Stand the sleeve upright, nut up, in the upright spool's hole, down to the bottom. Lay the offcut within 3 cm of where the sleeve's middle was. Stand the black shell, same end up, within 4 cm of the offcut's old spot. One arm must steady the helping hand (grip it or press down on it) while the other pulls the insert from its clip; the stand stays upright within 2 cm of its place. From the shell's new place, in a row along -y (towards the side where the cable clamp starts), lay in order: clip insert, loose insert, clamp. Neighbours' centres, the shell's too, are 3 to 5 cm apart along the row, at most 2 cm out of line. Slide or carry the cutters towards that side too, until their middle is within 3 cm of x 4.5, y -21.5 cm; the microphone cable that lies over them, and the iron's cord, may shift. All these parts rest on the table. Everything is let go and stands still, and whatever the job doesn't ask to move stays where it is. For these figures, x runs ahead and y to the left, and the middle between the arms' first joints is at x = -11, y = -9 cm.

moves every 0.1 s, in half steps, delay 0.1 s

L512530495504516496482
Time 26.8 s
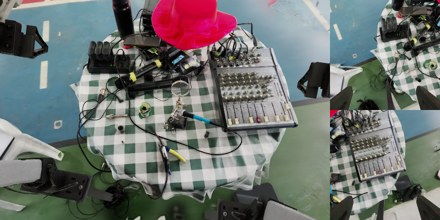C564 R588596314508587549598501482092 L416594341510587549598499481092

L525558490507534491482
L545592479511558485468
L558604472519574481476
L570612467523586476478
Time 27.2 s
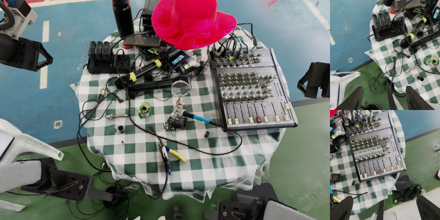C564 R588596314508587549598501482092 L418607341521585548594496467057

L576614467522594474489
L580612469526596474494
L580610469530598472500
L578610469530596470500
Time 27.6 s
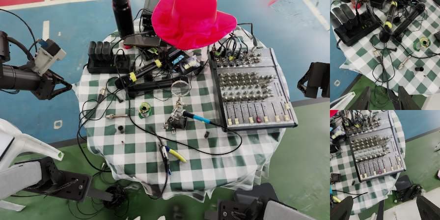C564 R588596314508587549598501482092 L427630335549579538571490431041

L574612471530596470500
L572606473532592470500
L570604473534588470500
L569584479530566474500
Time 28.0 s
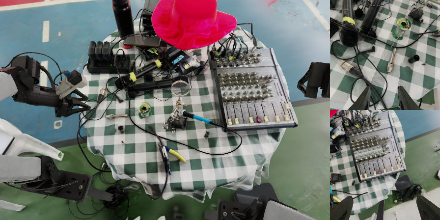C564 R588596314508587549598501482092 L438656330573568512527488404041

L565566488527544478500
L546526493519524483500
L530504492505512486500
L518490497503506488500
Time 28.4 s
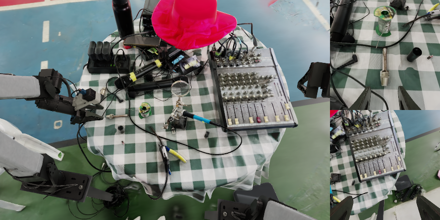C564 R588596314508587549598501482092 L444665329577563505509497400041

L514490499503504490500
L512490499503502492500
L512490499503502492500
L510492497501502492500
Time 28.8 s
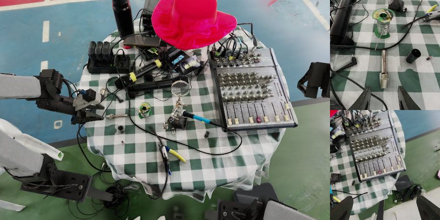C564 R588596314508587549598501482092 L444665329578562504507498400041

L506494498
L504496500
hold
hold
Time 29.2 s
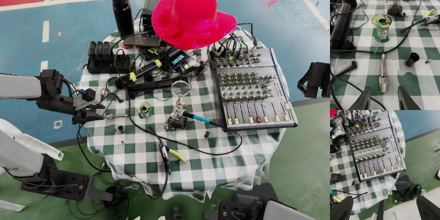C564 R588596314508587549598501482092 L446664328580559504507499400041

hold
hold
L510518501
L520534503
L524542498494498500500
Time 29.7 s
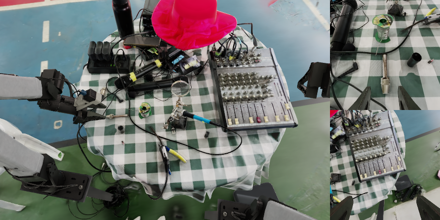C564 R588596314508587549598501482092 L447665329581559506505502400041

L524542496488496501500
L518532497488494501500
L512524497488494501500
L504514498490494503500
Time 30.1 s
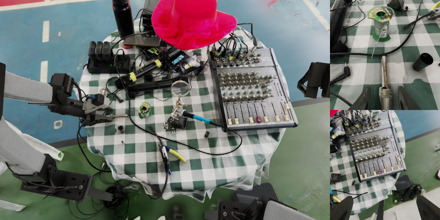C564 R588596314508587549598501482092 L451672329581559505505501400041

L500508500492496503500
L498506500494496502500
L498506502
L498504502496496502478
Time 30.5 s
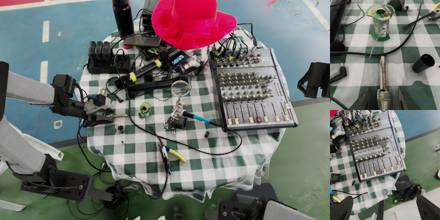C564 R588596314508587549598501482092 L451672329581559504506499400041

L498504502498498502478
L498504500498498502490
L498504500
hold
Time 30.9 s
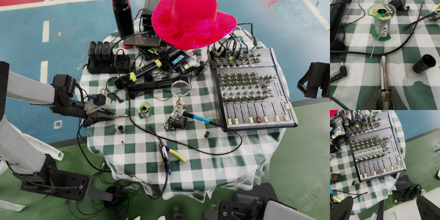C564 R588596314508587549598501482092 L451672329581559504507498400019

hold
L498500500500500502495
L500500500500500500495
hold
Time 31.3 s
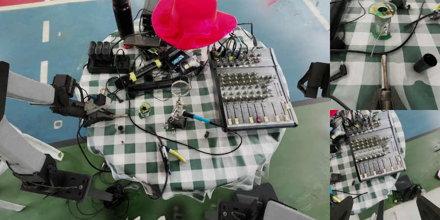C564 R588596314508587549598501482092 L451673329580559504507498400018

hold
hold
L500500500500500500483
hold
hold
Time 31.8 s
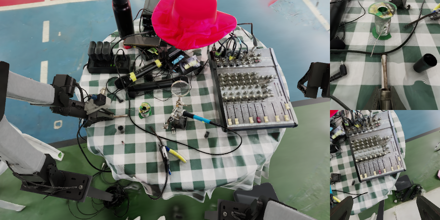C564 R588596314508587549598501482092 L451673329580559504507498400017

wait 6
L501482514506500500490
L500464530512500499490
L500452528512500501490
L500438530514500499490
L505426522506492502490
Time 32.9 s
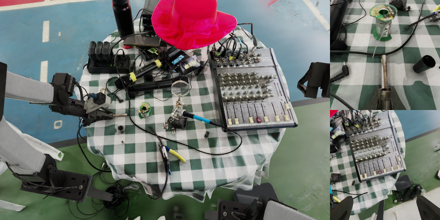C564 R588596314508587549598501482092 L451670330580560504507498400017

L509418513496486502490
L519428513476466506490
L525442516463448510490
L527462514447432514490
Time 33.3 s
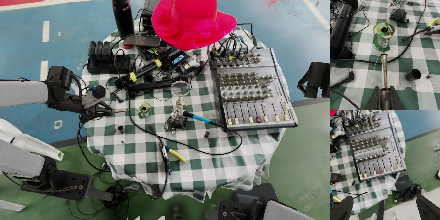C564 R588596314508587549598501482092 L454661329578562506514492401017

L523476509435422516490
L518484507433418516490
L517484513435414518490
L517474521441412520490
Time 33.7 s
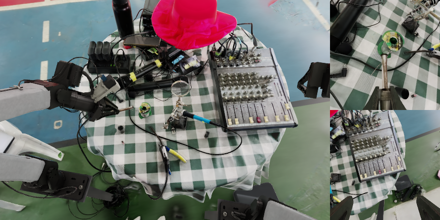C564 R588596314508587549598501482092 L459658328569572509545467417017

L518464533449410519490
L518456537457408521490
L518456537462408525490
L518458535464408526490
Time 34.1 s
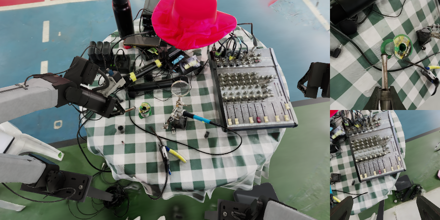C564 R588596314508587549598501482092 L464656327554584508576455453017

L518464537468406530490
L514470533472406534490
L514470533476406536490
L516466535482404537490
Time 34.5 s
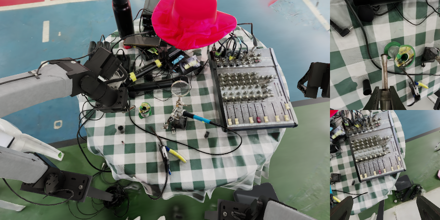C564 R588596314508587549598501482092 L468653328534594505594467497017

L518464535484404537490
L528458534490404535490
L534456534492402531490
L550450535500402524490
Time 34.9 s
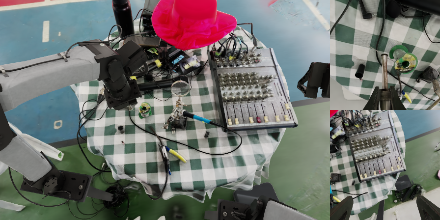C564 R588596314508587549598501482092 L473650329509600499591492540017

L562446534505402520490
L562470524511418511490
L555498516513434507490
L533518508510458505490
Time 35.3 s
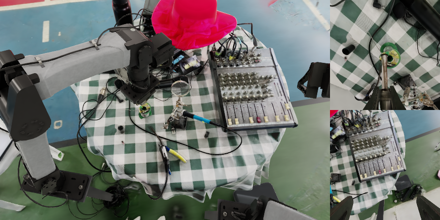C564 R588596314508587549598501482092 L483645331499600498568502574017

L521522509508474505490
L507510512508486503490
L499502512508492503490
L497498512506494504490
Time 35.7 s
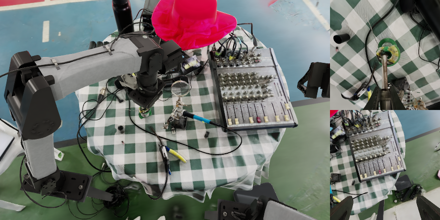C564 R588596314508587549598501482092 L487648330498600499557502582017

L495498510506496504490
L495498510506498504490
L495498510506500504490
L495498508504500504490
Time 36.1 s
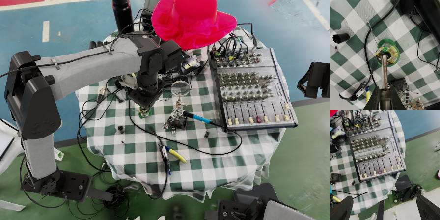C564 R588596314508587549598501482092 L486648330498600500556502583017

L496498506
L498498504
hold
hold
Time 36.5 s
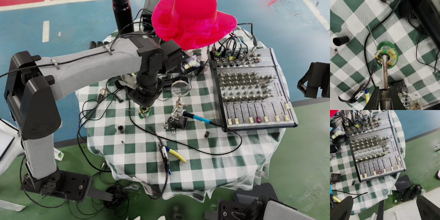C564 R588596314508587549598501482092 L486648331496600501556501583017

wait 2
L504498502
L504498502
L502498502
hold
L506500500
L508504497
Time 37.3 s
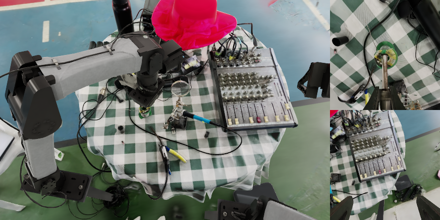C564 R588596314508587549598501482092 L486648332496600502556501583017

L508510495500502500490
L508514493
L506516494498502502490
L502518494
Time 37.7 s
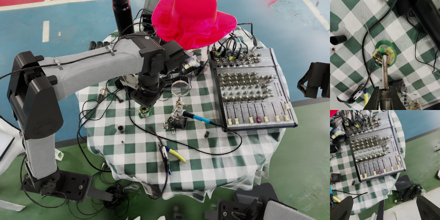C564 R588596314508587549598501482092 L487649331497600502556501583017

L500514496
L500510496
L500506496
L500506496
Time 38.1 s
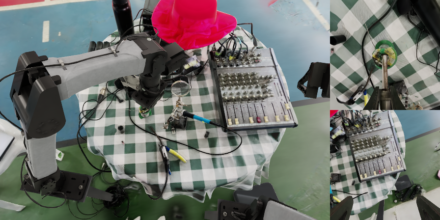C564 R588596314508587549598501482092 L487650331496600501557502582017

L500506496
L500506496
L500506496
L498506494
L498506496
L496506496
L496506496
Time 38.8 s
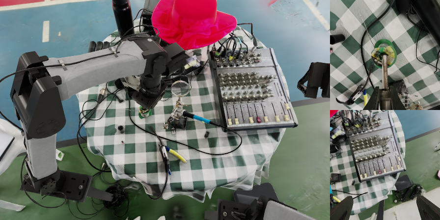C564 R588596314508587549598501482092 L488651331496600501557501582017

L496504496
L496504496
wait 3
L502502500
L504504500
L506506500
L508508497500502500490
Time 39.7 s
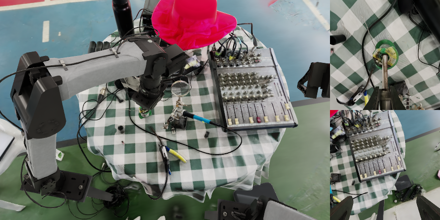C564 R588596314508587549598501482092 L488651331495600501557502582017

L508508497
L506508498500502502490
L506506500
L506504500
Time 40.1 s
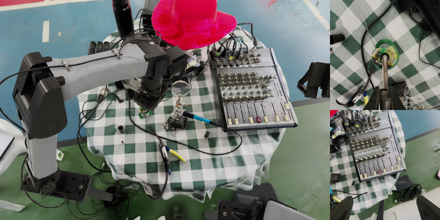C564 R588596314508587549598501482092 L488652330495600501557502582017

L504504500
L504502500
L504502500
L504502500
L504502500
L504502500
L504502500
L498500504491498485490
L493496509486496471490
L487496509477496457490
L483496511469498450490
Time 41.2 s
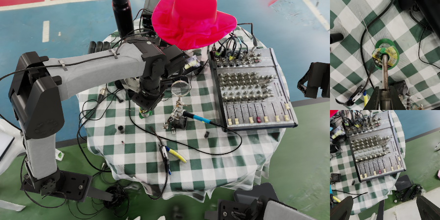C564 R588596314508587549598501482092 L488652331501600499556501583016

L481498511464502446490
L479502509462506446490
L478506505467508450490
L480510503473508454490
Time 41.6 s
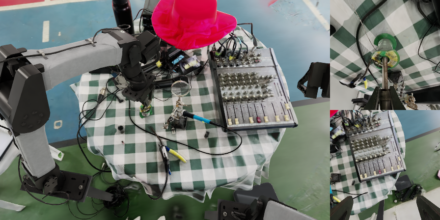C564 R588596314508587549598501482092 L485652334528594481553501585016

L484518499480508465490
L490522499486506475490
L496520496491504483490
L498516496495504486490
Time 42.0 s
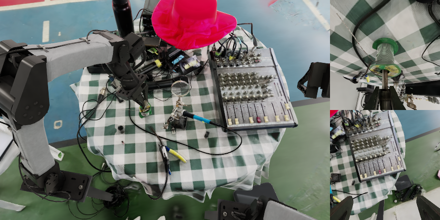C564 R588596314508587549598501482092 L483657335541587471555502584016

L498512496497502490490
L496508498499500492490
L494502498500498494490
L494498498
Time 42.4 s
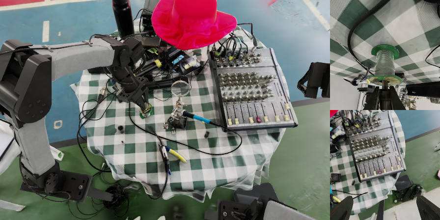C564 R588596314508587549598501482092 L483660334543585470556501583016

L494498498
L492498499
L492498501
L492498501
L492498499
L492498499
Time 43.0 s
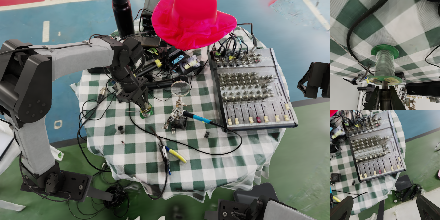C564 R588596314508587549598501482092 L483660334544584470556501583016

L492498499
L492498499
L492498499
L492498499502500500520
L492498499502500500520
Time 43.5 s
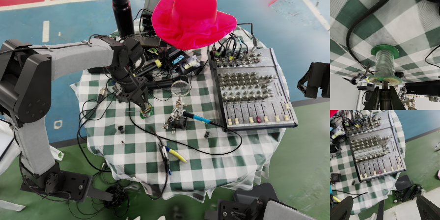C564 R588596314508587549598501482092 L483660334545584469555501583018

L492496501502500500516
L496490504
L498488506
L498488506
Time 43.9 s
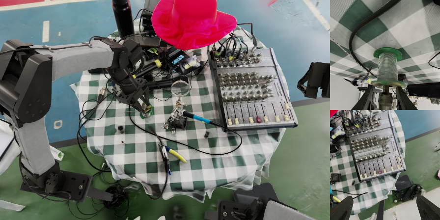C564 R588596314508587549598501482092 L483661333544584469556502583035

L498488506
L498488506
L505466514508500495500
L510446523512500493500
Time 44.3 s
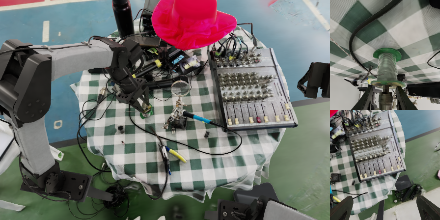C564 R588596314508587549598501482092 L482660334545584470555501583035

L510440525512500493500
L506440526510500493500
L487440511508502501496
L474436504508504505500
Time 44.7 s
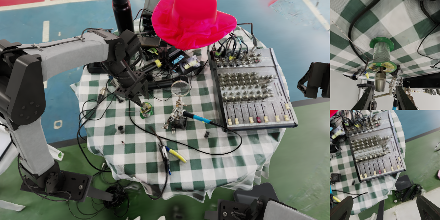C564 R588596314508587549598501482092 L482653336546584472555498583035

L460448473524518523484
L450464445540530535486
L452508403547542547493
L455552371546548557500
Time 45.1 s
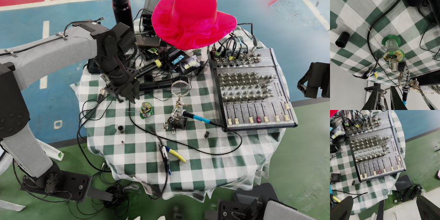C564 R588596314508587549598501482092 L476645329534592479563494577019

L444576381550540563500
L428578405556528564500
L433574450549512549500
L449574487540502533500
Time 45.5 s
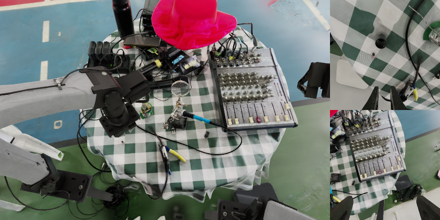C564 R588596314508587549598501482092 L468655306504600496583499556019

L468552508525496520500
L478526505513496515500
L492510507509498509500
L496510502505498508500
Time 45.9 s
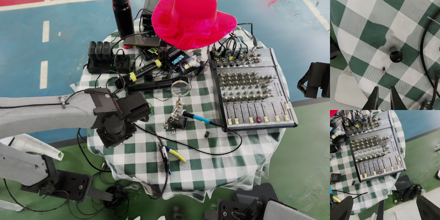C564 R588596314508587549598501482092 L463662306495599509583500556019

L498510500502500506500
L500510498
L500510498
L498510498
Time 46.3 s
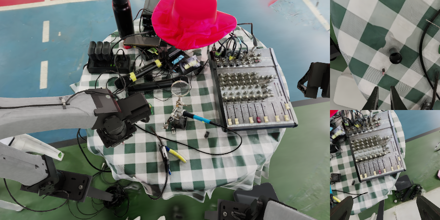C564 R588596314508587549598501482092 L463662306493599510583500556019

L498506500
hold
hold
hold
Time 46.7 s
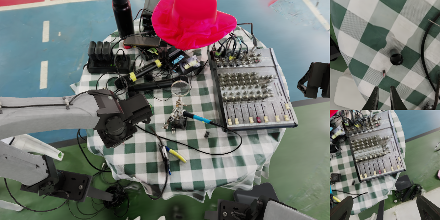C564 R588596314508587549598501482092 L463663306492599510583501556019

hold
L500520498
L500542496500498500500
L494552494
L492550495
L494536496
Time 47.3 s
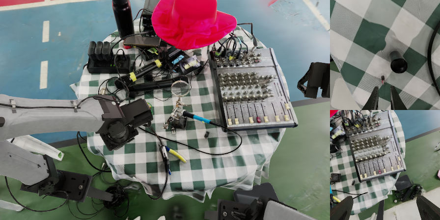C564 R588596314508587549598501482092 L463670306493599511583500556019

L494528498
L496514498
L496506500
hold
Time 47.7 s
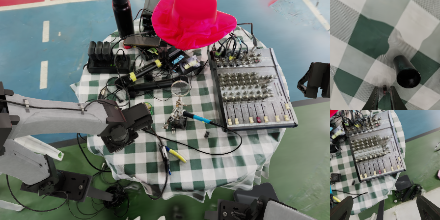C564 R588596314508587549598501482092 L463674306492599510583501556019

hold
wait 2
L498500500500500500490
L498500500500500500490
L498500500500500500495
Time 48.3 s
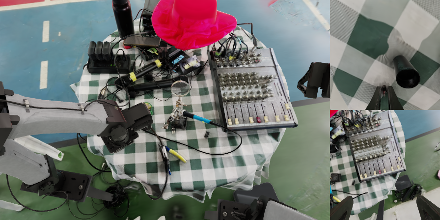C564 R588596314508587549598501482092 L463674306492599511583500556010

hold
hold
hold
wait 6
L498500498500500502494
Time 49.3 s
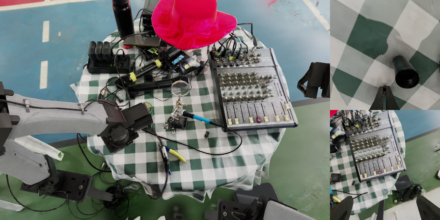C564 R588596314508587549598501482092 L463674306492599511583500556006

L498500498500500502494
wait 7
L514482507504500494496
L527462514505500490496
L529450512505500490496
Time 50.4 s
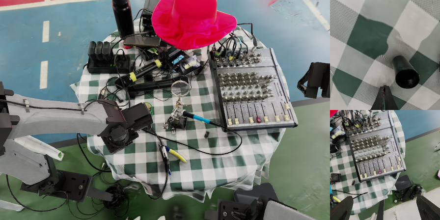C564 R588596314508587549598501482092 L462674306492599510583501556004

L535438516507500486496
L523424517507498486496
L507416514503496490496
L485418543503490490496
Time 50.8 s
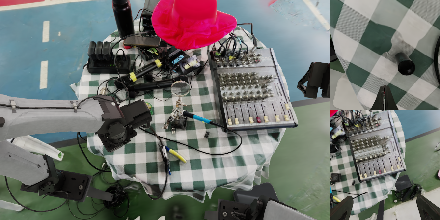C564 R588596314508587549598501482092 L461667305490599510582503557004

L471424576503484488496
L477462610503482490496
L496494627503486492496
L509530614504492496496
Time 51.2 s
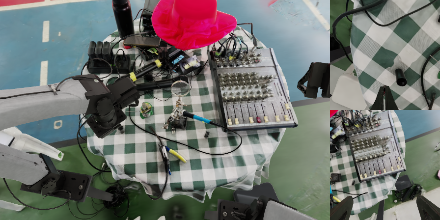C564 R588596314508587549598501482092 L454660316489599508574503567004

L514552597504494496496
L512552563
L511546545
L508532528
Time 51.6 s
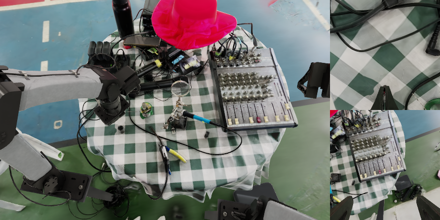C564 R588596314508587549598501482092 L454670328489599508571502570004

L501528514
L499516508
L501508510
L503502512
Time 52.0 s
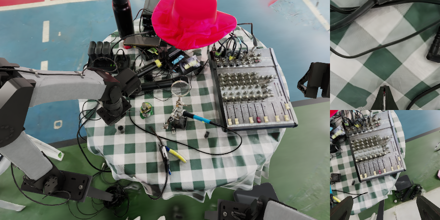C564 R588596314508587549598501482092 L455674329489599508571502570004

L503502512
L503502512
L503502512
L503500510
L503500510
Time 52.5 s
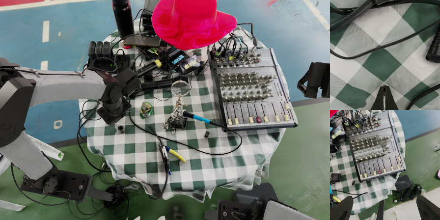C564 R588596314508587549598501482092 L455674330490599509572501570004

L503500510500500498514
L503500510500500498512
L503500510500500498509
L507500510
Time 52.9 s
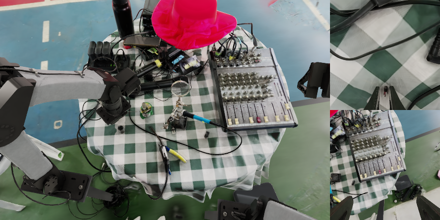C564 R588596314508587549598501482092 L454674330489599508572502569016

L507500510
L507500510
L507500510
L504500506
L515480517506498496500
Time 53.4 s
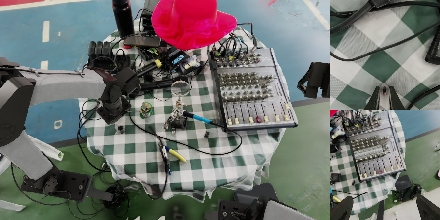C564 R588596314508587549598501482092 L454674330490599509572502569016

L524460526509498491500
L523448521509500491500
L517442513508500493500
L513428485506506498513
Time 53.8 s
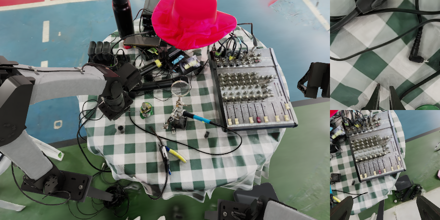C564 R588596314508587549598501482092 L457671333491599510572499569016

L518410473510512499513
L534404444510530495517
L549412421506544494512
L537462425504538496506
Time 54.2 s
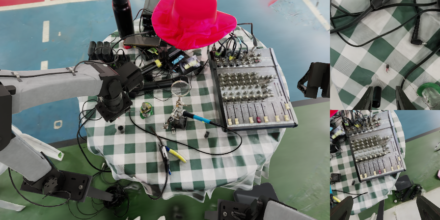C564 R588596314508587549598501482092 L458662326489599510578502562036

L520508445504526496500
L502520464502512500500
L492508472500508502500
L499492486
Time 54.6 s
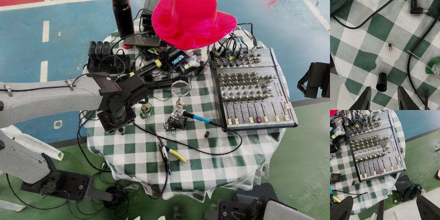C564 R588596314508587549598501482092 L461662318491599511586502552039

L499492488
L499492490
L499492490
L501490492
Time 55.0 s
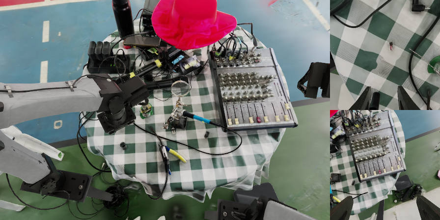C564 R588596314508587549598501482092 L461663317490599511586503551039

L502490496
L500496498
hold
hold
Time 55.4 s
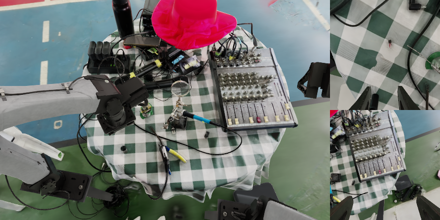C564 R588596314508587549598501482092 L461661317492599512587501550039

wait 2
L506490472500506500500
L512480441500514500500
L520470410500520498500
L521466394500522498500
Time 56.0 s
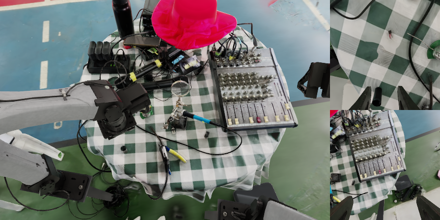C564 R588596314508587549598501482092 L464658308493599514591501541039

L515500423500514498500
L507536455
L497540482
L495524492498494504500
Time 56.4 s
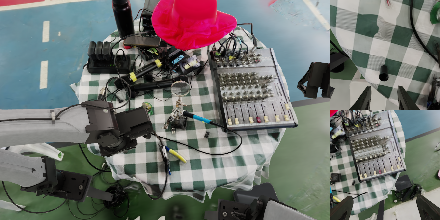C564 R588596314508587549598501482092 L465659298496599515595499532039

L500512498
L500510500
L500510500
L500510500
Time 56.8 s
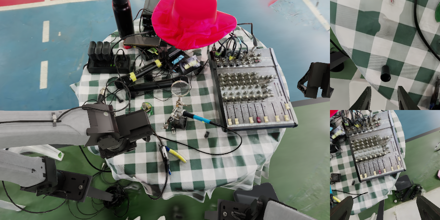C564 R588596314508587549598501482092 L465660298495599515594499533039

L500508500
L502504500
hold
hold
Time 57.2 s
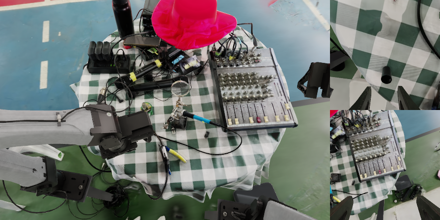C564 R588596314508587549598501482092 L465661298494599514594501535039

hold
hold
L504518502
L506538504
L498550500
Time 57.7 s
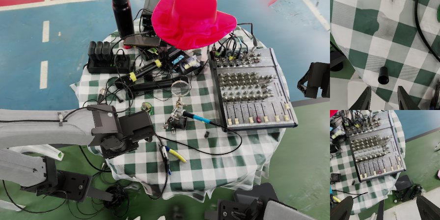C564 R588596314508587549598501482092 L467662298496599515594499535039

L488552499496502506500
L488540499
L488530499
L488518499
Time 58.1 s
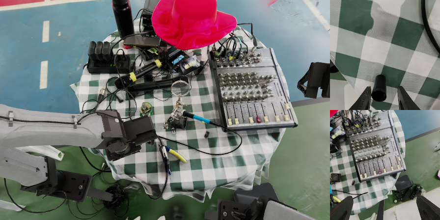C564 R588596314508587549598501482092 L467670298495599515594499535039

L490510501
L490504501
L492504499
L492504499498502502480
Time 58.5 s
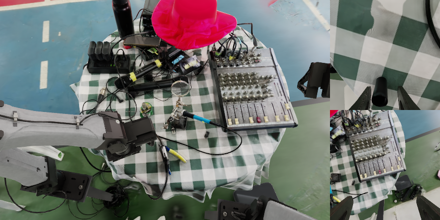C564 R588596314508587549598501482092 L467671298495599514594500535040

L492504499498502502480
L492504499498502502490
L496502500
hold
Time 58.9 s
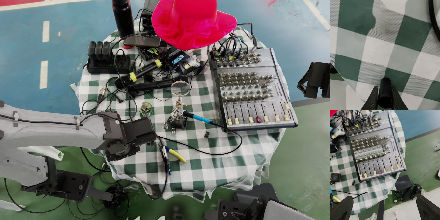C564 R588596314508587549598501482092 L466671298494599514594501534020

hold
L498500500500498500495
L500500500500498500495
hold
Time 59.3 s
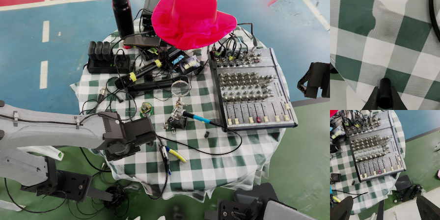C564 R588596314508587549598501482092 L466671298494599514594501533019

hold
hold
L500500500500498500482
hold
hold
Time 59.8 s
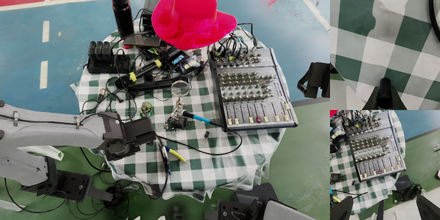C564 R588596314508587549598501482092 L466671298494599514594501533018

hold
hold
hold
hold
hold
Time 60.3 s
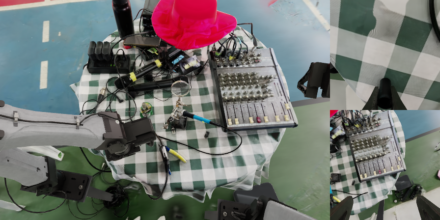C564 R588596314508587549598501482092 L466671298494599514594501534018

hold
R479514511503484508483 L514482505502500494490
R455526523505468516483 L529462508503502488490
R424546539508446526466 L531450508503502488490
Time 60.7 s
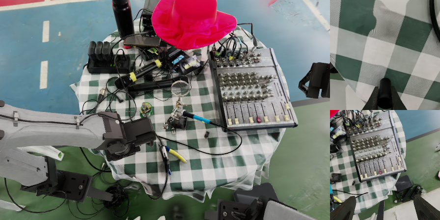C564 R587597314505587549599503484080 L466671298494599514594501534018

R401554547512428533474 L530440506505502488490
R383560552513416539473 L511434507503500490490
R373562554513410543484 L495432510503500492490
R369560555515408545489 L477464522503502492490
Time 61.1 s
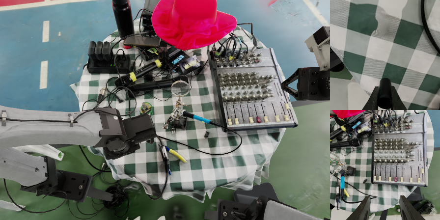C564 R575605322477583550597517515040 L465666298493599513594502535018

R369558551517408545500 L470498532503502492490
R371552549519410547500 L467532522502506500490
R373550546521410547500 L474550508500508504490
R377548546523412549500 L488540503500510502490
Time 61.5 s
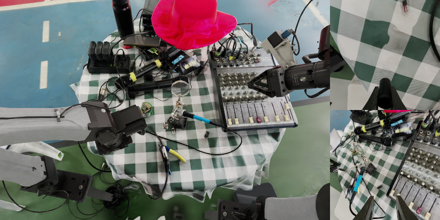C564 R557617331441573534575536555033 L460667302495599514593500538018

R379540550527412548500 L490532503500508504490
R381530552531414548500 L496514502500506502490
R383528554535418550500 L498504502
R392526539537440542500 L500500502
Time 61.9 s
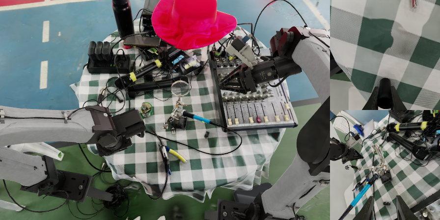C564 R539629337417556502535549580033 L459671302493599513593501536018

R402524529536460532500
R435500512525480520500
R464488508515492515500
R487490511509498511500
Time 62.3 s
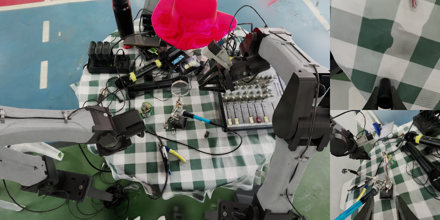C564 R526634340412546489510542590033 L459671302493599513593501536018

R491492509505500510500
R493492509505500508500
R493494509505500508500
R494496506502500506500
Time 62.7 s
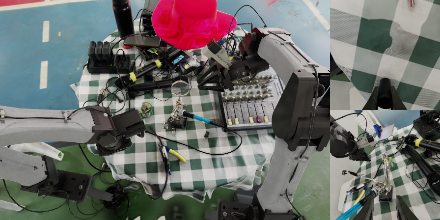C564 R525633340411544489509540591033 L459671302494599513594501534018

R494498504
R496500504
hold
hold
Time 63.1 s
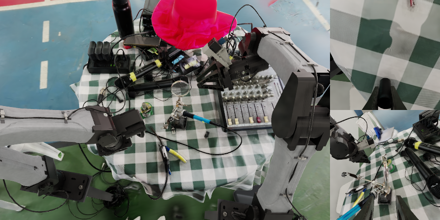C564 R524632341410542490508540591033 L459671302494599513594501534018

hold
hold
R482510497 L498500502502500500526
R464518496 L498500502502500500526
R453524489494500500500 L498500502500500500520
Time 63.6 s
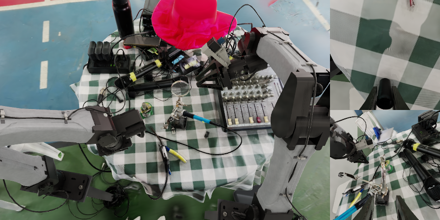C564 R523633343410542491507535593033 L459672302494599513594501534033

R455522479486502499500 L502496504
R468510478484504499500 L517476509504498494500
R479500479486504499500 L531458512507500487500
R491490483490506499500 L533446512507500487500
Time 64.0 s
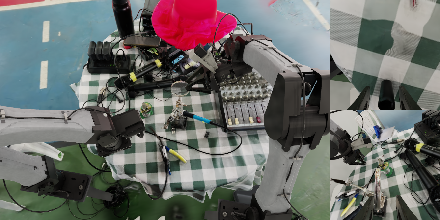C564 R515639342410542489506537593033 L459671302494599514594501534043

R497486484492504501500 L529440510507500487500
R501482484494504500500 L516442501504500494500
R503478486 L508444495502498498500
R503480486 L520430495506504498500
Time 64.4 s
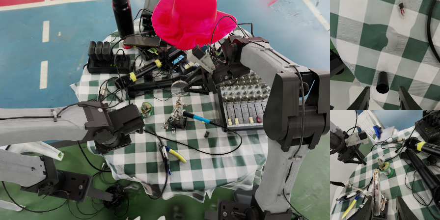C564 R514640342410542489507538592033 L460665302495599514594500534043

R503480486 L534418496512510495500
R501482490498502500487 L570406501530528494487
R502488494498502500487 L597402508544542493487
R502496496498502498486 L613400515554552492489
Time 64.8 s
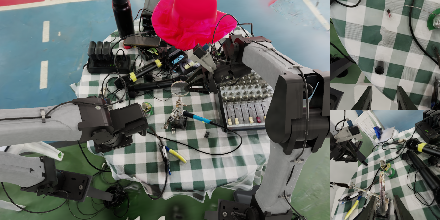C564 R515637341410542490507539592021 L468651301499597525598496521030

R502502496498500498491 L614402521560556498495
R502502500500500498492 L612402523564560502500
L616396522566562502500
L616394522566562502500
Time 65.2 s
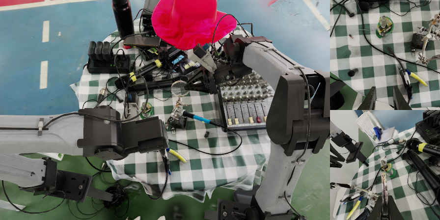C564 R515637341410542490508540591009 L486637302514586550599491488026

L614396521566562504500
R502502500500500500492 L588440526553548507500
R500502502502500500492 L564484532539536511500
R502502502502500498494 L532506522523520517500
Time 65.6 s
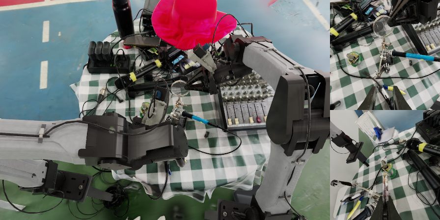C564 R515637341410542489508540591007 L502626305533570564592491463026

R502504500500500498494 L505518512513512519500
R502504500500500498494 L498514506507506514500
R502504502 L498508504505502508500
R502504502 L500506504
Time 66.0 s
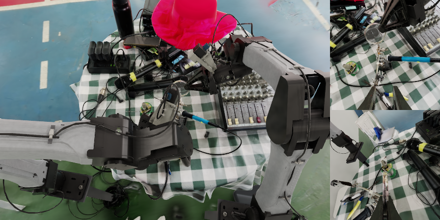C564 R515637341410542489508540591007 L504627306534567566590499456026

L500506504
L500506502
L500504502
hold
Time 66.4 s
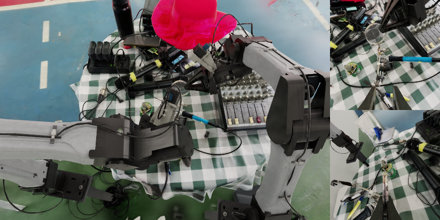C564 R515637341410542489508540591007 L504628307533567567590501455026

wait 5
L499512510500508500500
L495522520500516500500
L493530520498516504500
L499524512498516502500
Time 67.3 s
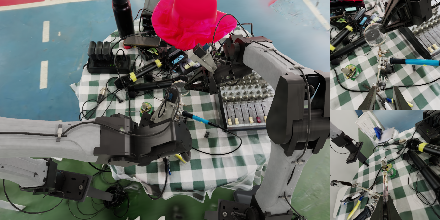C564 R515637341410542489508540591007 L504633311533567567589502454026

L508510503498512498500
L506508500496510500500
L504500496496506498500
L504500494496506498500
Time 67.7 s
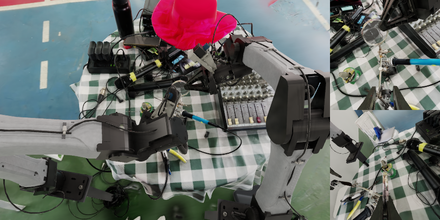C564 R515637341410542489508540591007 L505635312535566566587502451026

L504498494496504498500
L504496494
L504496494498504498489
L504496494498504498489
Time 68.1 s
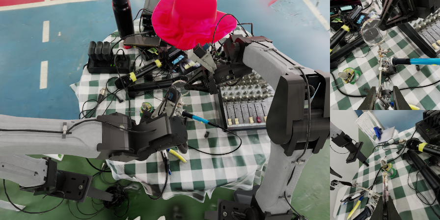C564 R515637341410542489508540591007 L505636312536567566587502450023

L504496494498504498495
L502496496
L502494498
L500494498
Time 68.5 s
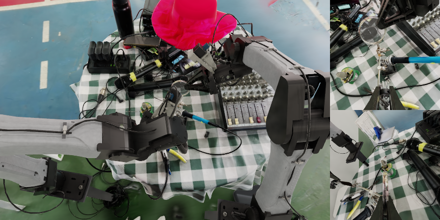C564 R515637341410542489508540591007 L505636312536567564586502449016

L500494498500500496494
L500494498500500496494
L502494498
L502494498
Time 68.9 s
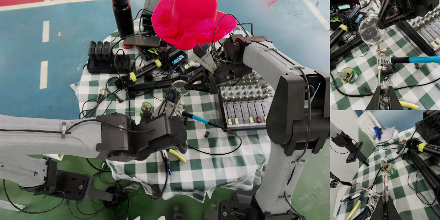C564 R515637341410542489508540591007 L505636312537567564586502449013

L502494498
L502494498500500498487
L502494500
L502494500
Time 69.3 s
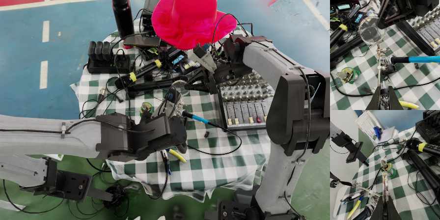C564 R515637341410542489508540591007 L505636312537567564586502449013

L502494500
L502494500
L502496500
L502496500
L502496500
L502496500
L502496500
L500496502
L500496502
L502496500
L502496500
L502496502
L500496502
L502496500
L502496500
L502496500
L500496502
L502496502
hold
L502496500
hold
L502496500
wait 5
L498496494
L493496488
L489496481
L486498477
L476512468
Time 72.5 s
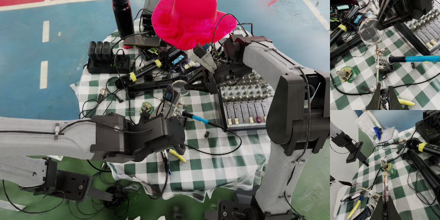C564 R515637341410542489508540591007 L505633310540566564586498449013

L467530460501498512490
L472536470501498512490
L475540486501496512490
L476546496501496514490
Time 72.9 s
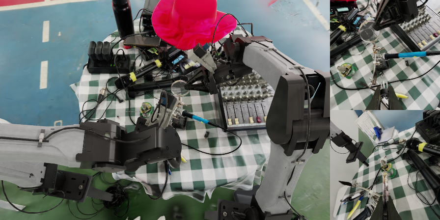C564 R515637341410542489508540591007 L504629305542564564585495448013

L476550498501498518490
L478550495499500518490
L478550495499500518490
L482546495499500516490
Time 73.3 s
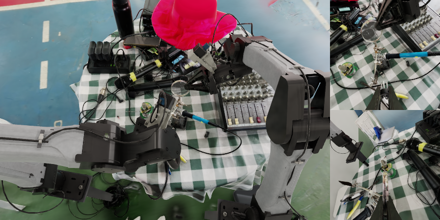C564 R515637341410542489508540591007 L503630305541565564586496449013

L488534497501500512490
L494522500501500508490
L498516500
L500510500
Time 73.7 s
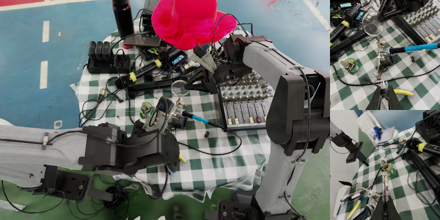C564 R515637341410542489508540591007 L501634304538567564586500449013

L500506500
hold
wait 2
L475520486498486500490
L450538469494470502490
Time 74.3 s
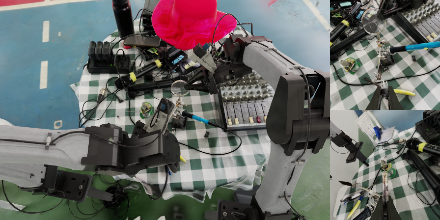C564 R515637341410542489508540591007 L500635304536567565586501450013

L429568461488460501490
L424584465485450491490
L410596476485444489490
L403600482487440489490
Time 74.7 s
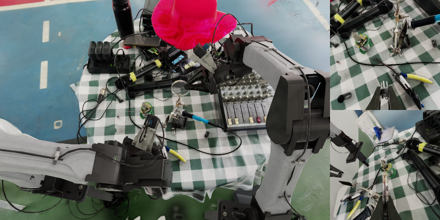C564 R515637341410542489508540591007 L487648298520573566593507464013

L407594492489440487490
L416590498491442487490
L447578510493458486490
L475570518495474486490
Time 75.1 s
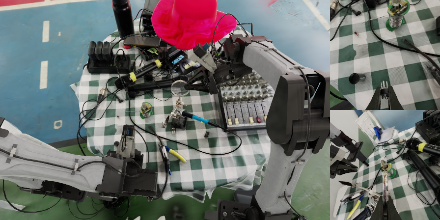C564 R515637341410542489508540591007 L471664297502575566599506490013

L495550518495486490490
L493534518496492498490
L497518510496494500490
L498508506
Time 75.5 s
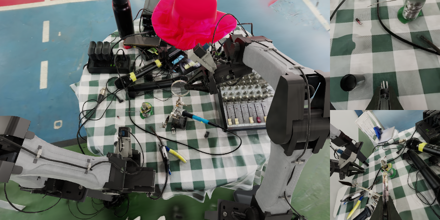C564 R515637341410542489508540591007 L469673299500575566600502498013

L502504504
L502504504
L502504502
L502502502
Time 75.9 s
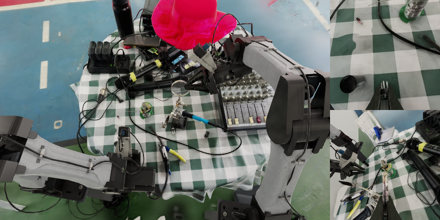C564 R515637341410542489508540591007 L469673299499575566600502499013

hold
L504500502
L504500500
L504500500
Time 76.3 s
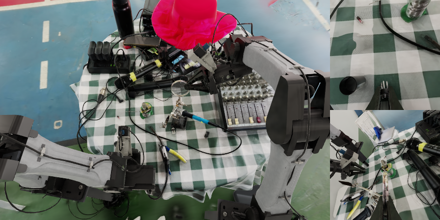C564 R515637341410542489508540591007 L469673300499576565600502499013

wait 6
L502500500500500498514
L502500500500500498512
L500500500500500500509
hold
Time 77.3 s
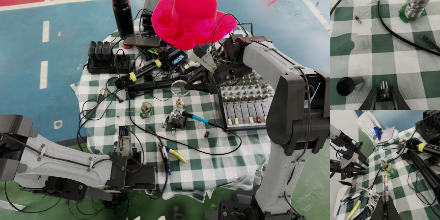C564 R515637341410542489508540591007 L470673300500576565600501499024

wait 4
L514482495500502494500
L530466492499502488500
L531454486499500486500
L527446484501500486500
L531440480505502492500
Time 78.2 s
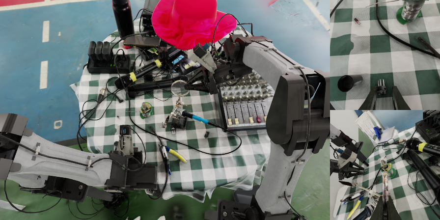C564 R515637341410542489508540591007 L471670299500577564600501499024

L539436479510504493500
L584438494518512495500
L615446512526520498500
L632472527529534510500
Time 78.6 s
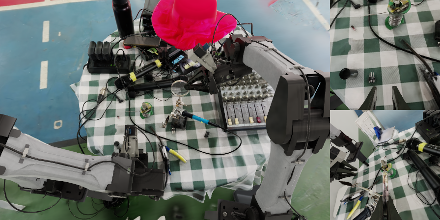C564 R515637341410542489508540591007 L479662296502576565600500496024

L629490536530548522500
L613512545534550526500
L594524558538546528500
L558528562532532526500
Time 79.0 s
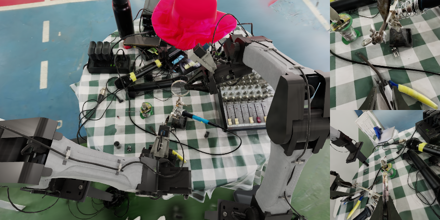C564 R515637341410542489508540591007 L501664300516568571597502476024

L528524564526520524500
L509508546517512519500
L496502526513506515500
L493498511509504511500
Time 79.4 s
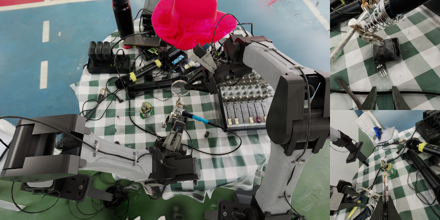C564 R515637341410542489508540591007 L508669308519563575593512466024

L494498506508500505500
L494498506508500503500
L494498506508498501500
L494500506506498502500
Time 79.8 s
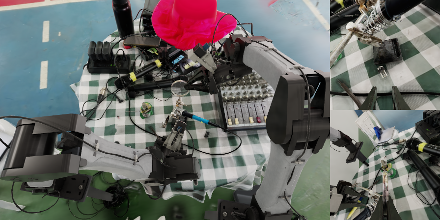C564 R515637341410542489508540591007 L508668309519562576592515464024

L492502505
L494502502
L496502500
hold
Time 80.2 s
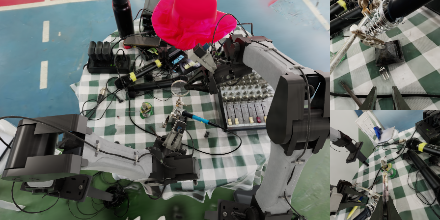C564 R515637341410542489508540591007 L507668309518561577592517465024

hold
hold
L503502510500500500504
L505504522
L506510530
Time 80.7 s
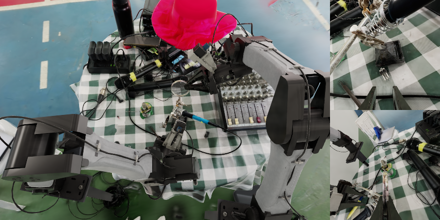C564 R515637341410542489508540591007 L508668310519560578593516466026

L504514530
L506518524498502504500
L505518520496504504500
L507518518496504504500
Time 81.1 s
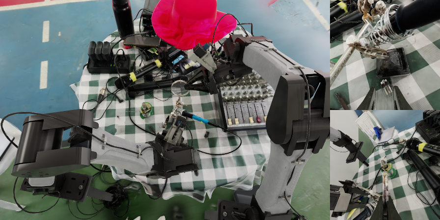C564 R515637341410542489508540591007 L508670315518559579593516467027

L507518516496504504500
L505514508496504504500
L506508502494504502500
L508502497494504500500
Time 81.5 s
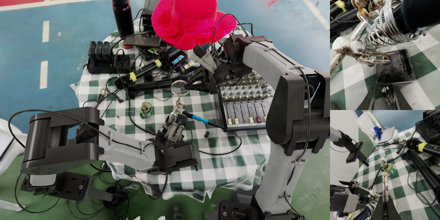C564 R515637341410542489508540591007 L508672318517559579593518467027

L508502497496504498500
L508502497494504498500
L506502498
L504502498
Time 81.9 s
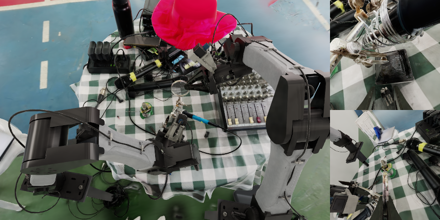C564 R515637341410542489508540591007 L509672318517559579592518466027

L504502498
L504502498
L504502498496502500491
L502502498496500500491
L502502498496500500495
hold
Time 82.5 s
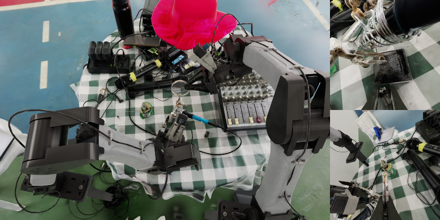C564 R515637341410542489508540591007 L509672318518560578592517465019

hold
hold
L500498500500500498494
L500498500500500498494
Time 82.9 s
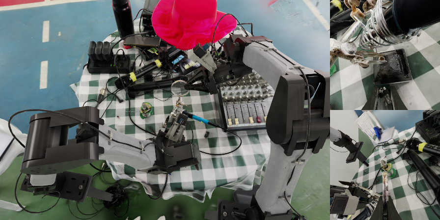C564 R515637341410542489508540591007 L509672318518561577592517465017

hold
hold
hold
L498500500500500500483
hold
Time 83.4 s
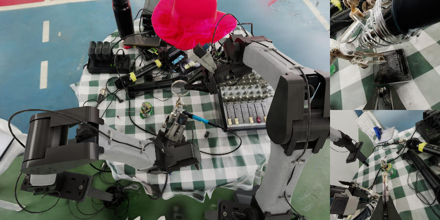C564 R515637341410542489508540591007 L509672318518561577592517465017

hold
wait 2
L493490490
L491478481
L493478482
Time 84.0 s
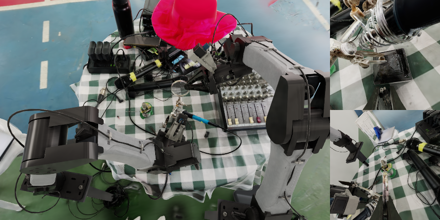C564 R515637341410542489508540591007 L508672317517562576592518465017

L501480490504498494490
L509478491506500494490
L510478493506500494490
L510478493506500494490
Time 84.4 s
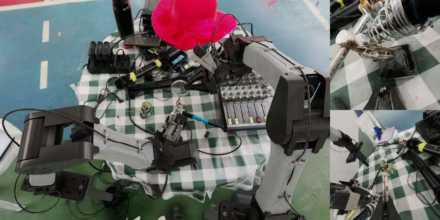C564 R515637341410542489508540591007 L507672317516563576592518465017

L510478493506500494490
L510480493506500496490
L506484498506500496490
L504488502506498498490
L502490504
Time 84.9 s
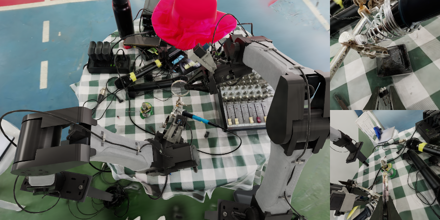C564 R515637341410542489508540591007 L508671315518563576592517465017

L504492504
L504494502
L504496502
L504498500
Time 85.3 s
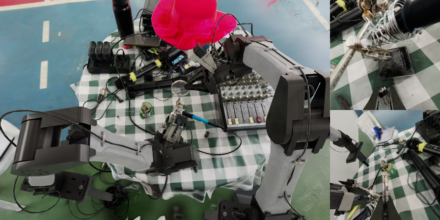C564 R515637341410542489508540591007 L507670316517561577592518466017

L506498500
L504498500
L504498500
L504498500
L504498500
L504498500
L504498500
L504498500
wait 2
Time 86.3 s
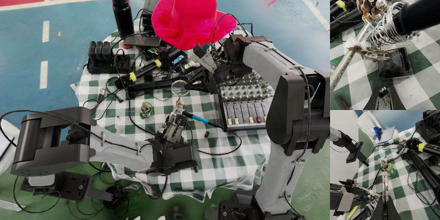C564 R515637341410542489508540591007 L508670316517561577592517466017

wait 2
L500498494
L499494488
L497486478
L494480474
L494472468
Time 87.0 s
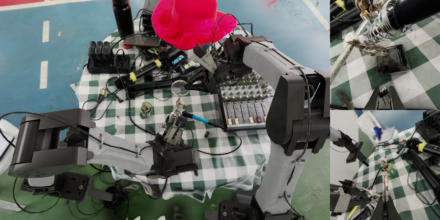C564 R515637341410542489508540591006 L508669313517562577592518465016

L492468466
L475464462502490496490
L459462457502486496490
L427466453501478492490
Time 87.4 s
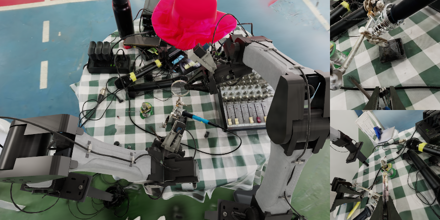C564 R515637341410542489508540591006 L504665306515562577591521465016

L405472450501474488490
L383504458503472486490
L367540465503470488490
L398568497503476492490
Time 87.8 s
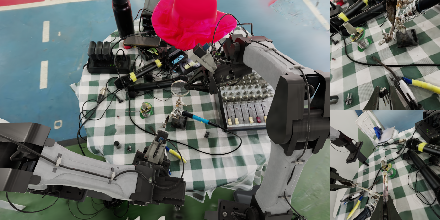C564 R515637341410542489508540591006 L490660297510562578595519473016

L436574526504482494490
L464560534504488500490
L462552537505494512490
L462542527505496518490
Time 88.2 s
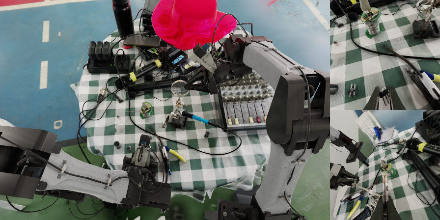C564 R515637341410542489508540591006 L484668297510561578598508481016

L463530520503498520490
L465526516503500520490
L467524514503500520490
L467524514503500518490
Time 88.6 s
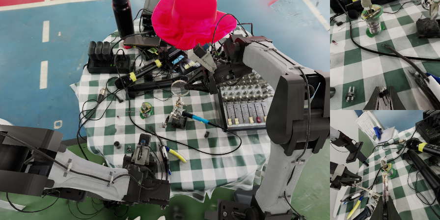C564 R515637341410542489508540591006 L484670299509561579598509482016

L467522514503498518490
L473518512503498514490
L484510507503500510490
L492504503
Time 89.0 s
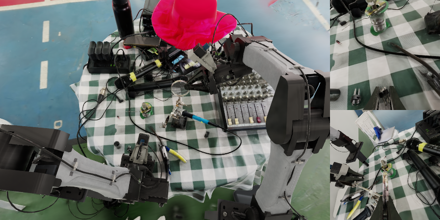C564 R515637341410542489508540591006 L480672300505561579597515482016

L496502502
hold
hold
hold
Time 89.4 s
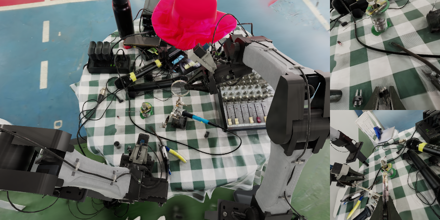C564 R515637341410542489508540591006 L480672300504560580597517482016

hold
R498500498500500500526 L500500500500500500514
R500500498500500500526 L500500500500500500512
R498496498500500502518 L500500500500500500510
R496484498500500506500
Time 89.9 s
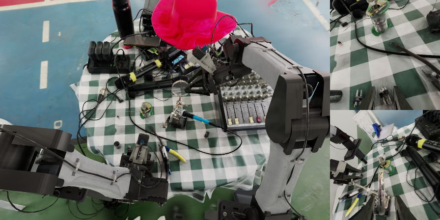C564 R515640341411545489509540591031 L480672301504560580597517482028

R494478498501500508500
R494478498501500508500
R496480498501502508500
R496482500500502506500
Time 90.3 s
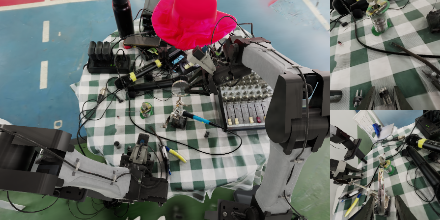C564 R515640341411544489508540591031 L480672301504560580597517482028

R502480506502500504500 L514486493499500492500
R509478515504500504500 L529470488497500488500
R521474519508500501500 L529460480497500486500
R530476522510500501500 L534452474497498482500
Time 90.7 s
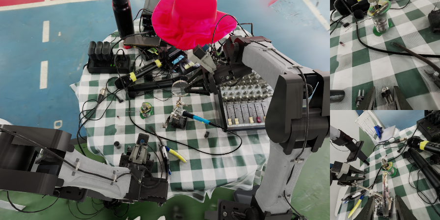C564 R515637340410542488507541591031 L479672301503560580597519482028

R555480510506502500500 L508436475493496480500
R570480501506502498500 L487422479487492481500
R555482458513508483500 L445414510476486476500
R531486420522514470500 L412420534466480474500
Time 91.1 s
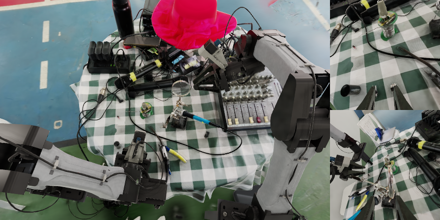C564 R523633339410541490509542590031 L476663299501562579597519484028

R492476374519526455500 L377434552455476483500
R465464360515536449500 L369446553445480490500
R446476357502546446500 L375452548443488492500
R451502367494556446500 L383454546443496492500
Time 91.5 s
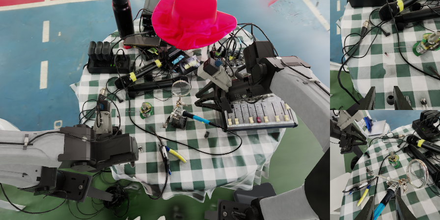C564 R520627320418557508522518596031 L454649311494576564600505503028

R466540386494564444500 L395454547453504491500
R481564399500570444500 L411442554463512486500
R512604439501564452500 L439438552477520483500
R536630476504558464500 L455442547485524485500
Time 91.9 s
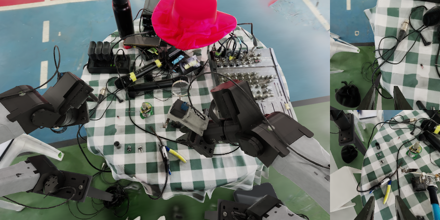C564 R508631294436574520537508593031 L429643321487590543598505519028

R550646503502548472500 L490458529493526486500
R548644501501532480500 L513470515497524490500
R529616510501522488500 L524478506501520490500
R513600513499514490500 L520478507503512490500
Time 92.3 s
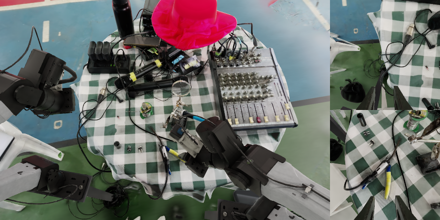C564 R512654290449580530553502585031 L423640325491593537599504513028

R507560514499512490500 L517476509505508492500
R511532507501510492500 L517476509505506492500
R507508510504508496500 L513480507506504494500
R507504510506508496500 L508488503504502496500
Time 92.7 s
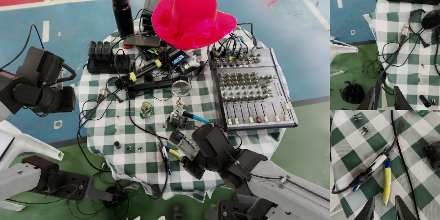C564 R512663291451582529555503583031 L425638326495593538600502509028

R507504510504508496500 L504494500
R507504510504508496500 L502494500
R507502508504506496500 L502494500
R504504504 L500496500
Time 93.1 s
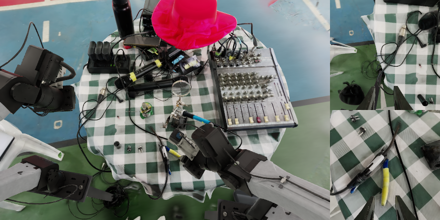C564 R513663292452582531557501582031 L426637326497592538600500508028

R502502502
hold
hold
hold
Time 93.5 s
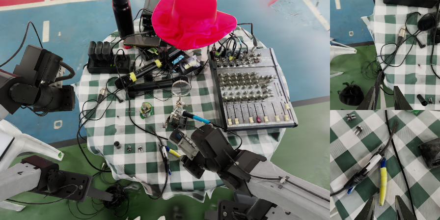C564 R513664292454583533558500581031 L426637326497592539600500508028

hold
R492518503
R486536505
R488548503
R492548503
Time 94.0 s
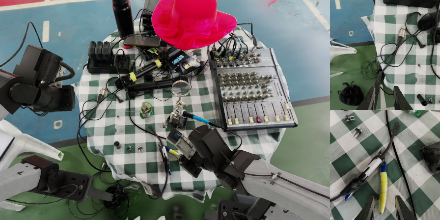C564 R511667293453582534557500582031 L426637326497592539600500508028

R494536504
R496526502
R498514500
R500506500
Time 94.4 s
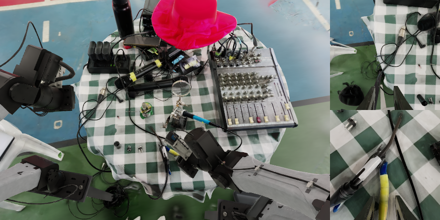C564 R510673294454582533558500582031 L426637326497592539600500508028

hold
hold
hold
R500500500500500500483
R500500500500500500483
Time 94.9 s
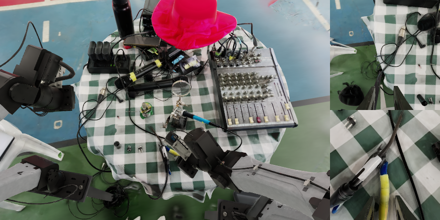C564 R510673294454583533558500582027 L426637326497592539600500508028

R500500500500500500491
hold
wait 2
R500500500500500500495
R500500500500500500495
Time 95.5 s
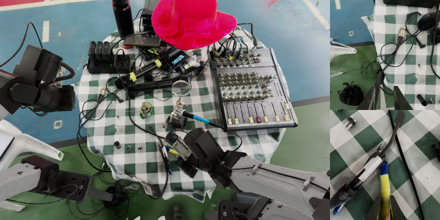C564 R510673294454583533558500582014 L426637326497592539600500508028

hold
hold
hold
R500500500500500500487
R500500500500500500487
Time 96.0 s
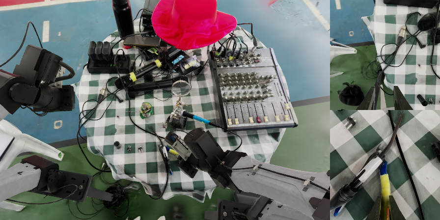C564 R510673294454583533558500582012 L426637326497592539600500508028

R500500500500500500488
R500500500500500500489
R500500500500500500489
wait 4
R520500495500508500490
R541498489500514500490
R565498484500522500490
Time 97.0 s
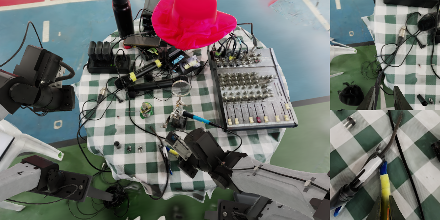C564 R511673293454582533558500581012 L426637326497592539600500508028

R575496483500526500490
R579496489500526500490
R578496491500524500490
R568498494502514500490
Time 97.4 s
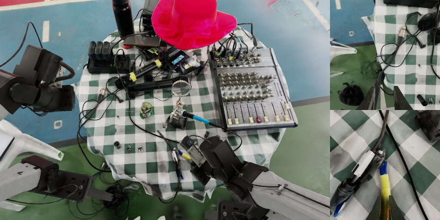C564 R522673289458583538567500574012 L426637326497592539600500508028

R558500494502506502490
R534500498
R512500495500494500490
R502500494500492500490
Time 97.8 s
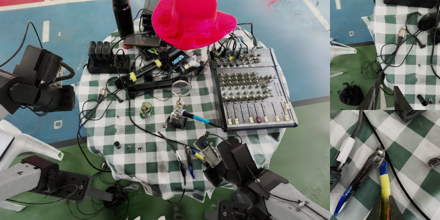C564 R532673289461582542573500568012 L426637326497592539600500508028

R502500494500494500490
R502500496
R502500496
hold
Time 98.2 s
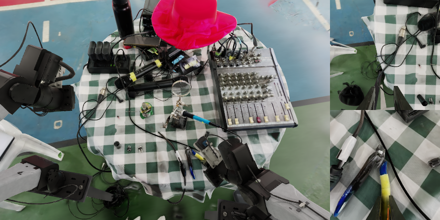C564 R532673289461582541572500569012 L426637326497592539600500508028

hold
hold
hold
hold
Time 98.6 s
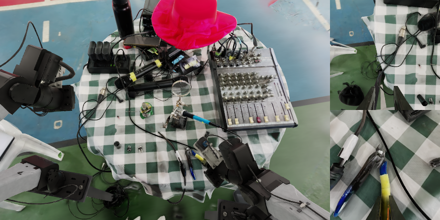C564 R532673289460582541571500570012 L426637326497592539600500508028

hold
R500500500500500500517
R500500500500500500517
R500500500500500500513
hold
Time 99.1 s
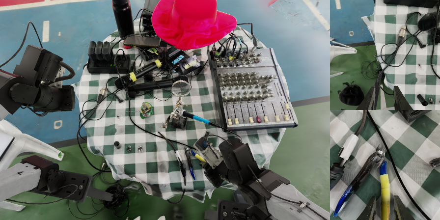C564 R532673289460582541571500570027 L426637326497592539600500508028

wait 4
R495476510504500504500
R491452519510500505500
R493440516510500505500
R493430520513500507500
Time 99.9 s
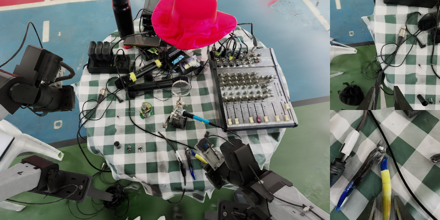C564 R533672287461583540571500570027 L426637326497592539600500508028

R499434510514490497500
R504438500515480485500
R502450500522460468500
R499460508529446456500
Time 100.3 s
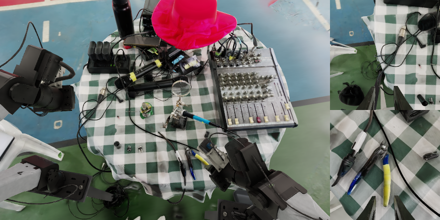C564 R534666285462584538567497574027 L426637326497592539600500508028

R497470510532436446507
R503480508532434438507
R503478514536432436505
R501472520538432437500
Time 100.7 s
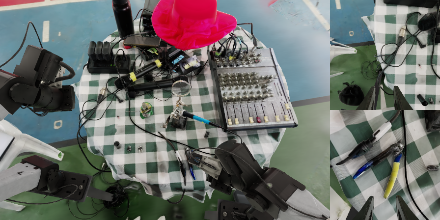C564 R534665281472590535535476591034 L426637326497592539600500508028

R498470524536430439500
R496468526534430440500
R494468536530430440500
R491468545528428440500
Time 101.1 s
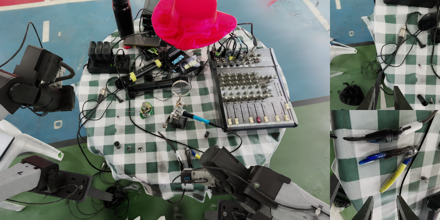C564 R534665281488592537489461592035 L426637326497592539600500508028

R490470567524426440500
R493472581522422438500
R493472601518420441500
R497474612516420441500
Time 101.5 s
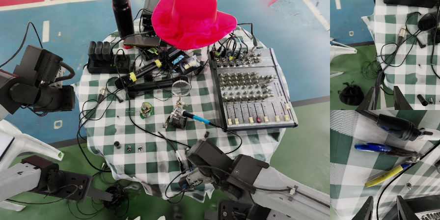C564 R535665288501591541447466577035 L426637326497592539600500508028

R501494604513436453500
R506512592510450463500
R506508558506468476500
R502498532505480484500
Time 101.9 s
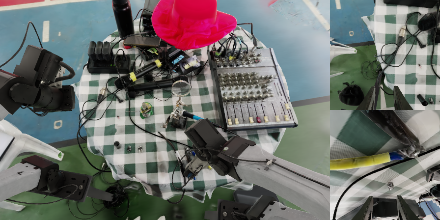C564 R536667302507589545422477558035 L426637326497592539600500508028

R495486522507488491500
R493486522508496495500
R495486520508498497500
R495486520508500499500
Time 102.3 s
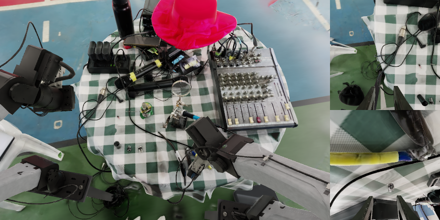C564 R536668303508589545417481552035 L426637326497592539600500508028

R495486518508500499500
R495488514
R497494508
R498498504
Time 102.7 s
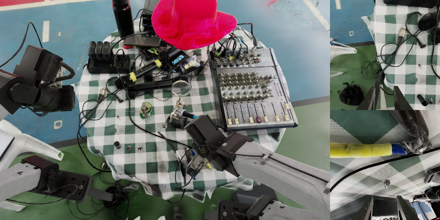C564 R536666305508587548416480551035 L426637326497592539600500508028

hold
hold
hold
R501508508
R501516516
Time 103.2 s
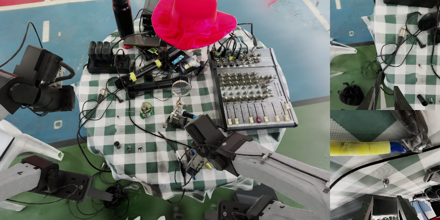C564 R536666305508587549416480551035 L426637326497592539600500508028

R505524518
R507526516
R509528513
R507528510494498500500
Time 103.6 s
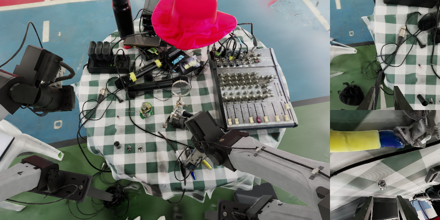C564 R536669310509586550417478552035 L426637326497592539600500508028

R506528506494498500500
R504526502494496500500
R504520496494496500500
R503516490492496501500
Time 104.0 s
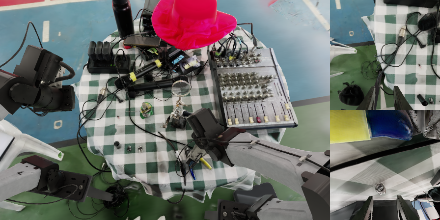C564 R537671313510585551417479552035 L426637326497592539600500508028

R501514488492498501500
R501512488494498502500
R501512488494498502500
R501510488494498502500
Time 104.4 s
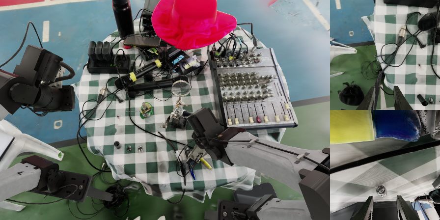C564 R537672313510586550417480552035 L426637326497592539600500508028

R501510488
R501508490
R503508490
R505506492
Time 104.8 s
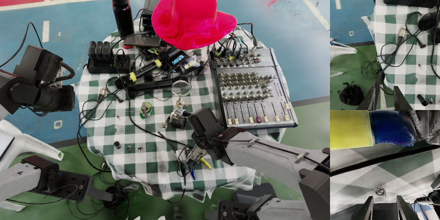C564 R537672313508587549417479551035 L426637326497592539600500508028

R506504494
hold
hold
hold
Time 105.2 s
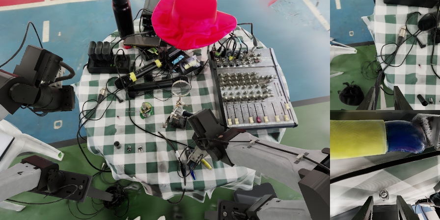C564 R537673312509587548417480551035 L426637326497592539600500508028

hold
R500498500500500500478
R500498500500500500478
R500498500500500500489
hold
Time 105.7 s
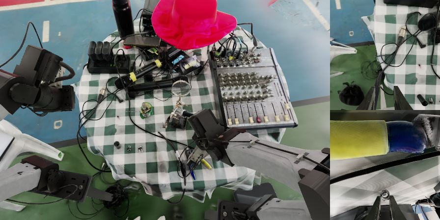C564 R537673312509587548417480551014 L426637326497592539600500508028

hold
hold
R498498502502500500495
R498498502502500500495
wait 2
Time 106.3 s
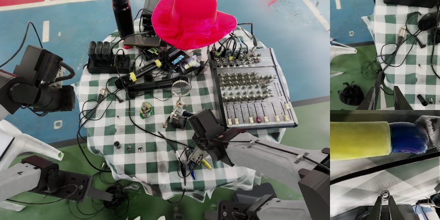C564 R537673312509587548417480551011 L426637326497592539600500508028

hold
R498500500500500500489
R498500500500500500489
R498500500500500502490
hold
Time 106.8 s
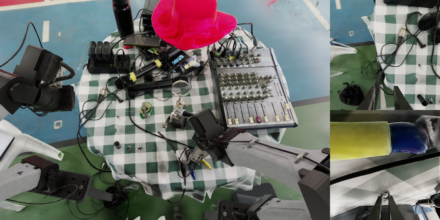C564 R537673312509587548417480551011 L426637326497592539600500508028

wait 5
R498494496
R497490492
R497482484
R494478476
R488472473
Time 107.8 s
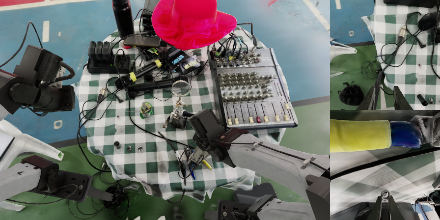C564 R537671310508587548416480551011 L426637326497592539600500508028

R484468475
R467468482502498498490
R447466489504494496490
R412460496506484494490
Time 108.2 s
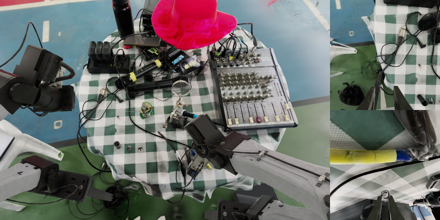C564 R535668304508589545414483549011 L426637326497592539600500508028

R389462493505476490490
R373470486505472486490
R368472479509472483490
R364484475505478488490
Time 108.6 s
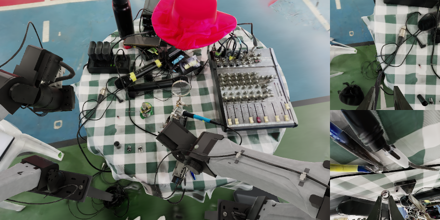C564 R516663300505589546406488532011 L426637326497592539600500508028

R362494471501484492490
R374514476500492496490
R386528479498494498490
R431544494
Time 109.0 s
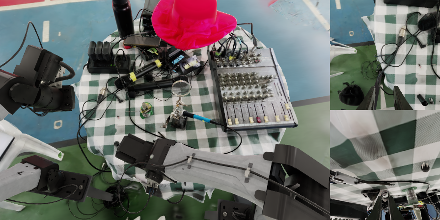C564 R494663295502589546402492520011 L426637326497592539600500508028

R464554508
R485548513
R493540511
R500528506
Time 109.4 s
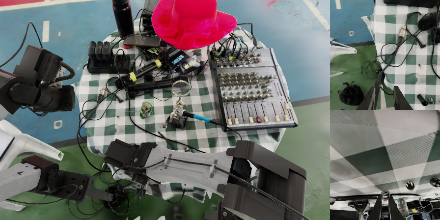C564 R487670295501589546402491519011 L426637326497592539600500508028

R504522504498502494490
R506520502498502494490
R506520502498502494490
R506518504498502494490
R506518504498502494490
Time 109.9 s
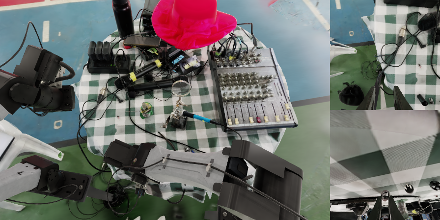C564 R487671295501589546402491519011 L426637326497592539600500508028

R504514504
R500506502
hold
hold
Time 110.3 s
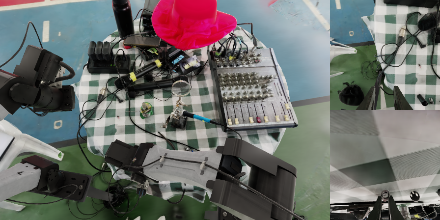C564 R488673295504589545402494520011 L426637326497592539600500508028

R496498502
R496498502
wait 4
R500498500502500500514
R500498500502500500512
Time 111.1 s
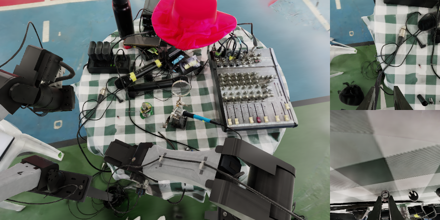C564 R488673295504589545402494520012 L426637326497592539600500508028

R500498500500500500509
hold
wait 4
R486476503502500506500
R474454506505500512500
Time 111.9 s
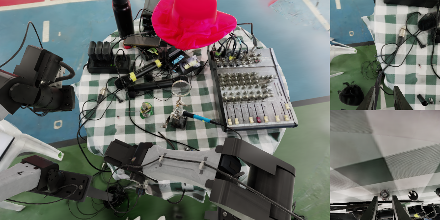C564 R487673296504589545402494520022 L426637326497592539600500508028

R476446502505500512500
R484442493505500510500
R509428483502500506500
R524416474502500506500
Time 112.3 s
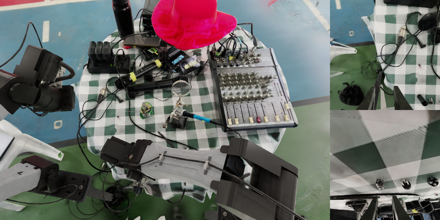C564 R487668296504589545402493521022 L426637326497592539600500508028

R556402466504498506500
R582398465504498506500
R596418466502498502500
R590440470502496498500
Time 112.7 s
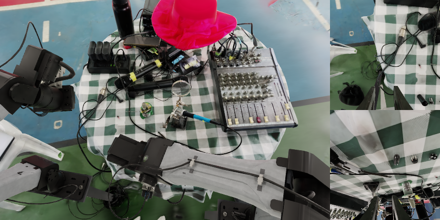C564 R496653291503589545403492522022 L426637326497592539600500508028

R559472480
R533494490
R518506495
R518508495500496494500
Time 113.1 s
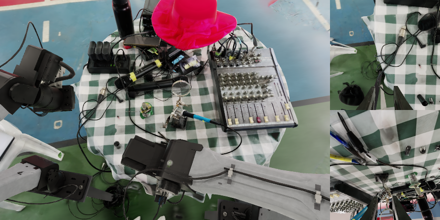C564 R504646289502589546403492522022 L426637326497592539600500508028

R516506495
R516506495
R512502497
R508500499
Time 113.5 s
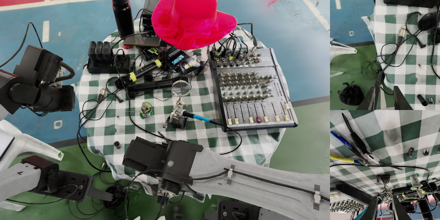C564 R505647288504589545402493521022 L426637326497592539600500508028

R504498500
hold
hold
hold
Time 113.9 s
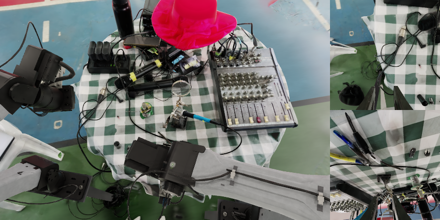C564 R506647288503589545402494520022 L426637326497592539600500508028

hold
hold
hold
hold
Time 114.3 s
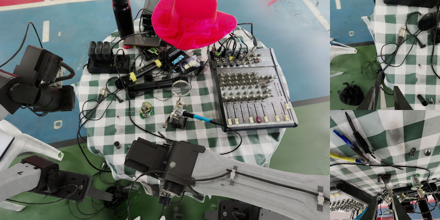C564 R506647288504589545402494520022 L426637326497592539600500508028

hold
hold
hold
hold
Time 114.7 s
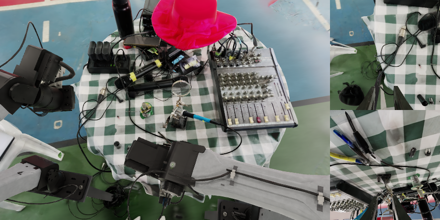C564 R506647288504589545402494520022 L426637326497592539600500508028

hold
hold
hold
hold
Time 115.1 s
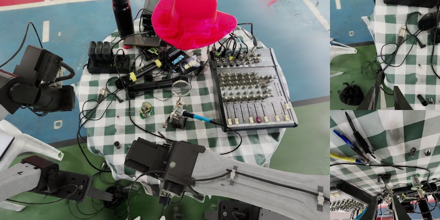C564 R506647288504589545402494520022 L426637326497592539600500508028

done
